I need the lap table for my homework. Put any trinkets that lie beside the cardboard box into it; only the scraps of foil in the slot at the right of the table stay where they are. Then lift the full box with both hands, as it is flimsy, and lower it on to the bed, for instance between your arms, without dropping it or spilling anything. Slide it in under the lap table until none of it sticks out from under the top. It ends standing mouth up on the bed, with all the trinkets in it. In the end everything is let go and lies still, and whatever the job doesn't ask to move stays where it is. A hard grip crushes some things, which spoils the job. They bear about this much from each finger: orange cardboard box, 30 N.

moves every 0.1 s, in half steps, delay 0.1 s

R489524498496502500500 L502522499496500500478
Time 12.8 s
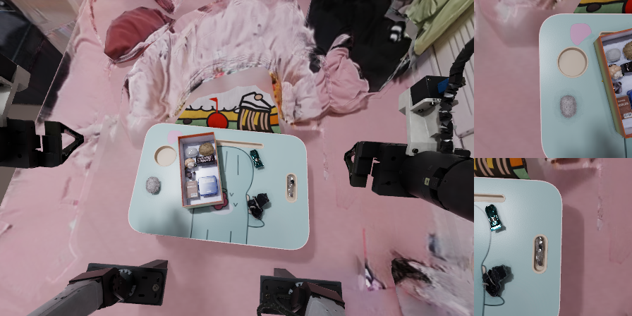C571 R557584280504587550600500494093 L423585290501587549600501495093

R478546495491504501500 L504544500493498500478
R467568493488504503500 L506568498488498500489
R462568493489508502500 L508576497487496501500
R465562497494510502500 L507566500491496501500
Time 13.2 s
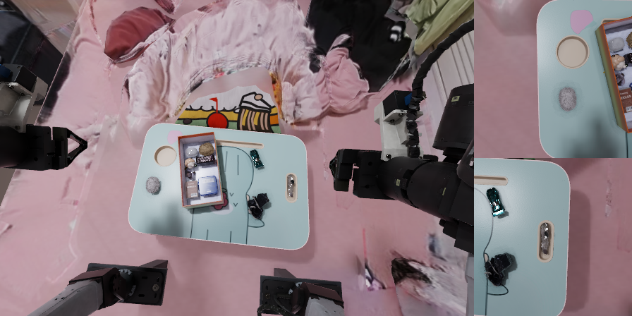C571 R553594278502591542600501495093 L423594289501590543600501495072

R466560498496512500500 L506564501492496503500
R467562500496514500500 L506566501494496502500
R468562499496514500500 L506564501492496503500
R467564500493514500500 L506566501492494503500
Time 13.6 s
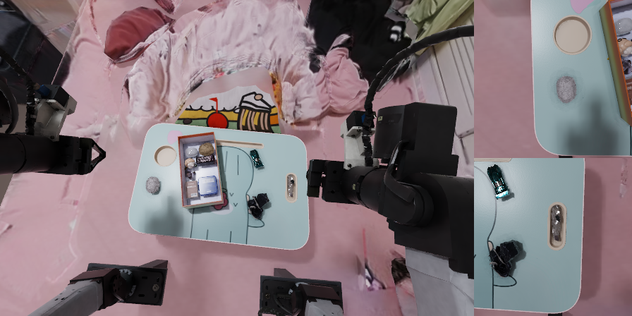C571 R547606276502594535600501493093 L425606289501594535600501496072

R467564500493514500500 L507568503492494503500
R468562502494514502500 L506572501491494501500
R468568502494514502500 L506576501488494500500
R467574500491514501500 L505578504487494501500
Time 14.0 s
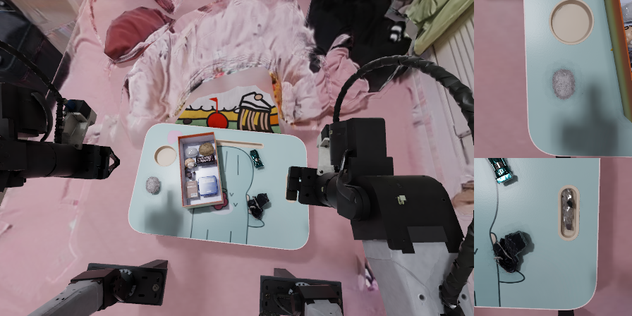C571 R540618275502596529599501489093 L426617288501595530600500497072

R465574501489512502500 L507578503487496501500
R465576501488512500500 L507580503487496501500
R463576502489514502500 L506580501487496501500
R464574500491512501500 L506578501487494501500
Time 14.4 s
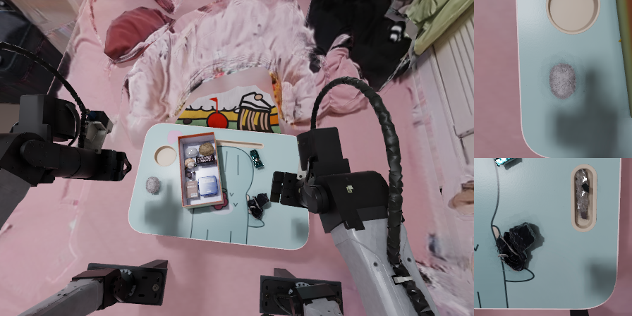C571 R534630274502598521599500486093 L427630289500597523600500498072

R464576500489512502500 L506580498485494503500
R462576501488512500500 L508580497485494503500
R462576501488512500500 L507580496485496503500
R460578497488512500500 L507582496485496503500
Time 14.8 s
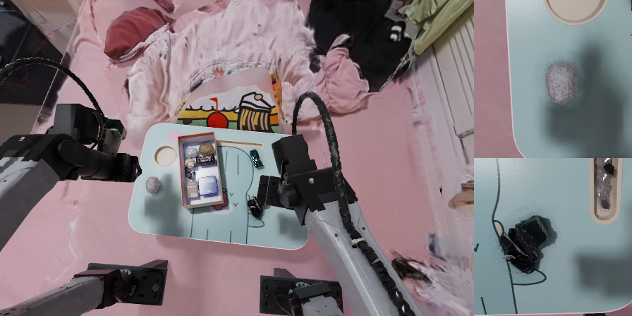C571 R528643273503599513599500483093 L429642289500599515600501499072

R463574495489512502500 L506578494487496501500
R466566496491512504500 L506570494487496501500
R472552497492510503500 L503554493489496502500
R475542497493508504500 L503546493489496502500
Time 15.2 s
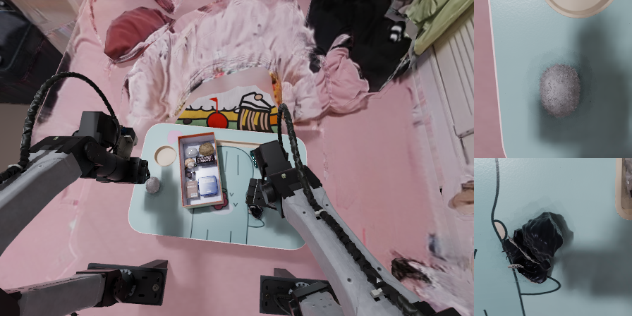C571 R523654272503600507598498479093 L430653289499600508600501500072

R478538495492508503500 L503540491492496503500
R480534491492506503500 L503538486489496502500
R482532488491504501500 L502534482489498502500
R486526485491504501500 L502530484489498502500
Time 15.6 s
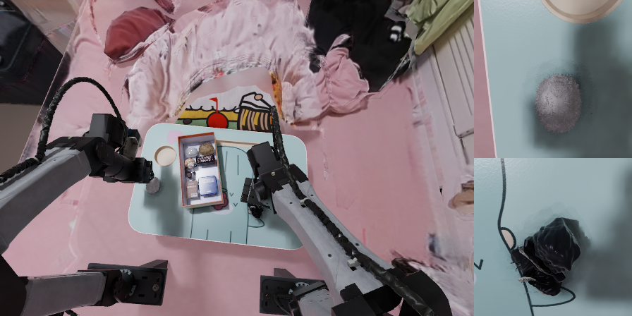C571 R520659273502600505597499477093 L430659290499600507600501501072

R489524486491504501500 L501528483489498502500
R491524487491504501500 L501528480489498502500
R490524485491504501500 L501528480489498502500
R492522484491502501500 L500526478488498503500
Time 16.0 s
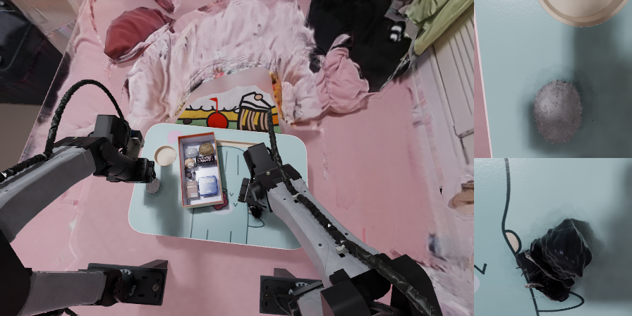C571 R519662273502600504597499475093 L431661291499600506600501501072

R494516483493502500500 L501520480489498502500
R496512483493502500500 L499514479489498502500
R497510485492500498500 L499510479491498501500
R499508484492500498500 L499510479491498501500
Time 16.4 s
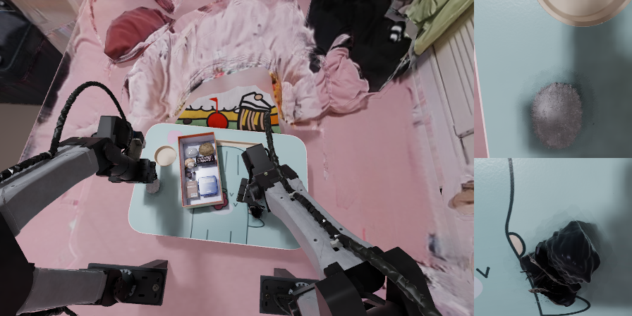C571 R518664274501600504597500475093 L431663291499600505600501501072

R499508484492500498500 L499510479491498501500
R499506487494500499500 L500510481491498501500
R500506486494500499500 L499508484494498502500
R502504489 L500504488
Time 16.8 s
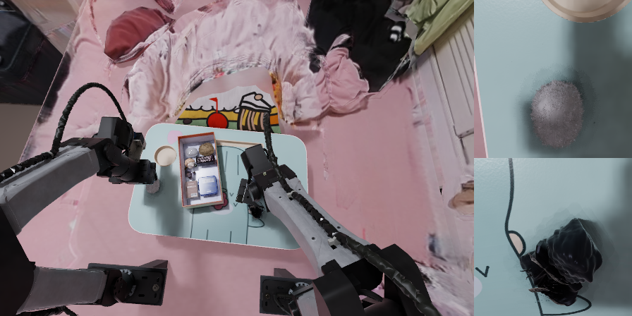C571 R517664273501600503597500475093 L431664290499600504600501502072

R503504491 L499500491
R502502492
R501502494
hold
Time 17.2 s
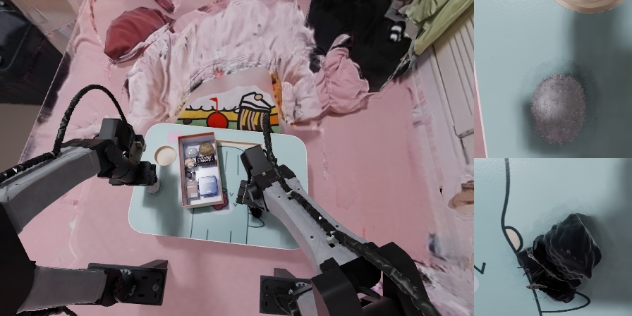C571 R517665272501600501597499475093 L431665289498600502600502502072

hold
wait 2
R502518499 L501516502
R505538497 L503536501
R504560500 L503556501
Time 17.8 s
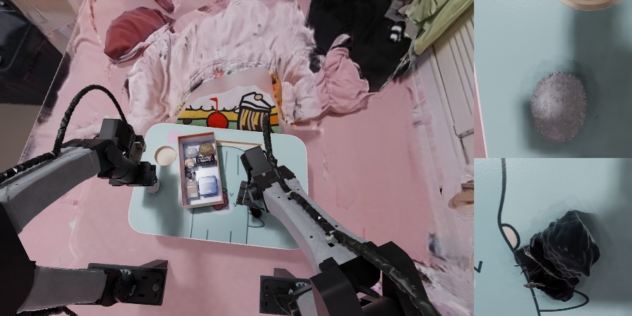C571 R518666271502600500597498475093 L431665288498600501600502502072

R502564506 L502566506
R498556516507500503500 L500560512
R496540524509500503500 L500544519507500500500
R493532526512500504500 L501534521507500500500
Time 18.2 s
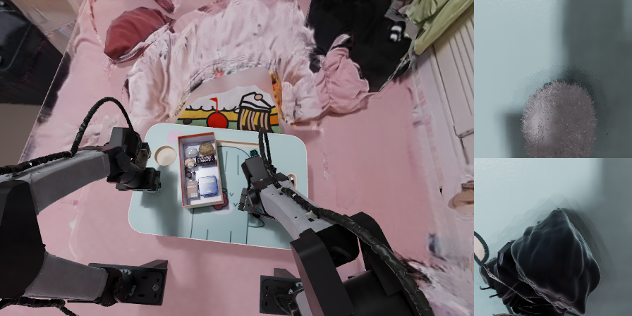C571 R519676268503600496597496475093 L431674286498600498600502502072

R495528525509500503500 L500530519507500500500
R496526519509500503500 L501530513
R498522518507500503500 L501528509
R498520516507500503500 L501526509
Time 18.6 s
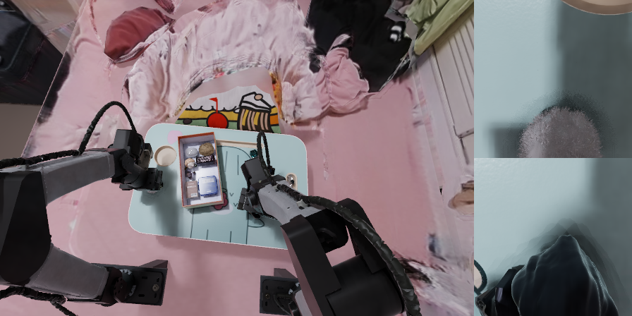C571 R518681269503600498597497475093 L431678287498600500600502502072

R498518516506500501500 L501524509
R499518513 L500524507
R500516512 L500520507
R500510512 L499516506
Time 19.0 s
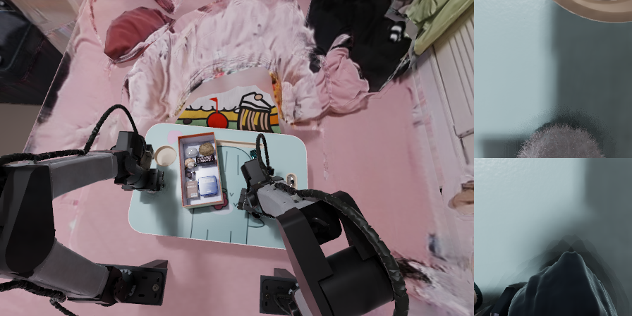C571 R518684269502600499597497475093 L431681288498600500600502502072

R500506512 L500510507
R500502512 L499508506
R501502509 L499508503
R501502509 L499508503
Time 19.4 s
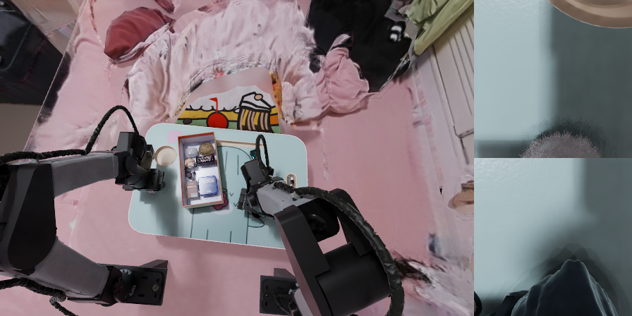C571 R518684270502600499597498475093 L431682288498600501600502502072

R501502509 L498506501
R502502506 L500504500
R500502504
R502500503
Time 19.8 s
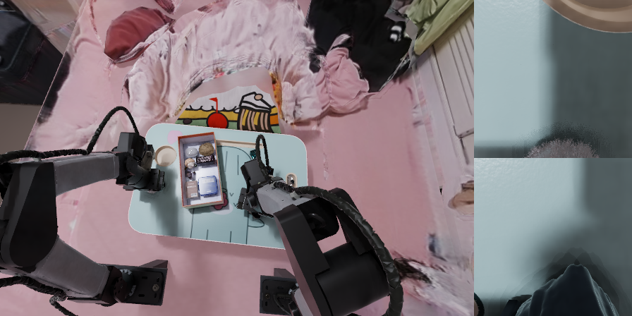C571 R518685270502600500597498475093 L431683288498600502600502502072

hold
hold
hold
R503500501500500500460 L500500500500500500460
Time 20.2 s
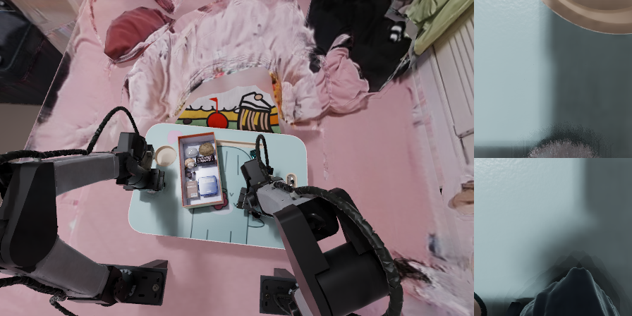C571 R518685271501600501597499475093 L431683288498600502600502502072

R503500501500500500460 L500500500500500500460
R502500499500500500460 L500500500500500500468
R502500499500500500472 L500500500500500500488
R500500500500500500474 L500500500500500500491
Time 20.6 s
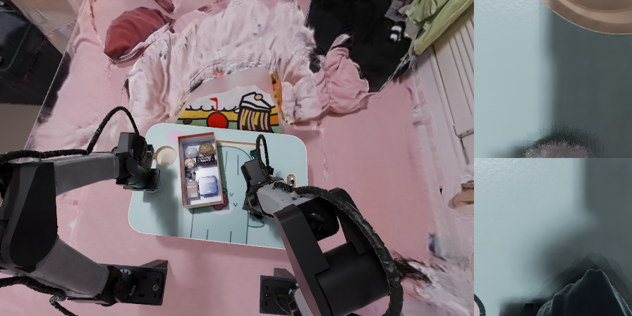C571 R518685271502600501597499475059 L431683288498600502600502502030

R501500502500500500474 L500500500500500500491
R501500502500500500474 L500500500500500500491
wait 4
R498472501500504500490 L500496500
R498446501500506500490 L500490500
R493418504500514500490 L500484500
R485396517504518502490 L500480500
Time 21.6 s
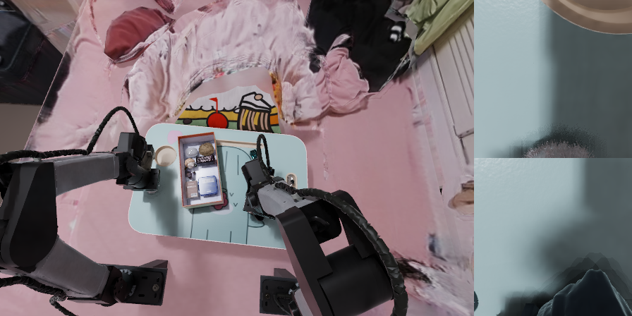C571 R519682269502600499597497474059 L431683288498600502600502502030

R480394520504522502490 L500474500
R467406519500530500490 L500468504
R455420515496536498490 L501462509
R449432514496536498490 L500462512
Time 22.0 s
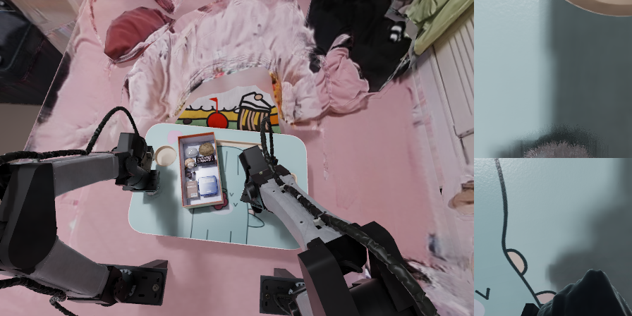C571 R515668275501600502594500465059 L431682287498600500600502502030

R442450521497540499490 L501460513
R438468526494544499490 L500458514
R443484523493540497490 L501460516
R436490527494542499490 L502460518
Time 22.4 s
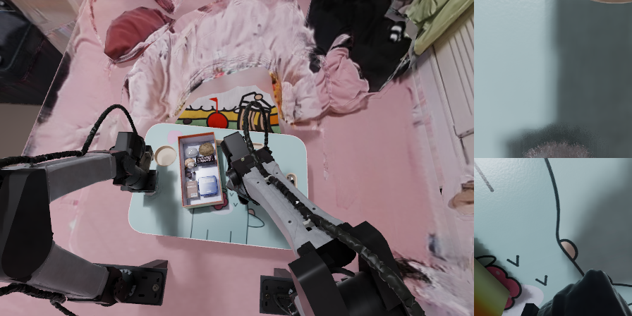C571 R506661281501600502587500450059 L431679286498600499600502502030

R433490529496544498490 L502460518
R435490532497542499490 L504460517
R430492536499542498490 L504458517506500498490
R429492534497544499490 L505456516507500500490
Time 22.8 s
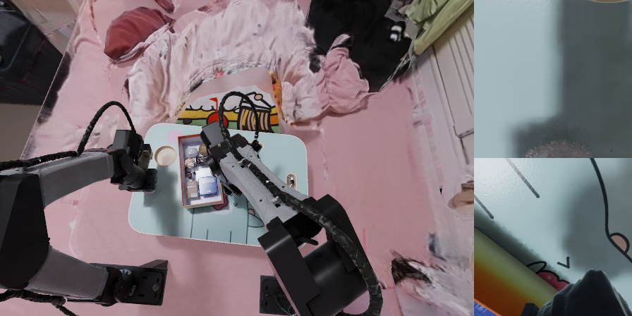C571 R496661287502600501577499436059 L431677286498600499600502502030

R433492529497540499490 L505458516
R431494530497542499490 L508458516
R430494528496544498490 L508458516
R435496525496540498490 L508460516
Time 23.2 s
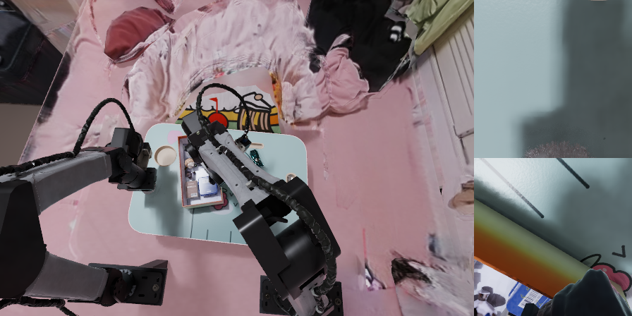C571 R485661295502600501564500423059 L432674286498600499600502502030

R440516522496540498490 L508460516
R451530513495538496490 L508460516
R457538511495538496490 L509460513
R469528503496528498490 L507464515
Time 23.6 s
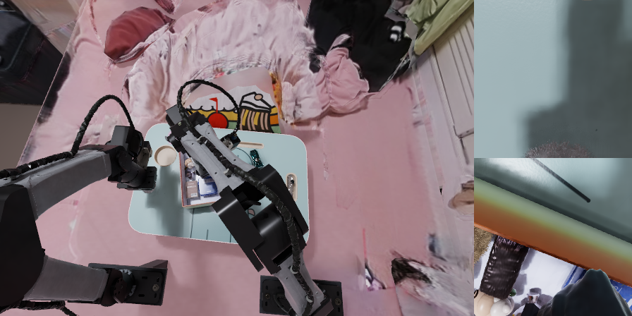C571 R476664301502600501550500413059 L433671286498600499600502502030

R480524499496522498490 L507466515
R486520497499516498490 L505470516506498498490
R487524499500514500490 L505470516506498498490
R488530496500510500490 L506470517506498498490
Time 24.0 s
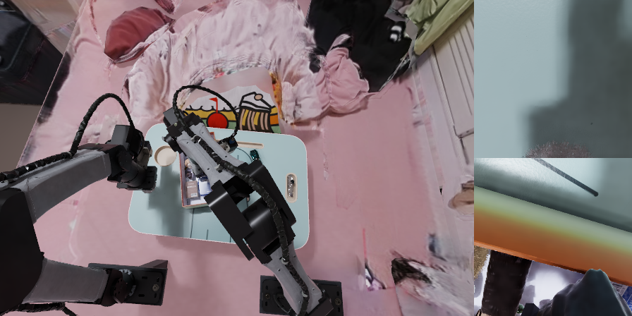C571 R474668301503600499542498409059 L433670286498600498600502502030

R486534497500510500490 L506470517507500500490
R487540494497508499490 L506470517507500500490
R488544493497508499490 L505470516507500500490
R488550493497506499490 L504470517509500499490
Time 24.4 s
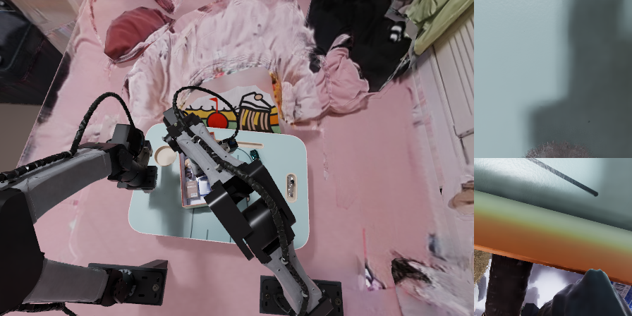C571 R474669302503600500539499408059 L434670286498600498600502503030

R487554492497506499490 L505470518509500499490
R487554492496506500490 L505472518509500499490
R487554492496504500490 L504474517507500500490
R487554492 L504474517507500500490
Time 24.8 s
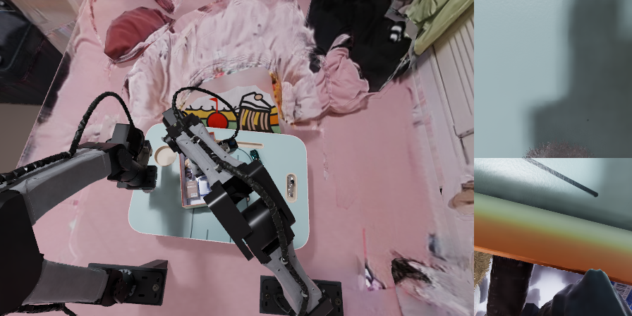C571 R474669302504600501537499407059 L434669286498600498600502503030

R487554492 L504474517507500500490
R487554492 L503478515506500498490
R487554492 L501486509
R487552492 L500496500
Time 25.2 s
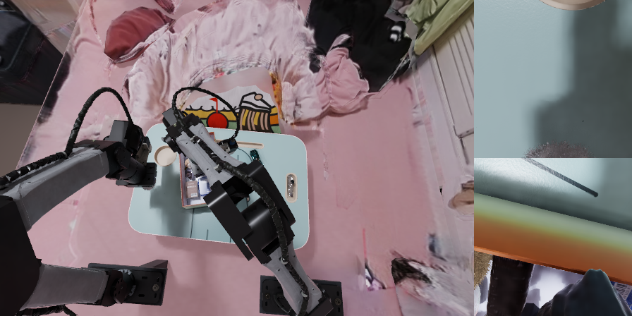C571 R474669302504600501537499407059 L434666288498600501600502503030

R487552492
R487554492
R487554492
R487552492
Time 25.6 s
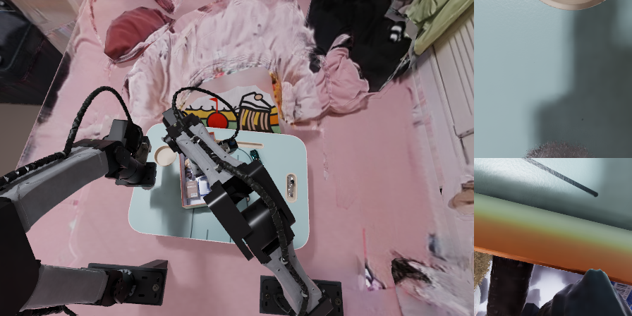C571 R474669302504600501537499407059 L434666288498600501600502503030

R485526491
R479500490
R471502488
R462502489
R465514487
R476522485
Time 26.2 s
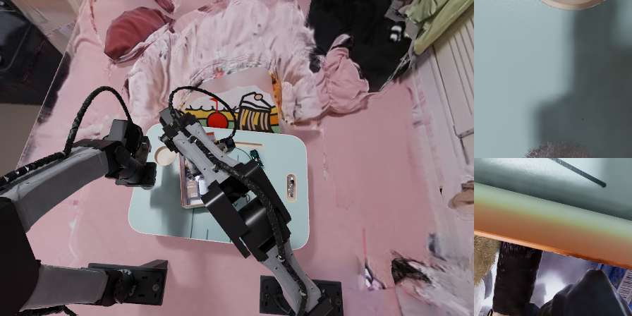C571 R472669302504600501537499407059 L434666288498600501600502503030

R485524488
R488522493
R492522491
R493524490
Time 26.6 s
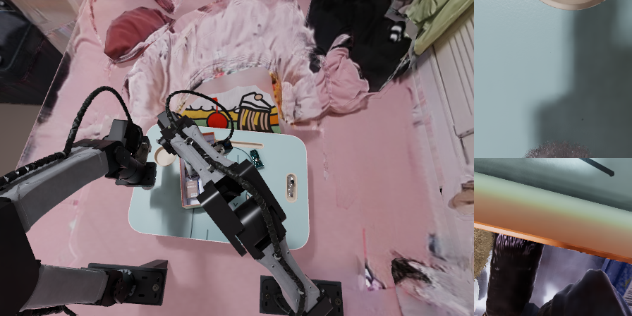C571 R470672302503600500537499407059 L434666288498600501600502503030

R495524489
R495526489
R495520489
R495516489
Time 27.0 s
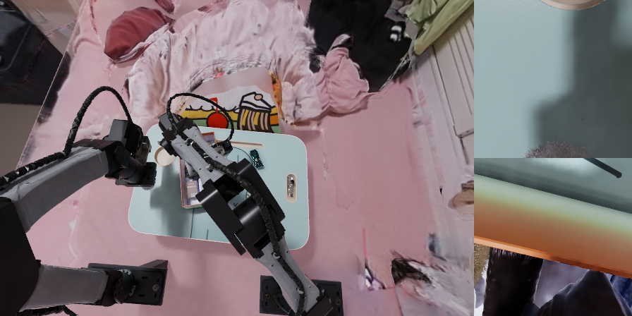C571 R470674302503600501537499407059 L434666288498600501600502503030

R497512488
R497512488
R496512486
R496510486
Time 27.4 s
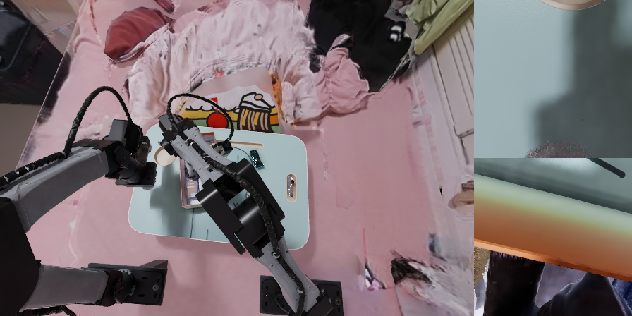C571 R470674302503600501537500407059 L434666288498600501600502503030

R497510488
R497510488
R499510487
R500508488
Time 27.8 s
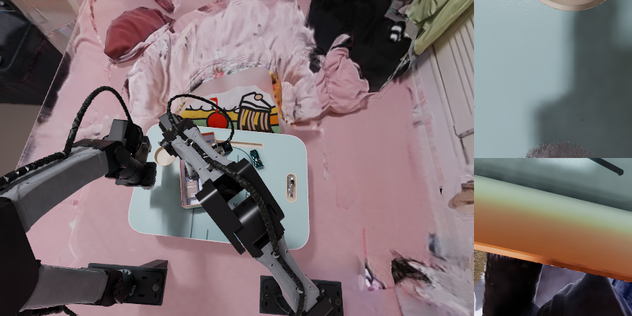C571 R470675302503600501535500407059 L434666288498600501600502503030

R500508488
R501506490
R501506490
R502506492
R502506492
R502506492
R503504493
R503504493497500499514
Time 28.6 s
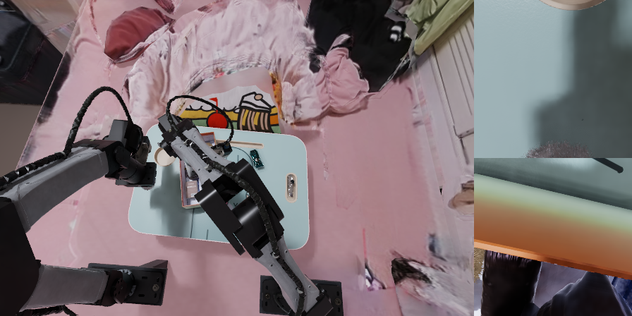C571 R469675302503600501535500406059 L434666288498600501600502503030

R503504493497500499513
R503504493497500499511
hold
hold
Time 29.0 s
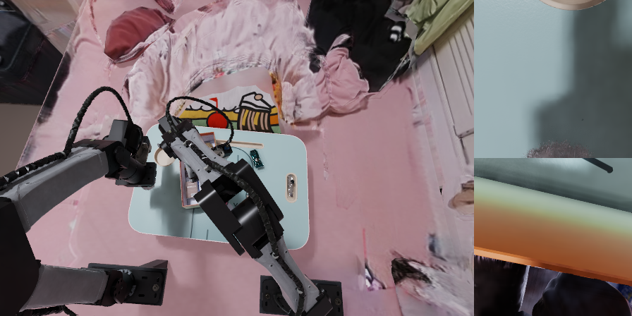C571 R470675301504600500536498407070 L434666288498600501600502503029

hold
R499474503 L507492500
R499444503 L512486500
R505416504500496500500 L519480500
R510390505501490502500 L523474499
R511372514506486501500 L525470503
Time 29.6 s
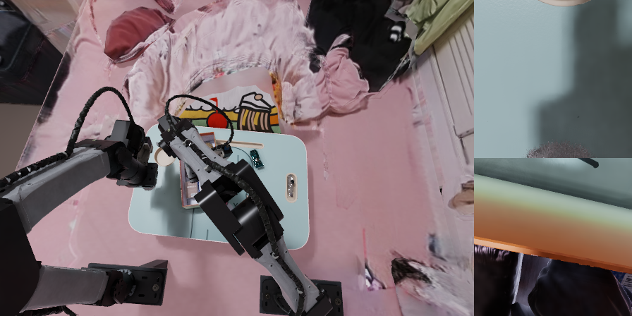C571 R470674299505600495536494407070 L436665287498600500600502501029

R526380529510472505500 L531468504503494501490
R539386539514462507500 L538468507503494501490
R552402543516452511500 L544470505503492501490
R561420546515448509500 L544474505502492499490
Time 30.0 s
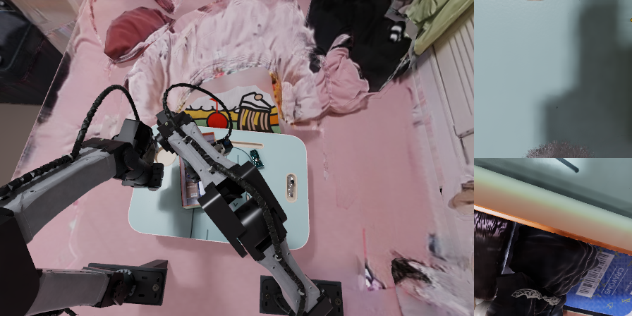C571 R473667297506600492548490413070 L441663287498600501600502501029

R564434547515444509500 L543478503502490499490
R556438550518442510500 L544480502502490499490
R553436549519440511500 L547482503502492499490
R549430554522440512500 L548484505502492499490
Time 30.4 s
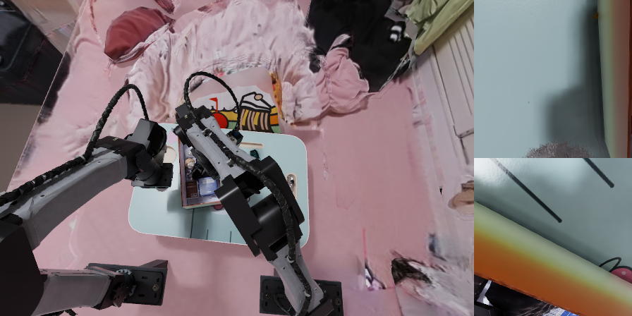C571 R483666298507599489568487428070 L448661286498600501600502502029

R550430558523440514500 L547488506502492499490
R551432560522440512500 L545490504500490500490
R554434558524438511500 L546496501498490501490
R553436556524438511500 L546502501498490501490
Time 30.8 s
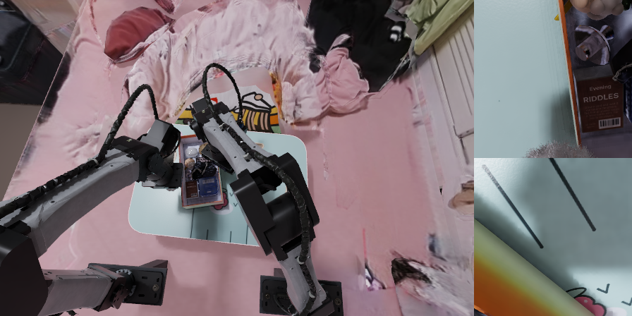C571 R491665300506599490585490449070 L456659286498600503600502502029

R555436555524438511500 L545512499496490500490
R554434558524440511500 L542518499496490500490
R555434560525440510500 L540524503498492501490
R557436558524440508500 L539528506500492500490
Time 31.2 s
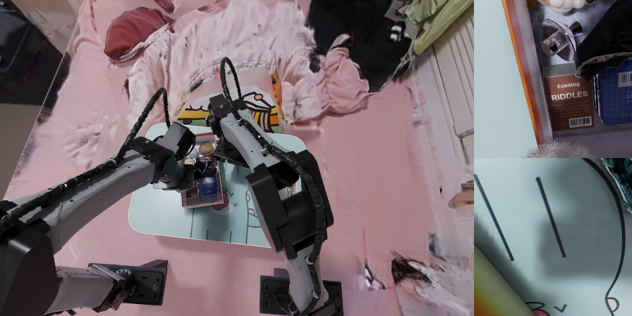C571 R499665302504599489596493474070 L462661285498600501600502504029

R557436556524438508500 L534534509502492499490
R559436557524438508500 L528540510502492499490
R560440556524438508500 L521546510502494499490
R560440556526440507500 L514548507
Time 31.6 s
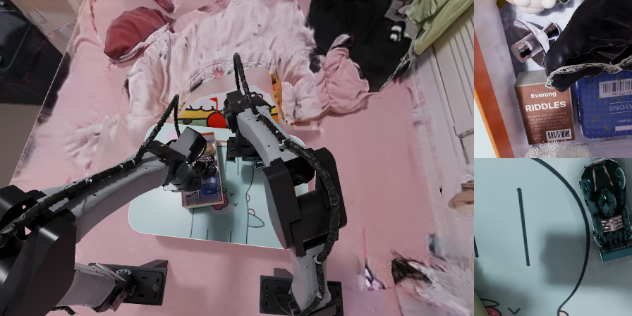C571 R507665304503599489600498502070 L467666285498600501600502505029

R544442550525454505500 L508538505
R529452548525468505500 L504530502
R518460546525478503500 L503524501
R515466545525484503500 L502522499
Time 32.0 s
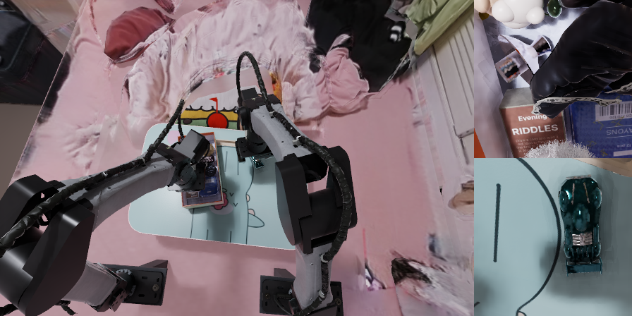C571 R513666305501599490598501522070 L468670286498600502600501506029

R515468545524488501500 L501524494
R516468547524492501500 L500522496
R518470546524494501500 L501520494
R519472545522496500500 L498520494
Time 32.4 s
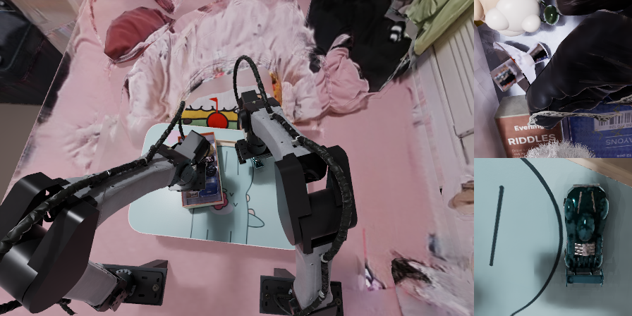C571 R513668305501600491596502528070 L468672287499600503600501506029

R519474545522496500500 L500520493497496502490
R518472546522496500500 L497520492495496503490
R517470541520498501500 L498518494495496503490
R516468540519498500500 L498516494
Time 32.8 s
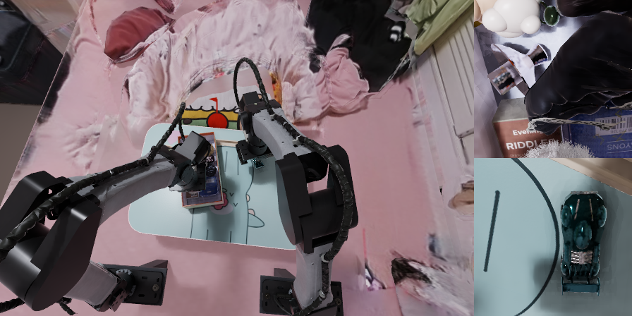C571 R514669306500600493595502530070 L468673287499600503600501507029

R516466540519500500500 L500512496
R516466540519500500500 L500512496
R515466538518500498500 L500512496
R513466535516500499500 L501510497
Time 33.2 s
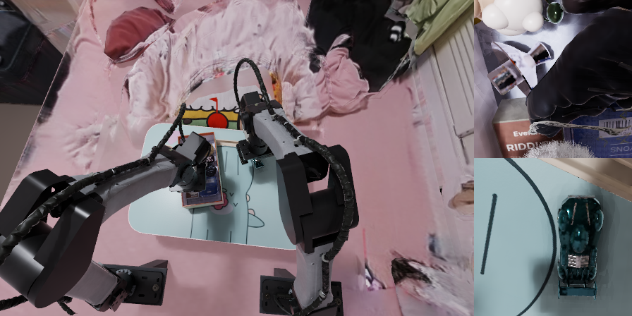C571 R515670307500600494595502530070 L468674286498600502600502508029

R507466529514500500500 L502504499
R499468524513500501500
R497472521511500502500 L502498503
R497482514506500501500 L500498504
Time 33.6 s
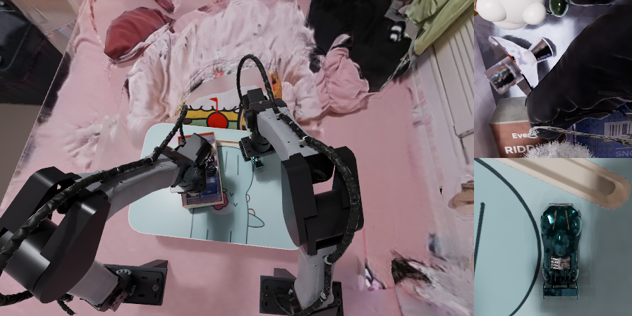C571 R516667310501600499595500530070 L468675285497600501600503508029

R497494507 L500498504
L500498504
R500506493 L502498503
R502508492
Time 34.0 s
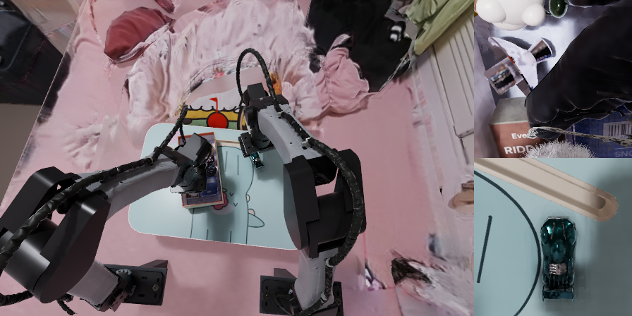C571 R516665312500600502595499530070 L468675286497600501600503508029

R502508492
R500508493
R501508494
R501506494
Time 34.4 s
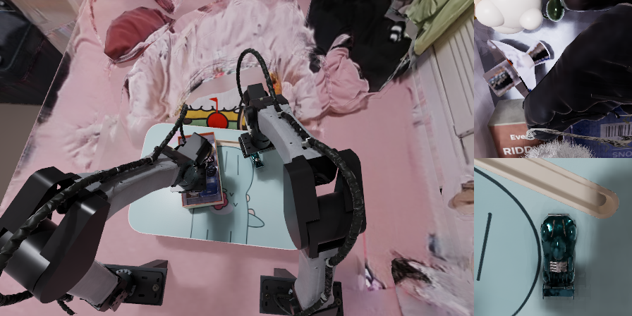C571 R516665311500600501595499530070 L468674286498600501600502508029

R500506496
R501506497
R501506497
R499506498
R499506498
R501506497
R501506497
R502520499500500500488 L499500498500500500514
R503534501500500500488 L497500499500500500514
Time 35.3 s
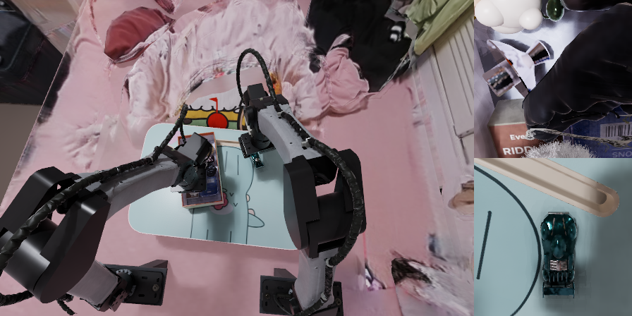C571 R516665311500600501595499530068 L468674286498600501600502508031

R504554502500498500493 L497470499500502500510
R506568501 L498442501
R506556501 L498440501
R502548503 L498426508503508498500
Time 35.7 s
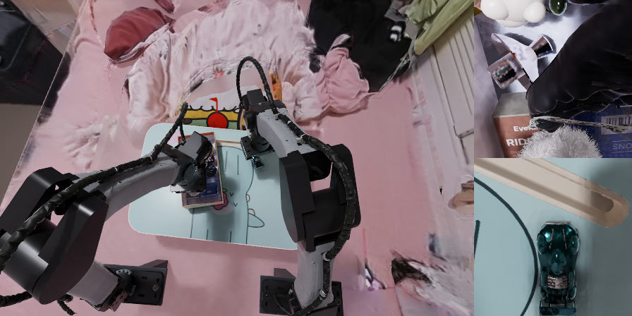C571 R516672311501600500595499531059 L468672286497600500600503508042

R502538506 L495430508502514499500
R500536507 L493434507500518500500
R501536502 L493440504500518500500
R503532501 L491448501500516500500
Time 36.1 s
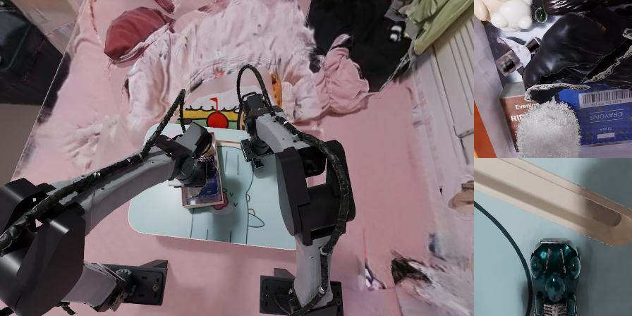C571 R516677312500600500595499531059 L470664288498600501600502503042

R502530499 L489456502500516500500
R502528499 L489462505500516500500
R503528498 L489466509502514499500
R503528498 L489466509503514498500
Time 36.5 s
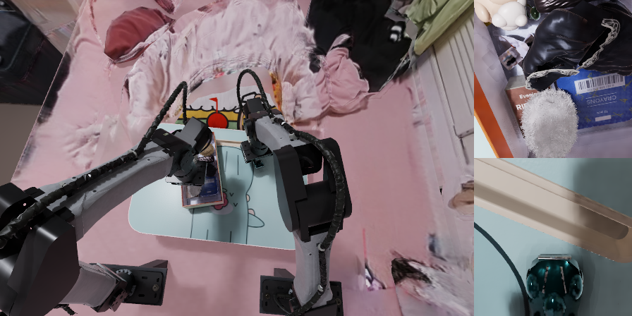C571 R516681312500600501595499531059 L470660288497600500600503495042

R503528498 L489468509503514498500
R502528496 L490466511503514498500
R502522496 L492468513503510498500
R502516496 L492472510505506497500
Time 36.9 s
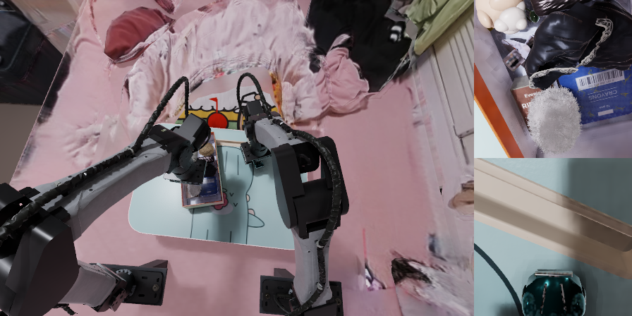C571 R516684312500600501595499531059 L469658289497600500599503489042

R502510496 L492478505
R502508496 L492482503
R504508495 L492482503
R502506496 L492482503
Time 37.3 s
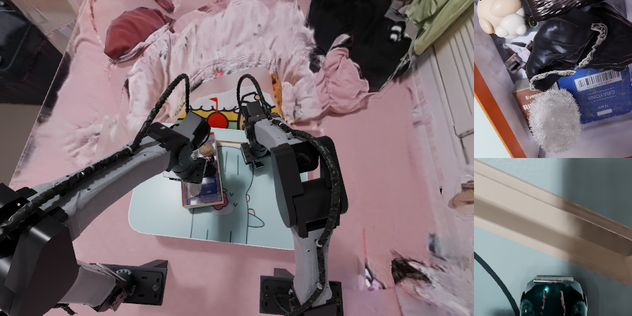C571 R516684312500600501595499531059 L469657289497600500599503487042

R503504498 L494484502
L496490498
L498498497
L498504497
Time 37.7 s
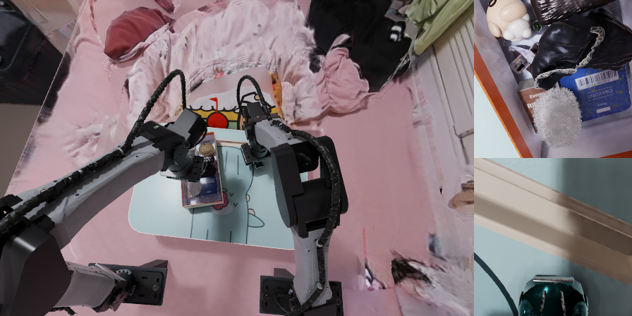C571 R516685311500600501595499531059 L469654290499600503599502487042

L498506497
L498506497
L498504497
L499504498
hold
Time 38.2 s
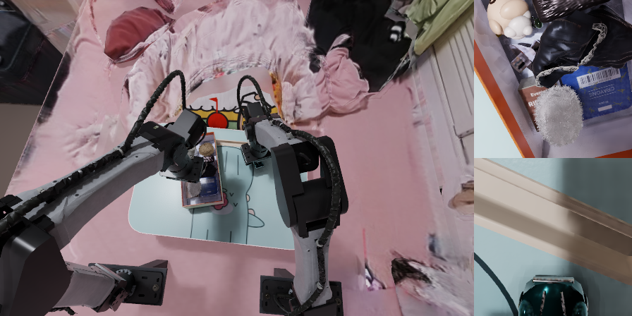C571 R516685311500600501595500531059 L468654290498600502599502487042

hold
R502500499499500498460 L492502522498504501492
R502496499499500498460 L485502543498508501492
R501496497499500498479 L481504570497514502495
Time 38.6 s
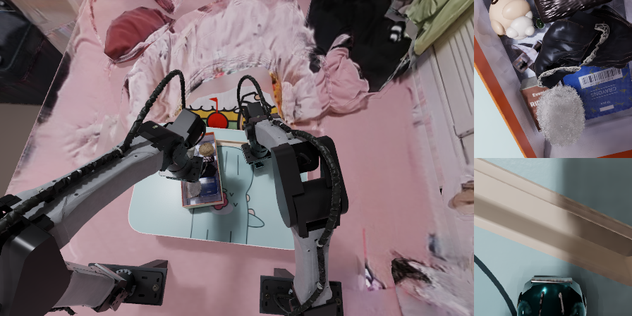C571 R516685312500600501595500531034 L467654291498600502599502487036

R502498499499500498492 L483506587497520502500
R502498499499500498492 L485506579497522502500
R502496499499500498492 L482506576495528503500
L481506574495532503500
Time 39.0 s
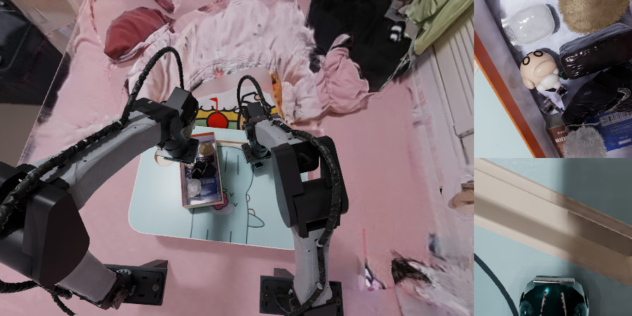C571 R516685312500600501595500531028 L464654304498600502598502481034

L482508571495530503500
R501472497499496498490 L479510571494536506500
R501448494500492500490 L477510572491542508500
R500446496500492500490 L484510556493536507500
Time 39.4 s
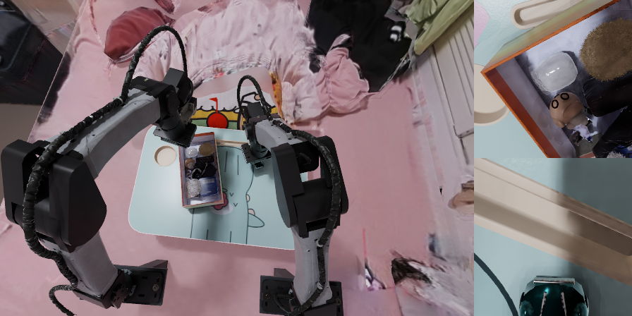C571 R517685311500600500595500532028 L461654317498600502594503467034

R492420491501488502490 L487510539492534505500
R484396494507486503490 L487510520490534507500
R478378495509482503490 L490510528490534507500
R464382481509476503490 L490512528492536505500
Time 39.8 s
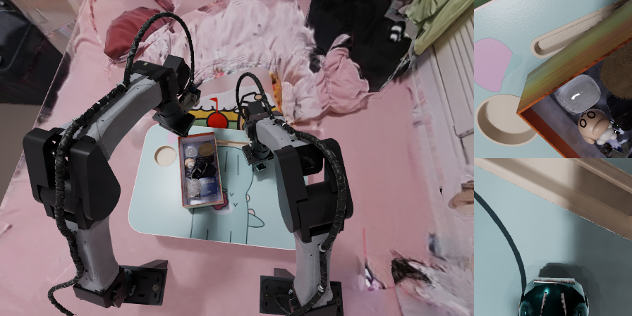C571 R518679308502600497593500536028 L459654324496600501588504452034

R447398463507472503490 L490514521492536505500
R439416449505468504490 L492514513490534507500
R432438439502468503490 L494514509492534505500
R430452440503470505490 L498514508492536505500
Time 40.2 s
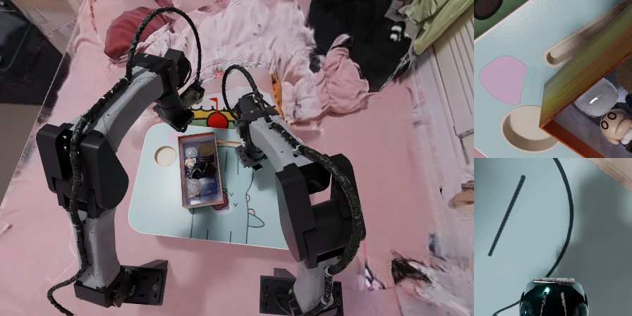C571 R511667302502600498588499548028 L458654328494600500579505439034

R428460444506472506490 L498514504492536505500
R421462448506474506490 L499514503492536505500
R415462457509474506490 L503514501493536504500
R411462465510476508490 L504514500493534504500
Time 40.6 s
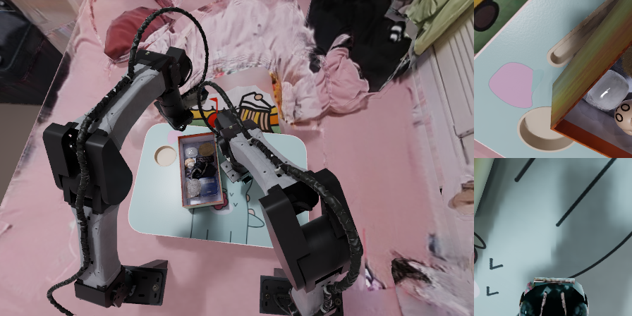C571 R502665291503600496579500561028 L457654328492600500568505426034

R408466469508480509490 L507516500493536504500
R407468474508482509490 L510516501493536504500
R409466480508486509490 L512516500493536504500
R408482486508488509490 L513516499493540504500
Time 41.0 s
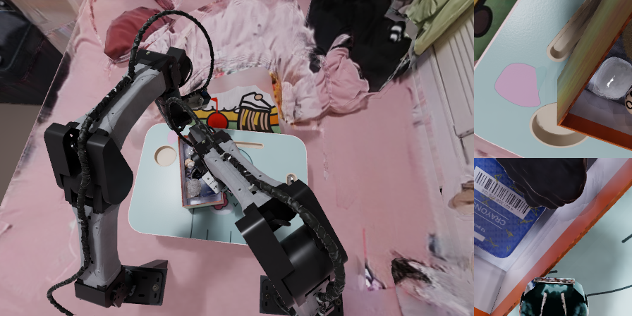C571 R490664285504600497570499571028 L456655328490599499555505417034

R411500488505488508490 L515516497493546507500
R438508493503494505490 L518516498493536504500
R460526500503498505490 L519518497493534504500
R472528508505502508490 L515518497493532504500
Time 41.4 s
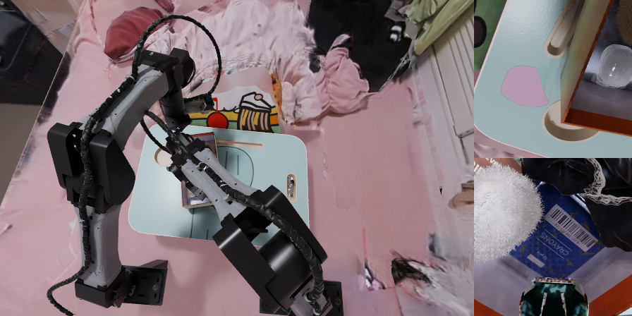C571 R480665281504600498564499577028 L457655328487599500540505408034

R474532512507504510490 L515516497493530504500
R481532508504504507490 L515516497495526503500
R484532505502504506490 L515518497495522503500
R485538503502502506490 L515518497494518502500
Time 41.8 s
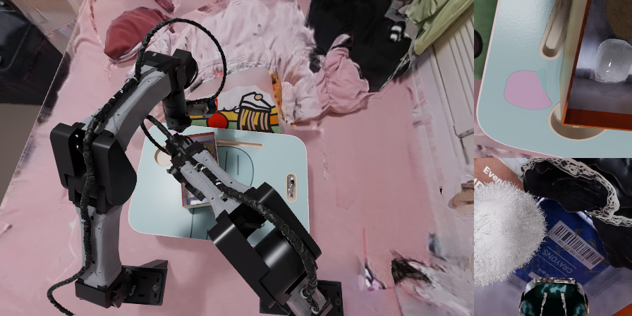C571 R479668282503600499564499577028 L457655327486599500528504404034

R485544503502502506490 L515518497496514500500
R485550503502502506490 L515518497496512500500
R485556503502502506490 L517518496497510502500
R485560503502502506490 L517520496497510502500
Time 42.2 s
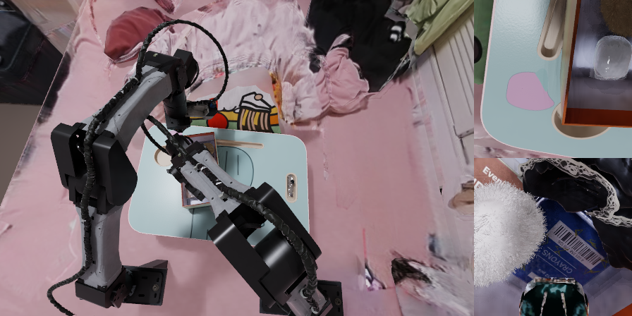C571 R479668282503600500564499577028 L457655327486599500523504403034

R485566503502502506490 L517520496497510502500
R485566503502502506490 L515520497496508500500
R485564503502502506490 L513520499496506500500
R485564503502502506490 L513520499496504500500
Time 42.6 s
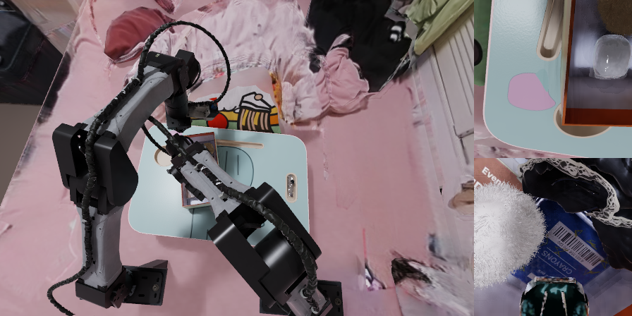C571 R479668282503600500564499577028 L458655327485599501520504402034

R485564503502502506490 L512520497
R485564503502502506490 L511516498
R485564503502502506490 L510506501
R485564503502502506490 L505498504
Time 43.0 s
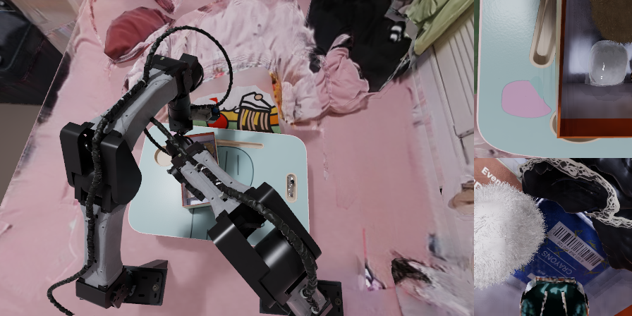C571 R479668282503600500564499577028 L459658326484599499518502402034

R485562503502502506490 L502496503
R485562503502502506490
R485560503
R485560503
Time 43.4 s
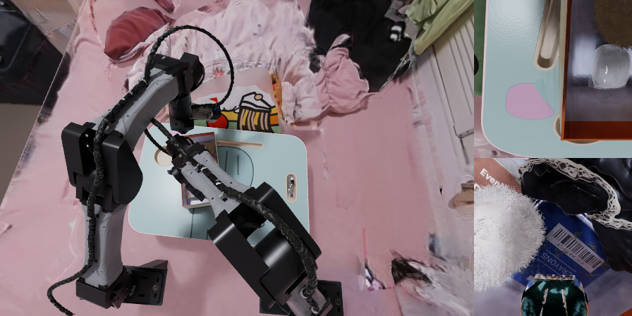C571 R479669282502600500564498577028 L459657327484599500518503402034

R485560503
R485558503
R485558503
R485558503
R485558503
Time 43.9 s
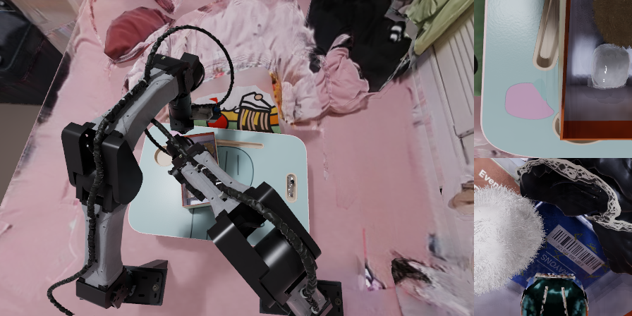C571 R478671282502600501564498576028 L459657327484599500518502402034

R489534498
R484496505504502507490
R486496504
R486496504
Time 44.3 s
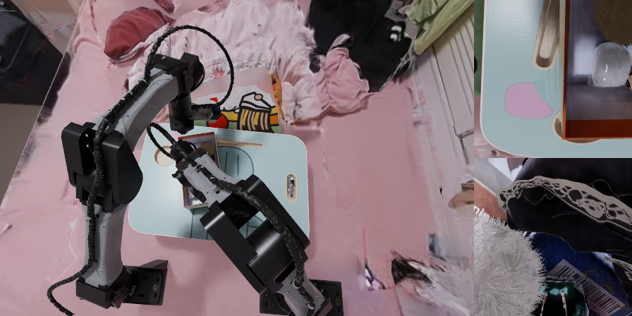C571 R479677281502600499564499576028 L459657327484599499518502402034

R486496504503502505490
R486496504
R486462504503506505490
R483430504503510505490
R482430505503518505490
R481432508504522507490
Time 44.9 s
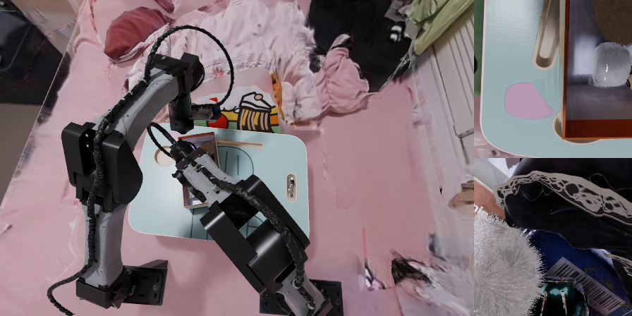C571 R479677281503600498566499575028 L459657327484599499518502402034

R479452511507518507490
R479466511508512509490
R478472514509506511490
R478480514509504511490
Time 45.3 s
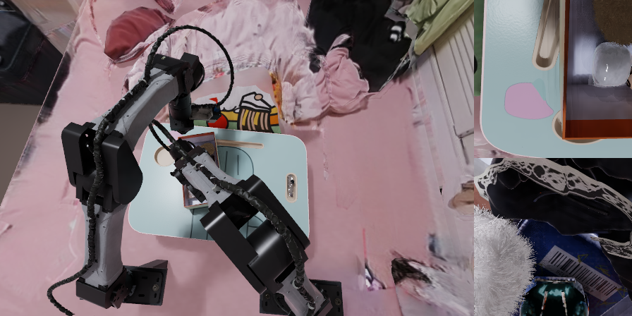C571 R479676281504600497571499570028 L459657327484599499518502402034

R480484510508504509490
R484488508505504508490
R484492508504502507490
R485496507504502507490
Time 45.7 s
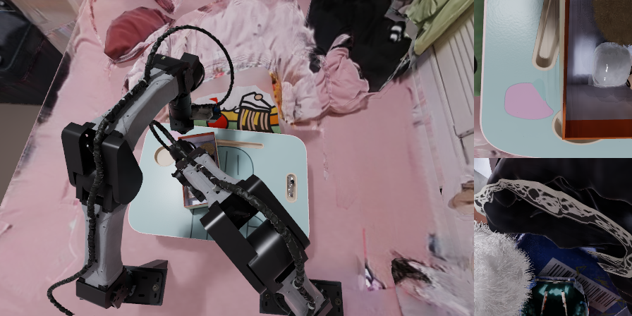C571 R479677282503600499572499570028 L459657327484599499518502402034

R487498506503502505490
R489496505503502505490
R491496501
R491496501
R491496501
R491496501
R491496501
R491496501
R490496499
R490496499502502503514
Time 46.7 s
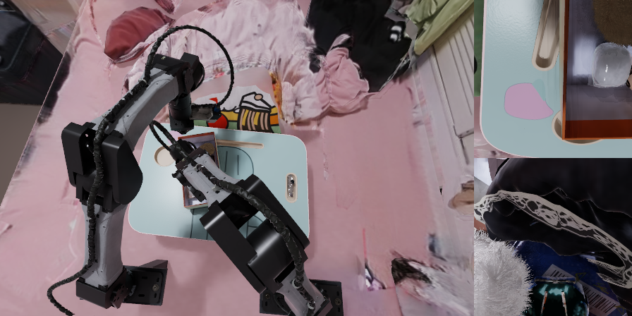C571 R478677282502600500572499570028 L459657327484599499518502402034

R491496501502502503509
R491494501500502504506
R494494502
R494492502
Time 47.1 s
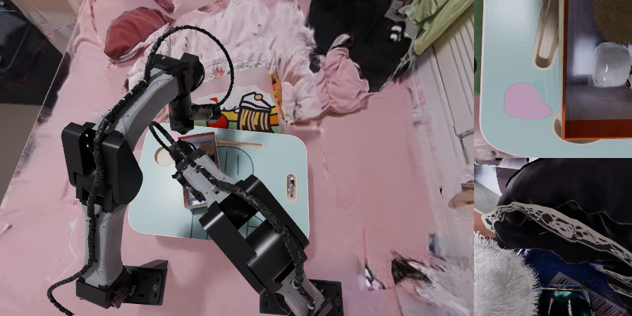C571 R478678282501600500572499570037 L459657327484599499518502402034

R494492502
R494494502
R495464503501498502500
R497434502501494502500
R496398500501484502500
R493366500504474502500
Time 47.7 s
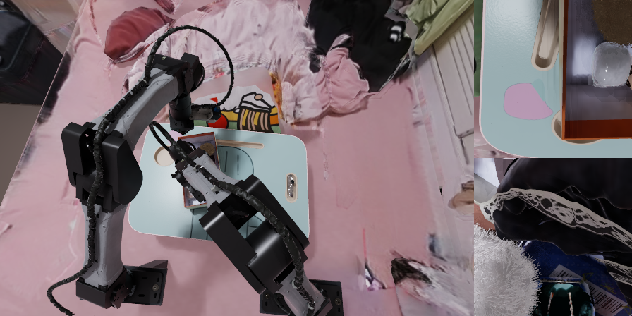C571 R478676281502600499572499569037 L459657327484599499518502402034

R489378498506462506500
R493410490506452506500
R499446477501446502500
R500466471499442498500
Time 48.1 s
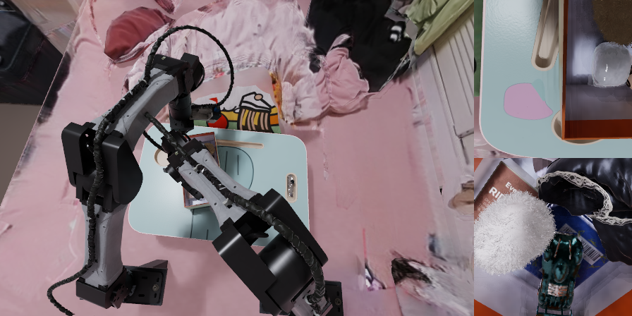C571 R477663282500600501562499579037 L459657327484599499518502402034

R499470469500442500500
R499466472501440502500
R497462473502440503500
R495460477503440505500
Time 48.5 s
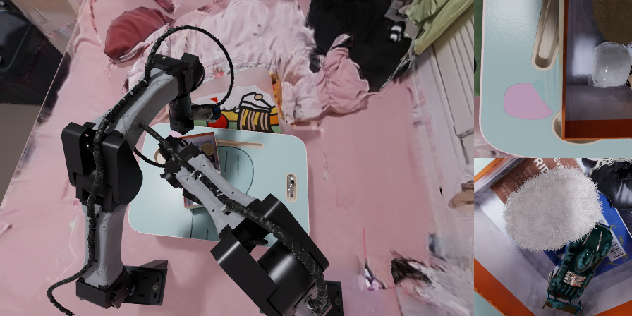C571 R478662277501600499540501591037 L459657327484599499518502402034

R496462476505440504500
R496464476504442502500
R498468482504456502500
R497468485502458503500
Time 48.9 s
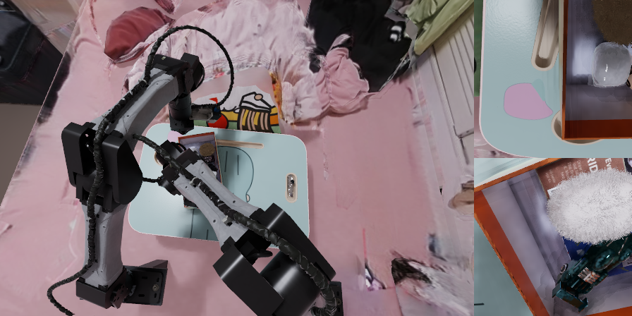C571 R477661274501600499517501599037 L459657327484599499518502402034

R501468483502458503500
R499468484502460503500
R497466481503460505500
R497468481503458505500
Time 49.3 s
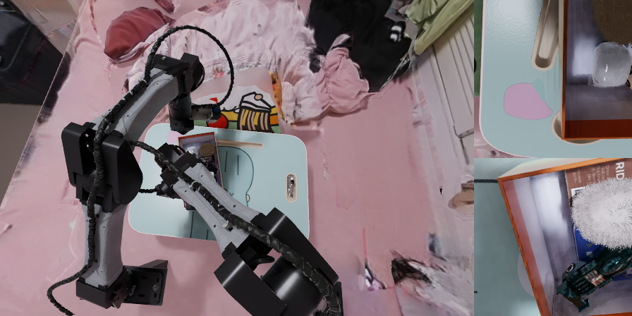C571 R478660272501600498501502600037 L459657327484599499518502402034

R497470485502468503500
R496472491503476505500
R496472493503484505500
R497474495502488503500
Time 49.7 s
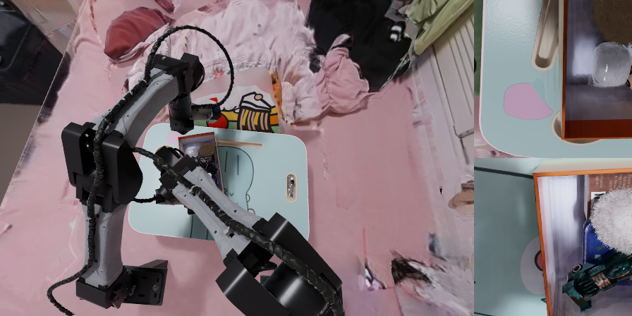C571 R478660271501600498489502599037 L459657326484599499518502402034

R495472496505490504500
R495472496505492504500
R497476495502494503500
R501486497
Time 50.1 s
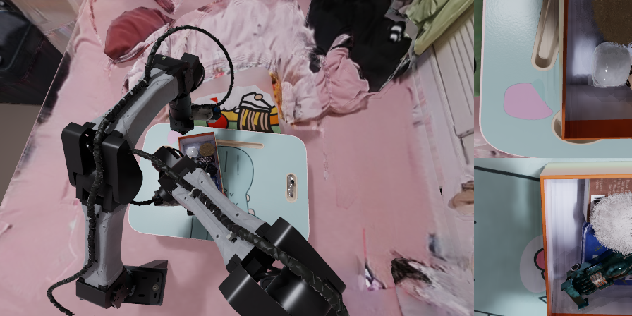C571 R477657270499600500485500599037 L459657326484599499518502402034

R503498498
hold
hold
hold
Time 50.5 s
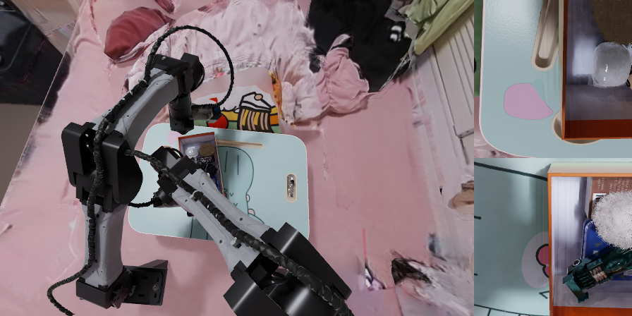C571 R478656270499600500484500599037 L459657326484599499518502402034

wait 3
R498520501500500500495 L502516499
R498536501500498500495 L502532499502498499500
R500556500 L503550501
R503572498 L505552508505498497500
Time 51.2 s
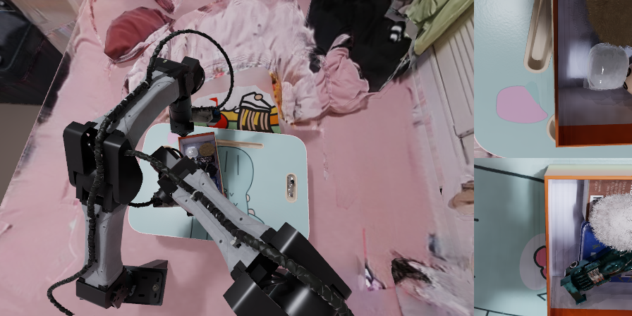C571 R477657270499600500484499599033 L459661325484599497518500402034

R503574498 L509546518507496496500
R501552502 L509532518507496496500
R497542502 L509534513505496497500
R498536501 L506534506
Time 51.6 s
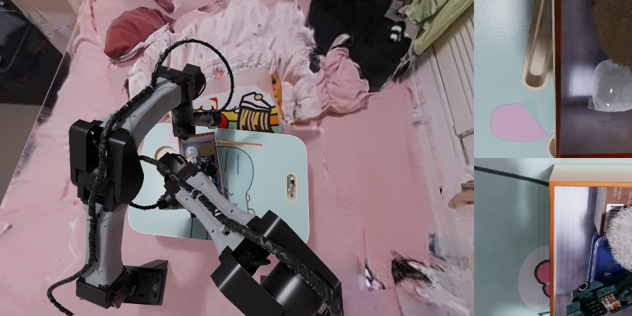C571 R478665270500600499483501599033 L459666325485599498519501402034

R501540497 L505536504
R506542494 L507534503
R504540495 L506532506
R506538494 L508530505
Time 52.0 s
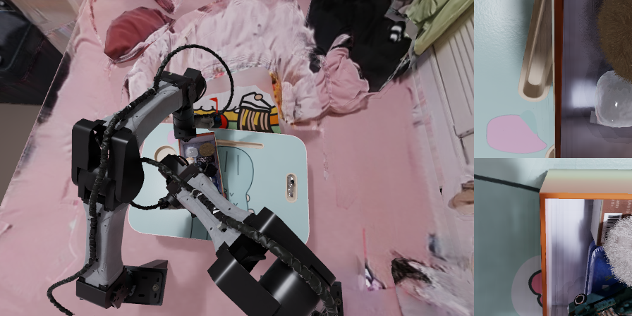C571 R478668270499600500483500599033 L459669325485599499519501402034

R503538493 L507530503
R505536492 L507528500
R503530493 L507524503
R503524493 L508518505
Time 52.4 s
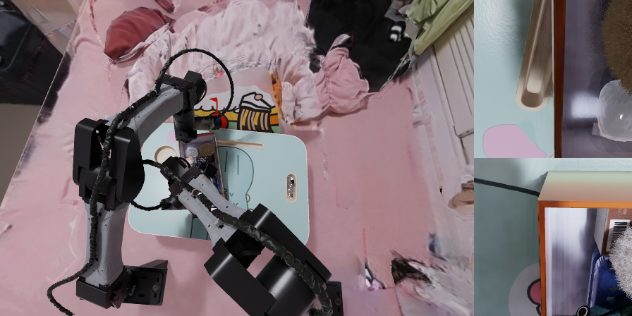C571 R478671270499600500483499599033 L459672325485599499519502402034

R503520493 L508514505
R505520492 L507512503
R505520492 L507512503
R505518492 L507512503
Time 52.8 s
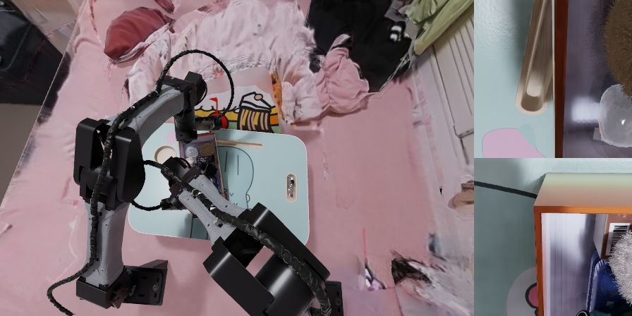C571 R478672270498600501483499599033 L460672325485599499519502402034

R503510493 L506510501
L503508501
hold
hold
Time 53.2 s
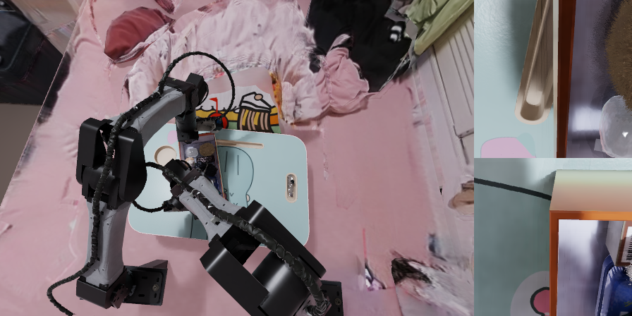C571 R478674269500600499483500599033 L460674325485599499520502402034

hold
hold
hold
R500498500500500500473 L498498501500500500471
R500498500500500500473 L498500501500500500471
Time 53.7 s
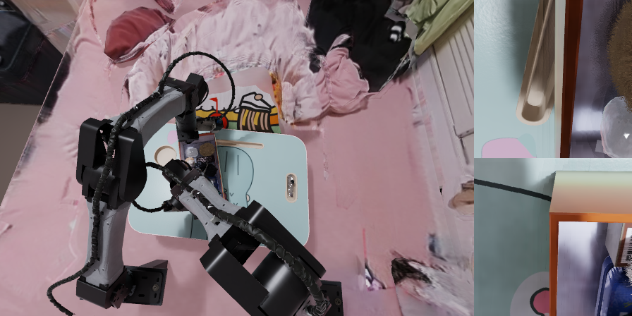C571 R478674269500600500483500599025 L460674325486599499520502402026

R500498500500500500488 L498498501500500500488
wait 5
R500496500 L501496502
R500492500 L500492500
R500478500 L500480500
R500466500 L500466500
R500452500 L500454500
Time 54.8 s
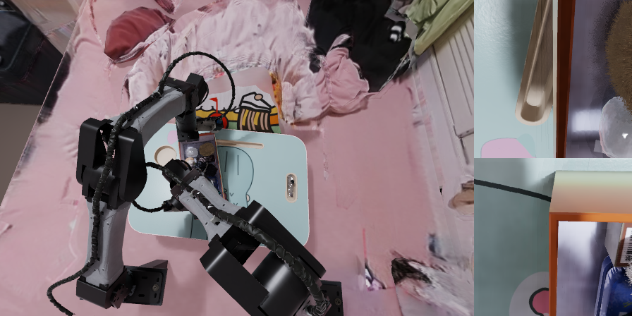C571 R478674269500600500483500598002 L460674325486599499520502402002

R500442500 L499440503
R498448501 L499444503
R498458504 L498452504
R498468504 L499460506
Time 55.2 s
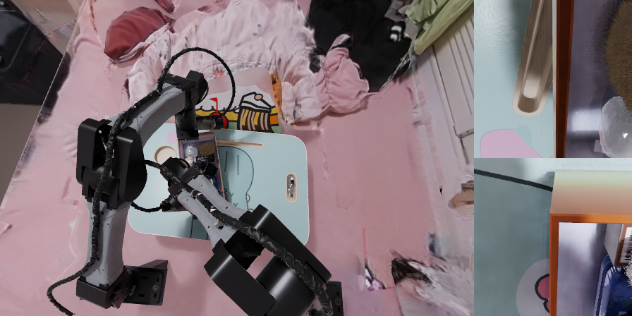C571 R479670268500600499482501598002 L461671325486599497520500402002

R496472505 L497462507506500501500
R494472506 L498462508506500501500
R494472506 L498462508506500501500
R495476508 L498464508507500500500
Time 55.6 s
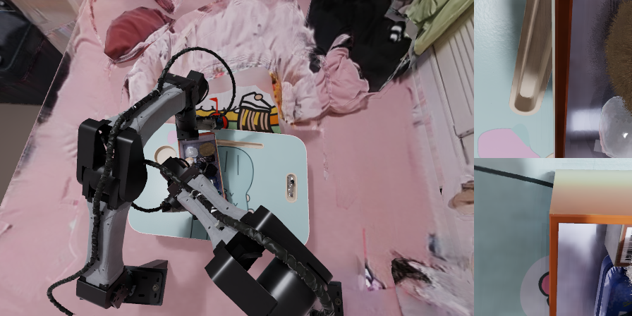C571 R479669268501600498482502598002 L461671324486599496520499402002

R495482508 L498470508507500500500
R494490509 L500478507507500500500
R494496506 L502488506
R498502504 L500498504
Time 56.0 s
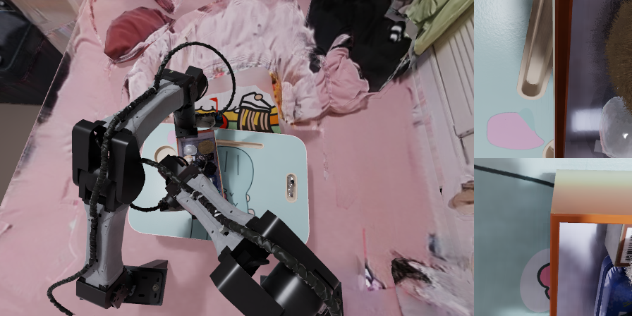C571 R478666269500600499482501598002 L461667325485599498519501402002

R499504503
R498504501 L501504502
R498504501 L501504502
R498504501
R498504501
hold
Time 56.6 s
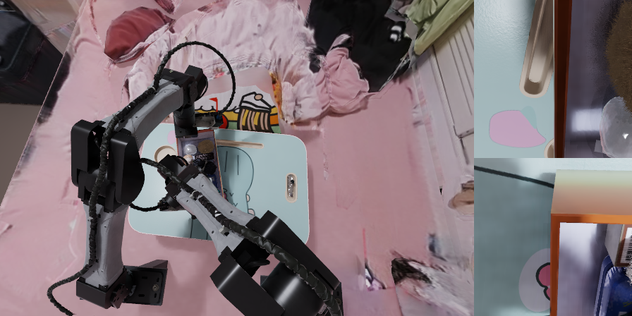C571 R478666269500600499482501598002 L461666325485599499519502402002

hold
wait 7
R504500483500502500500 L509498485500504500500
R508496464500504500500 L515494469
R509490437500508500500 L523488444500508500500
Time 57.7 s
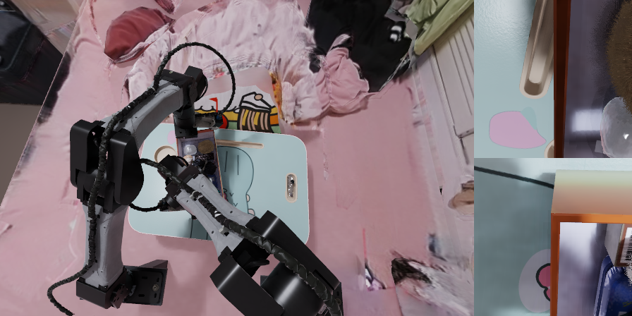C571 R478666268500600499482500598002 L460667324485599500519503402002

R513480418500512500500 L533480426499510498500
R513476427500512500500 L532478436499510498500
R513478427500512500500 L531480434499510498500
R515482424500510500500 L529486431499508498500
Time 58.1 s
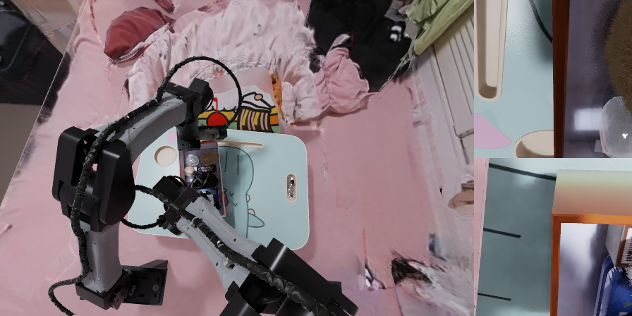C571 R479665257500600500487500599002 L464665314485599501514503401002

R514486429500508500500 L524492434497506499500
R516484425500508500500 L525490429
R517486423500508500500 L524490427499504498500
R515490431500506500500 L520494432
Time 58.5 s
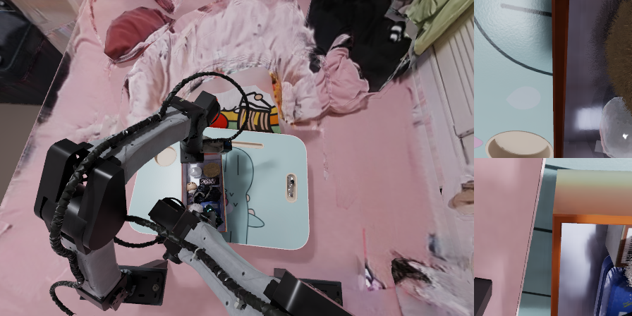C571 R481663245500600500490500600002 L468663303485599501511503401002

R516490425 L520494428
R518490424 L520496428
R518492431 L516498433
R517492427 L516498430
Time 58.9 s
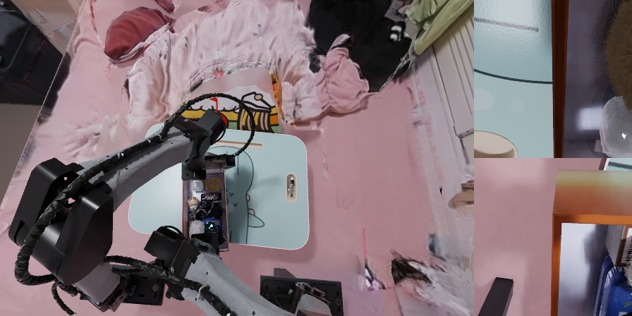C571 R483662233500600501491499600002 L470662291485599502509504401002

R518494424 L516500425
R518494431 L513502432
R518494429498502501500 L513502427
R520496425500500500500 L512502426497496499500
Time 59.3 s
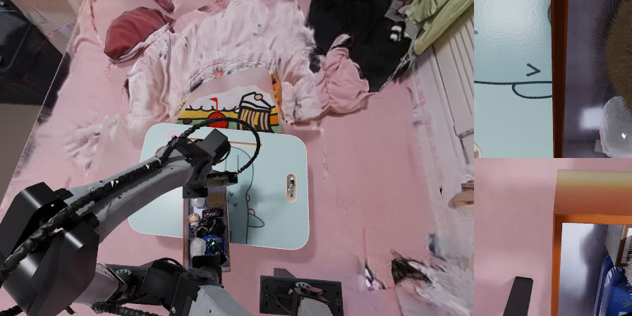C571 R484661222499600501491499600002 L472661279485599502510504401002

R518498431 L510504431
R518498429498500501500 L508504428497496499500
R519500426500498500500 L506506425497494499500
R519500433 L503506431497494499500
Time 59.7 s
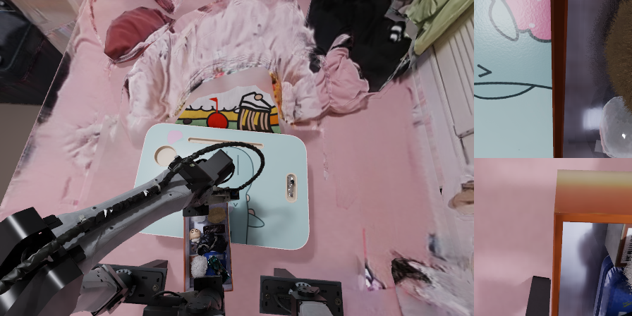C571 R486661210499600501489499599002 L473661268485599502511504401002

R516502430498498501500 L502508430497494499500
R517504427 L503510427497494499500
R515504435498498501500 L501510435497494499500
R515508431 L500512431498494501500
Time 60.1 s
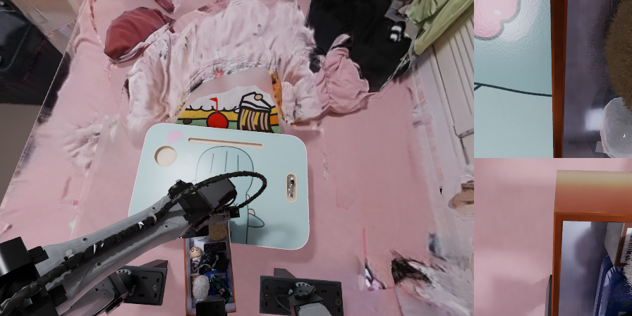C571 R489662198499600502486498599002 L473662255486599501514503401002

R513514427500500500500 L498518427498494501500
R511516436 L495518434499494503500
R507524434500500500500 L494524432499494503500
R502526430500500500500 L493528431498494504500
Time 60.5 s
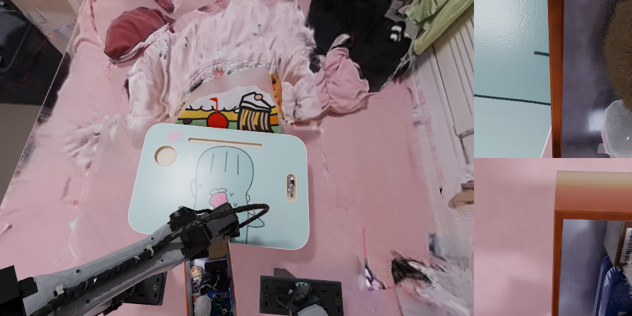C571 R491664187499600501484498599002 L474663244488599501516503401002

R499524436 L490528437498496504500
R495530434 L488536437497496507500
R494538432 L485544436497496507500
R494538439498500501500 L486542445497496507500
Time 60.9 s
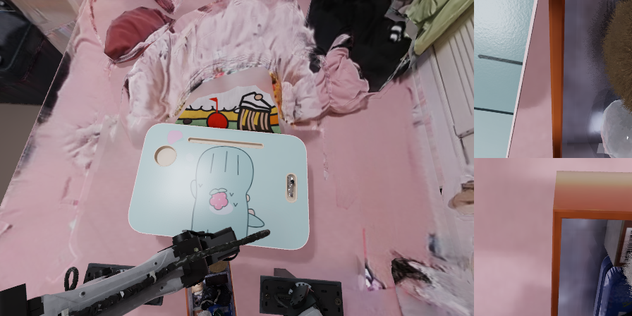C571 R492668177499600502483498599002 L474668233489599501518503402002

R492548443 L485554448497496507500
R491558446 L485566450497496509500
R492556455 L484564458497498509500
R490564459 L483574463497498509500
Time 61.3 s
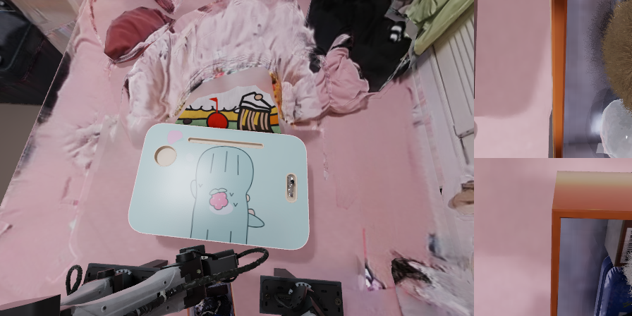C571 R492677169499600503482497598002 L474675225489599502518504402003

R493570467 L483580470497496507500
R493566471498498501500 L483576478497496507500
R493572478 L483580480497496507500
R494576483497496502500 L480584487497496507500
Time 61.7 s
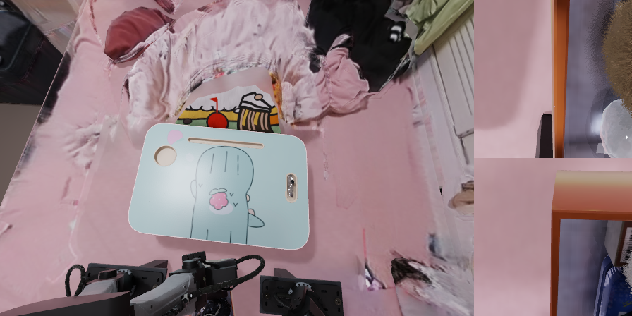C571 R491687165499600503482497598002 L473686221489599501519503402003

R493568485 L478578488497496507500
R495572489497494502500 L475580490497494507500
R495576492497492502500 L473584491497492507500
R496570493498492501500 L473578491497492507500
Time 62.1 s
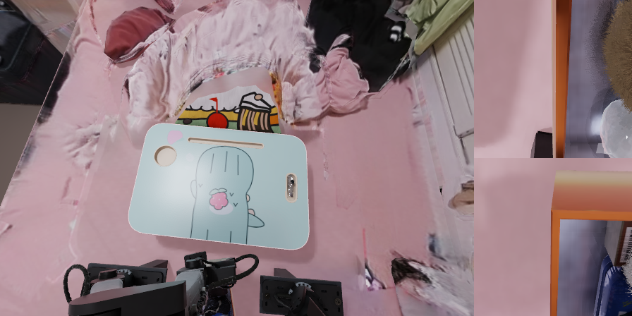C571 R491699164499600502481498598002 L472698220489599500521503402003

R495574496498490501500 L470580493499490506500
R494570499498490501500 L471576495500490507500
R496568500498490501500 L469576496500490507500
R496548500497494502500 L473554499500492507500
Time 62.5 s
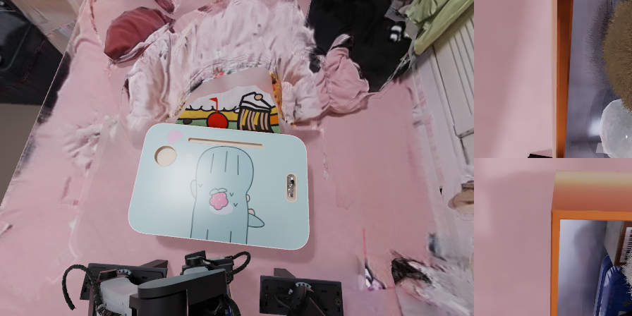C571 R491710164500600502477498597002 L470709219489599499524502403003

R496538500497492502500 L473544499500494507500
R494534502499492503500 L476540499499494506500
R494538502499492503500 L473544499498494508500
R492534503499492503500 L473540499498494508500
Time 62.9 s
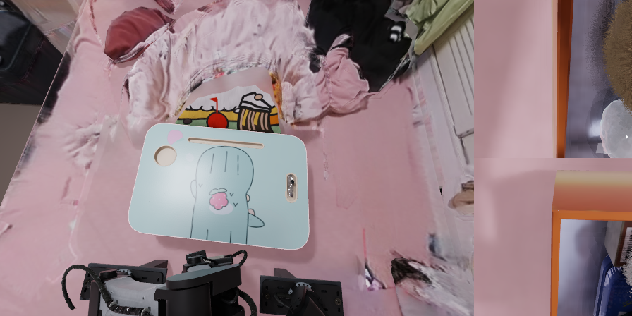C571 R492716164500600502476498597002 L470716219490599500526502404003

R492528503499492503500 L473534499498494508500
R492524503499492503500 L470530498498494508500
R492524503499492503500 L471530500498494508500
R492524503499492503500 L471530500498494508500
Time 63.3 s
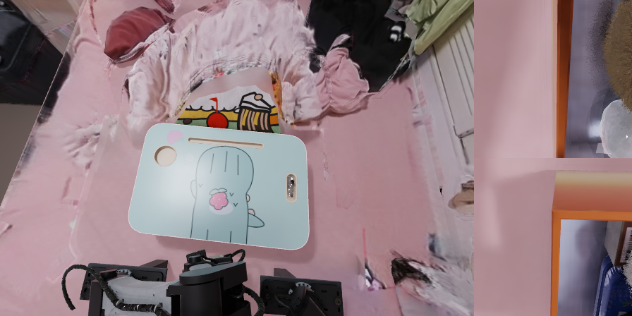C571 R492720164500600502474498597002 L470719219490599499527502404003

R493524504499492503500 L471530500498494508500
R493518504499492503500 L471524500498494508500
R492514503499494503500 L471518500498494508500
R492510503499494503500 L473514499498496508500
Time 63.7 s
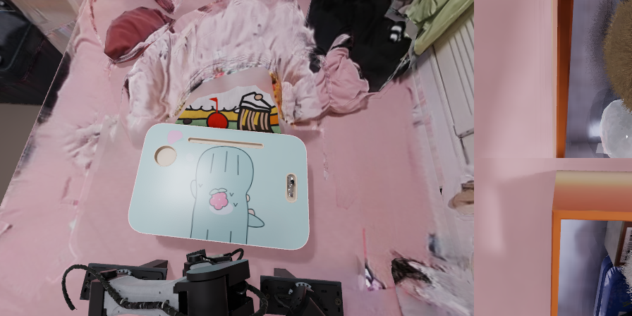C571 R492722165500600502473498596002 L469722219490599499528502404003

R491508501499494503500 L473514499498496508500
R492508503499494503500 L471514500499496510500
R492508503499494503500 L470514498499496510500
R494506502499494503500 L474510500498496508500
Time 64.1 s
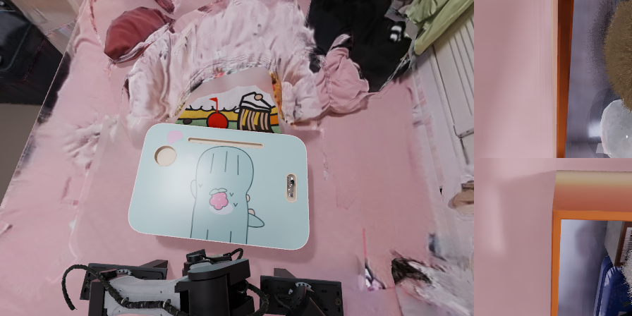C571 R492723165500600501473499596002 L469723219490599499529502404003

R497502502 L481504500500498507500
L487502501
L489500502
L489500502
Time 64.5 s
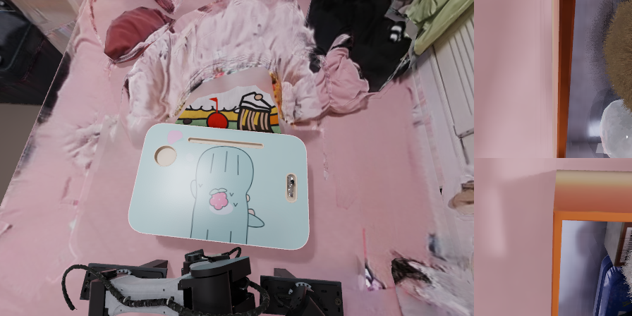C571 R491723165499600501471499596002 L467723219488599497530501405003

L489500502
L489500502
L489500502
R501500502500500500540 L491500501502500503516
R501500502500500500540 L489500502502500503516
R503500505502502499540 L491500501499502503509
R507500507503504498525 L494498499
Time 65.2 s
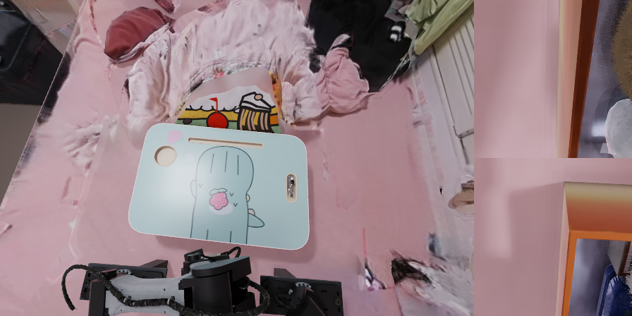C571 R490723164498600499469500595046 L467724219487599498531502405018

R508500509503504498516
R508500509503504498500 L498498497
R510500508502504496500 L498498497
R509500506
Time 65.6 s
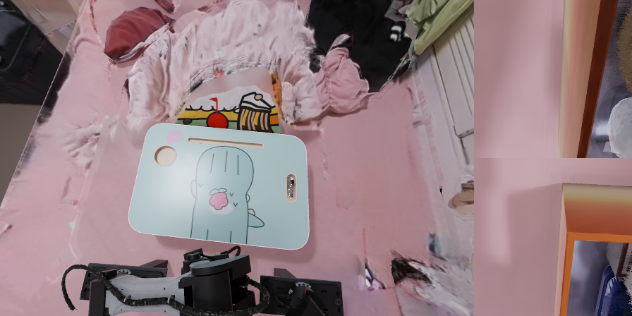C571 R490723164497600500469499595065 L466724219487599498531502405018

R508500505
R507476503501516497500 L502466496
R504454500500528500500 L505432497
R501442494500534500500 L517408496
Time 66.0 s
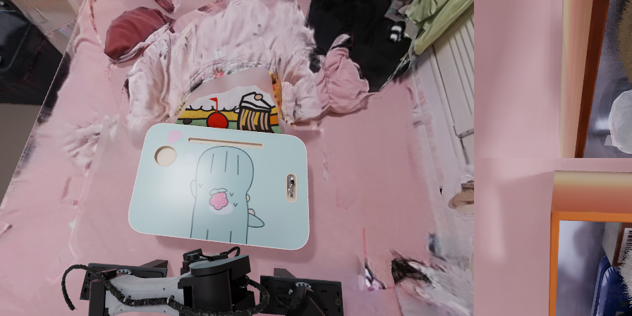C571 R492723166500600502473498596065 L465722219485599498530502405018

R487438480496538505500 L531402497502504496500
R481444474494538506500 L528408496
R492462484498528504500 L508434495
R499476484498528501500 L500434493500502507500
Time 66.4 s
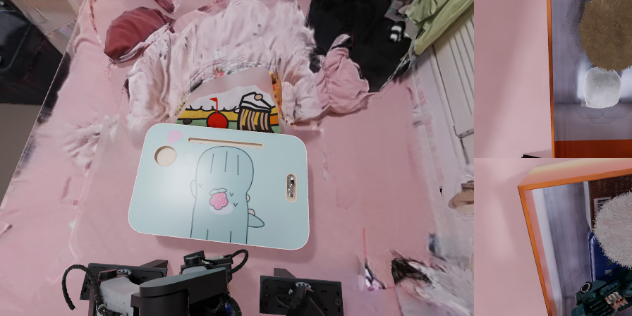C571 R491715165499600502490498600065 L471707219490599499528501404018

R500486481498528501500 L499428491498504508500
R496488476499532503500 L511412491499506506500
R491488475498526504500 L512430492
R486488471496526505500 L516430495500504504500
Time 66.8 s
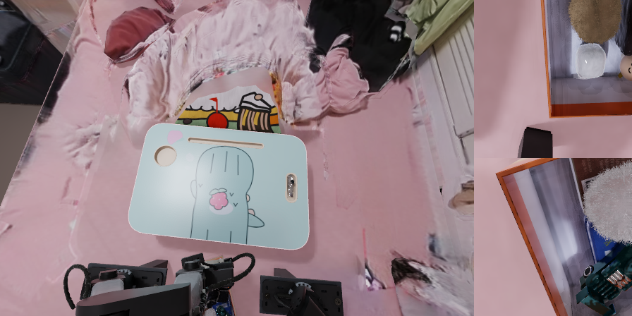C571 R493714164501600503504497600065 L471696218488599499526502404018

R485490469497530507500 L513426494500506507500
R487490468497532507500 L521410496499506503500
R489490472496526505500 L521426496
R489492476498528504500 L514428510501506502500
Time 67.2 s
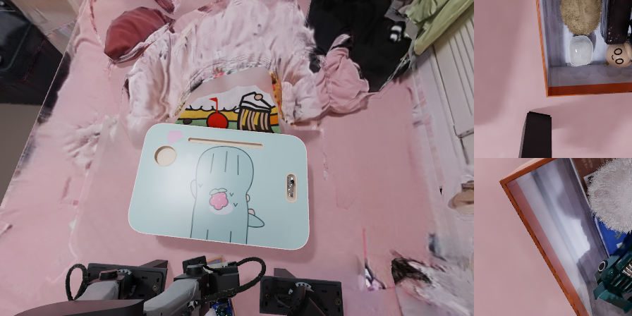C571 R492714162500600503518497598065 L474685218488599499524502403018

R489492476498530504500 L507428522500506504500
R489492472499534506500 L515414533501508502500
R491494475499526506500 L520430530502506496500
R492496477499526503500 L512440545502504496500
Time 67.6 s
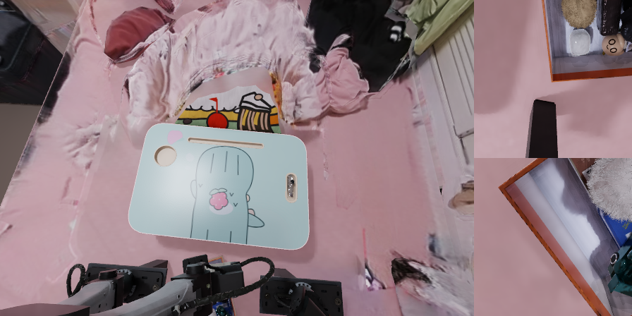C571 R492714159499600503532497595065 L476675220487599499522501402018

R493496478499530503500 L500450559501504497500
R492496477500532504500 L503446579502502496500
R495498482500526504500 L514452562505506492500
R496502483501526502500 L517456563505508490500
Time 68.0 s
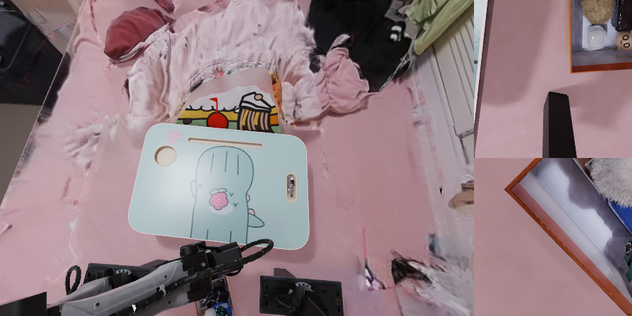C571 R491713157499600503545498589065 L475668229486599498524501403018

R495504484501530502500 L512462571505508490500
R495506482502532503500 L510460589504504488500
R500506488502526503500 L516464573507506488500
R503516493504526502500 L516462573507508488500
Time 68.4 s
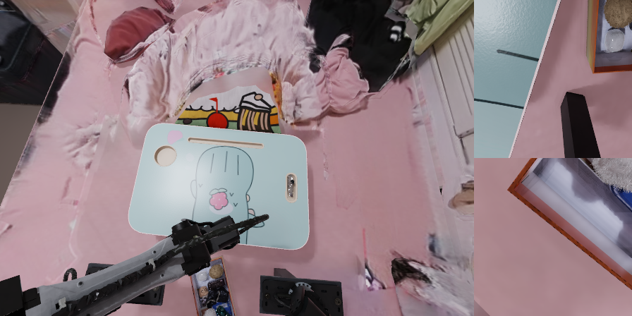C571 R490713154498600502557499582065 L474664240489599498524501403018

R502524499504530502500 L514462577505508490500
R499530498504532502500 L512458592506504487500
R495524496502526503500 L515466574505504490500
R491530494500532504500 L512472563503508491500
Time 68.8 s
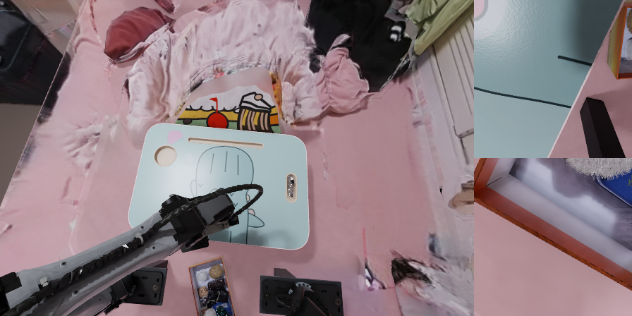C571 R492716155500600505568497573065 L475660251493600500524502403018

R489538490502540506500 L509476561503508493500
R490548492502546506500 L509478551503504493500
R492550495503548505500 L513482535503504493500
R491542504503546508500 L515486516504504495500
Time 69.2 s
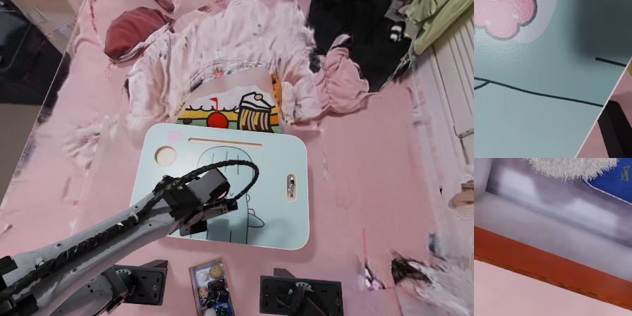C571 R491722155500600506581496559065 L474658259494600501522502403018

R487538509503544508500 L512490511
R483526521504536507500 L515490512504500495500
R479520530504530507500 L515490512504500495500
R475514542504528507500 L515490512504500495500
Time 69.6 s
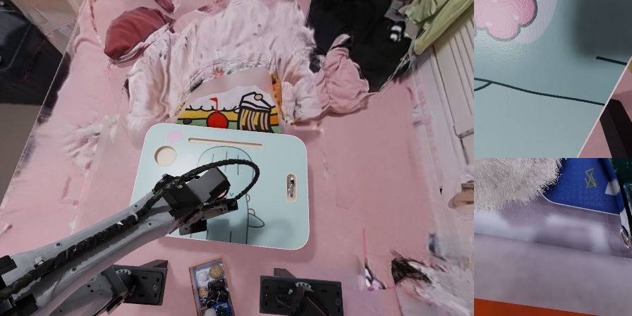C571 R491727157500600508591496542065 L474657259494600501521502402018

R473512551504526507500 L511492510
R475512571510520505500 L505496504
R473510591516514506500
R482510579518506505500
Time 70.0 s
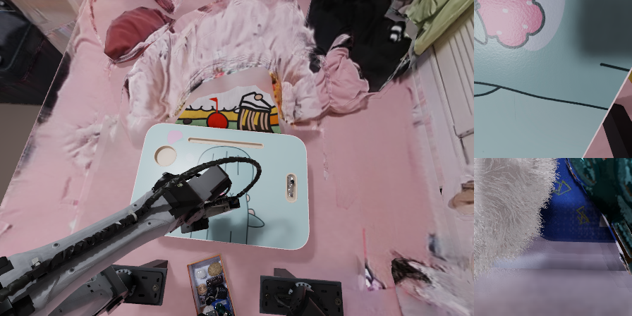C571 R487728163499600508596499529065 L475656261496600502521503402018

R484508586522500505500
R485506591524496504500
R487506580521496503500
R484506594525496505500
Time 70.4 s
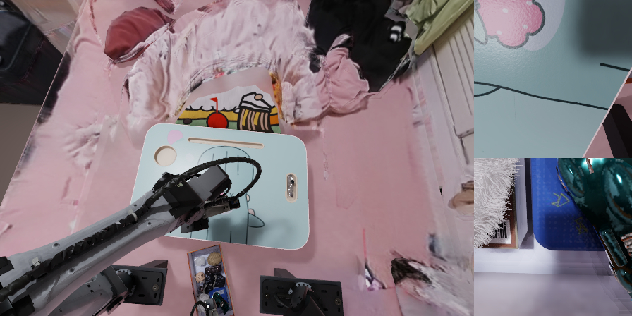C571 R483728173497599513597499525065 L475656261496600502521503402018

R482504597528496506500
R486504585525494503500
R483504592528494503500
R482504597529494505500
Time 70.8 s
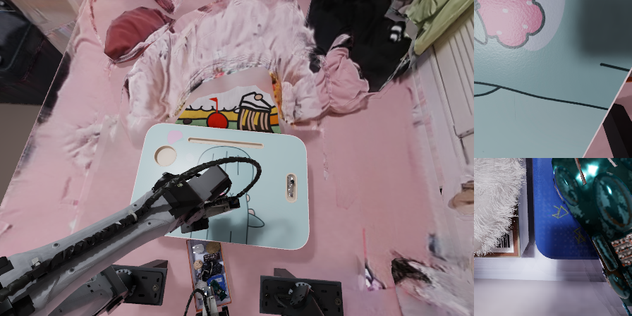C571 R480728184495598520597500523065 L475656261496600502521503402018

R486504585528494506500
R485502591530494507500
R481500596533494507500
R484500582528494506500
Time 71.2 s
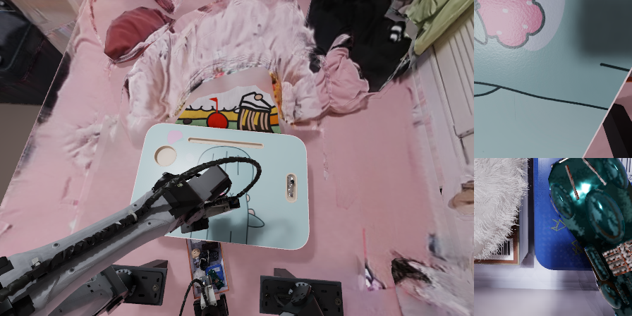C571 R477728194493595529597500522065 L475656261496600502521503402018

R480498591530496507500
R478498595533494507500
R481498581530494507500
R478496588533496507500
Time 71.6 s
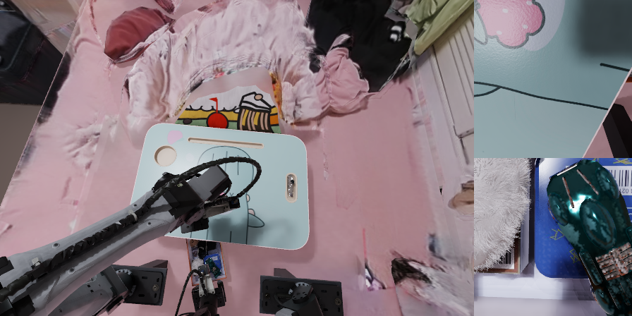C571 R475729205491592538598501521065 L475656261496600502521503402018

R477494593534496509500
R478494581530496507500
R475494590532496508500
R473494594532496508500
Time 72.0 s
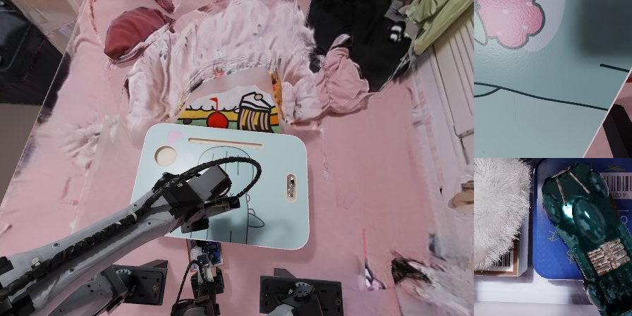C571 R473729216489588547598502521065 L476656261496600502521503402018

R474494581528496506500
R471494588528496506500
R468494590525496505500
R471494576522496505500
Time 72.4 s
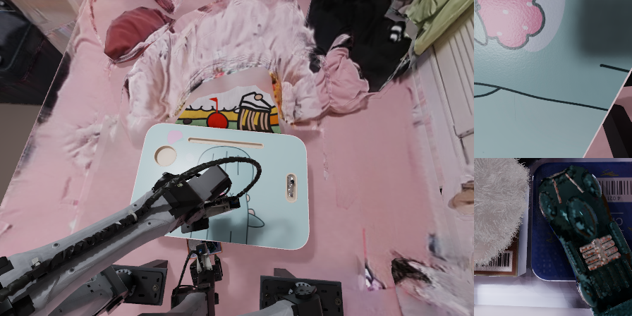C571 R471729227488584554598501520065 L476656261496600502521503402018

R471494583520496506500
R468494587519496504500
R471494576518496505500
R468494583515496505500
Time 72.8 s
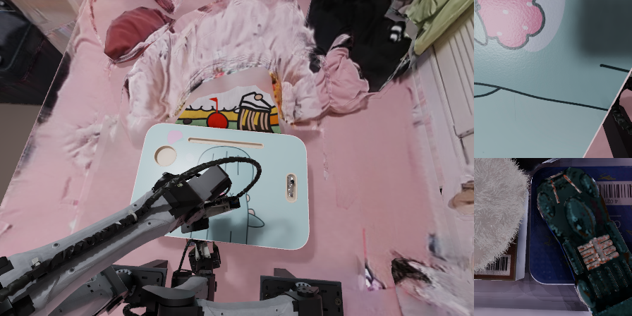C571 R468730237488581557598501519065 L476656261496600502521503402018

R467494586514496503500
R470496572511496502500
R469496566509496503500
R474498555508494502500
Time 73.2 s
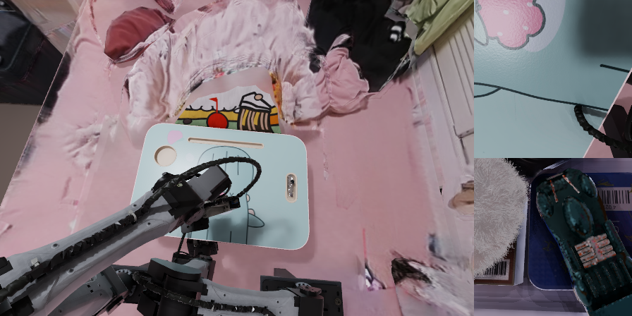C571 R466730249488579560598501518065 L476656261496600502521503402018

R477500539507494503500
R480498527507494503500
R486498497505496504500
R490498473505496504500
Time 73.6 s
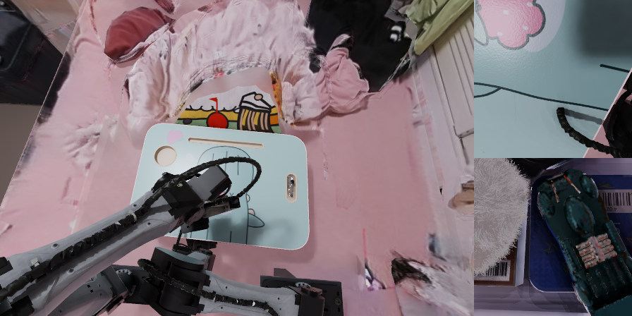C571 R465730253488579560598500519065 L476656261496600502521503402018

R499498446503496505500
R507500429
R513500432
R508498461505506504500
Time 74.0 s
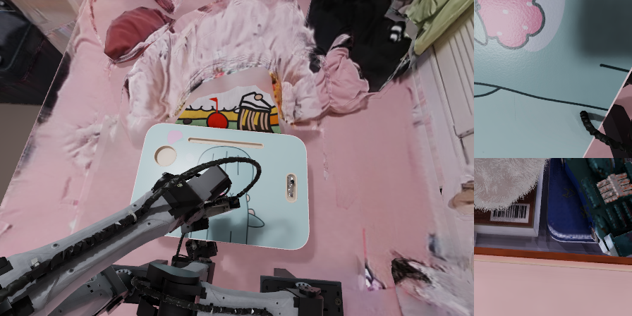C571 R465731244485579559597500523065 L476656261496600502521503402018

R508496476505508504500
R510496479504508502500
R509496477506506501500
R507494474506504501500
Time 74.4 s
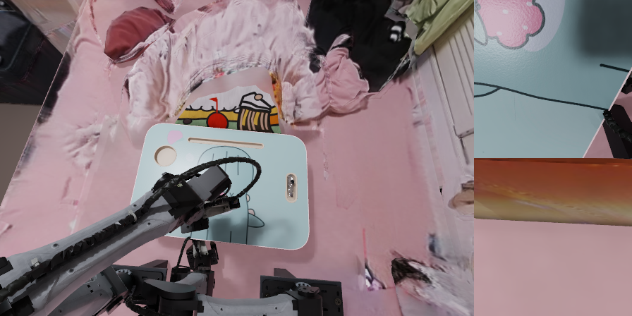C571 R466731238486580559598501522065 L476656261496600502521503402018

R503494479507502503500
R503494486505504504500
R503494491507504503500
R504494488506502501500
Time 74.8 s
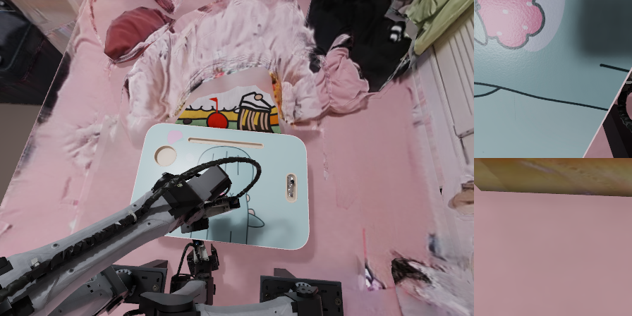C571 R467731234486580559598502521065 L476656261496600502521503402018

R503494486
R502494492
R499492498506502501500
R498492504507502503500
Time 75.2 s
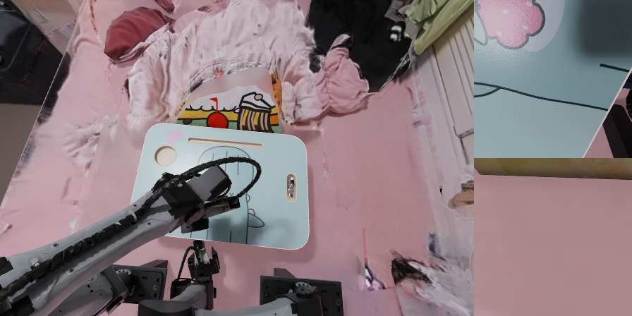C571 R468731231486580559598502521065 L476656261496600502521503402018

R496492505507502503500
R494492506507500503500
R496492505507500503500
R495492503
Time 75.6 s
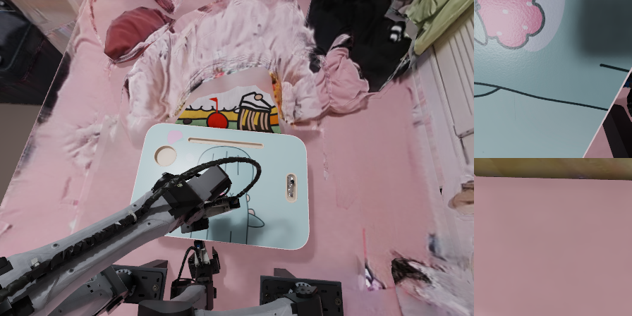C571 R468731232487579560598502520065 L476656261496600502521503402018

R494494502
R494496502
R496498500
R496498500
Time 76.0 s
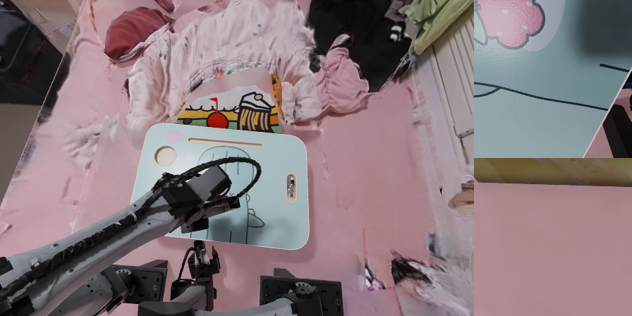C571 R468730232486578561598501520065 L476656261496600502521503402018

R496500500
R497500499
hold
hold
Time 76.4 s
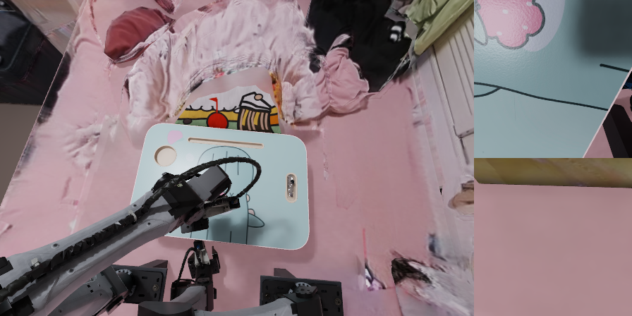C571 R468730232486578561598501520065 L476656261496600502521503402018

hold
hold
hold
hold
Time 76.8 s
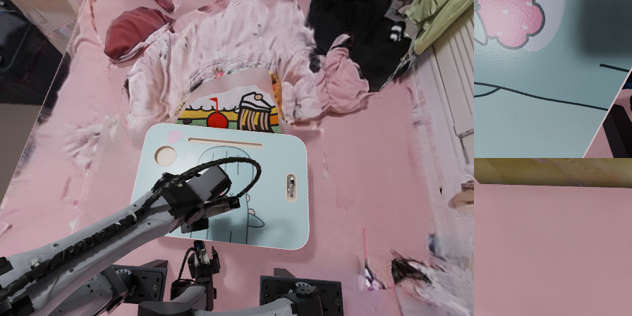C571 R468730232486578561598501520065 L476656261496600502521503402018

hold
hold
hold
hold
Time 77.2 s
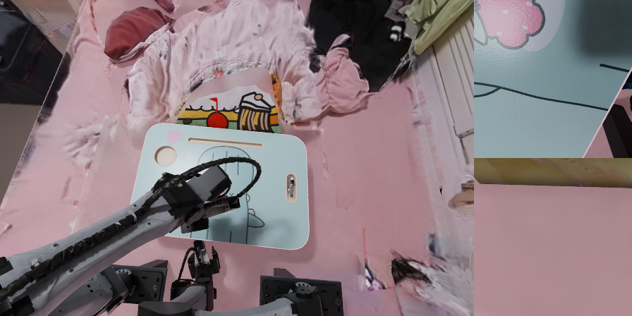C571 R468730232486578561598501520065 L476656261496600502521503402018

done
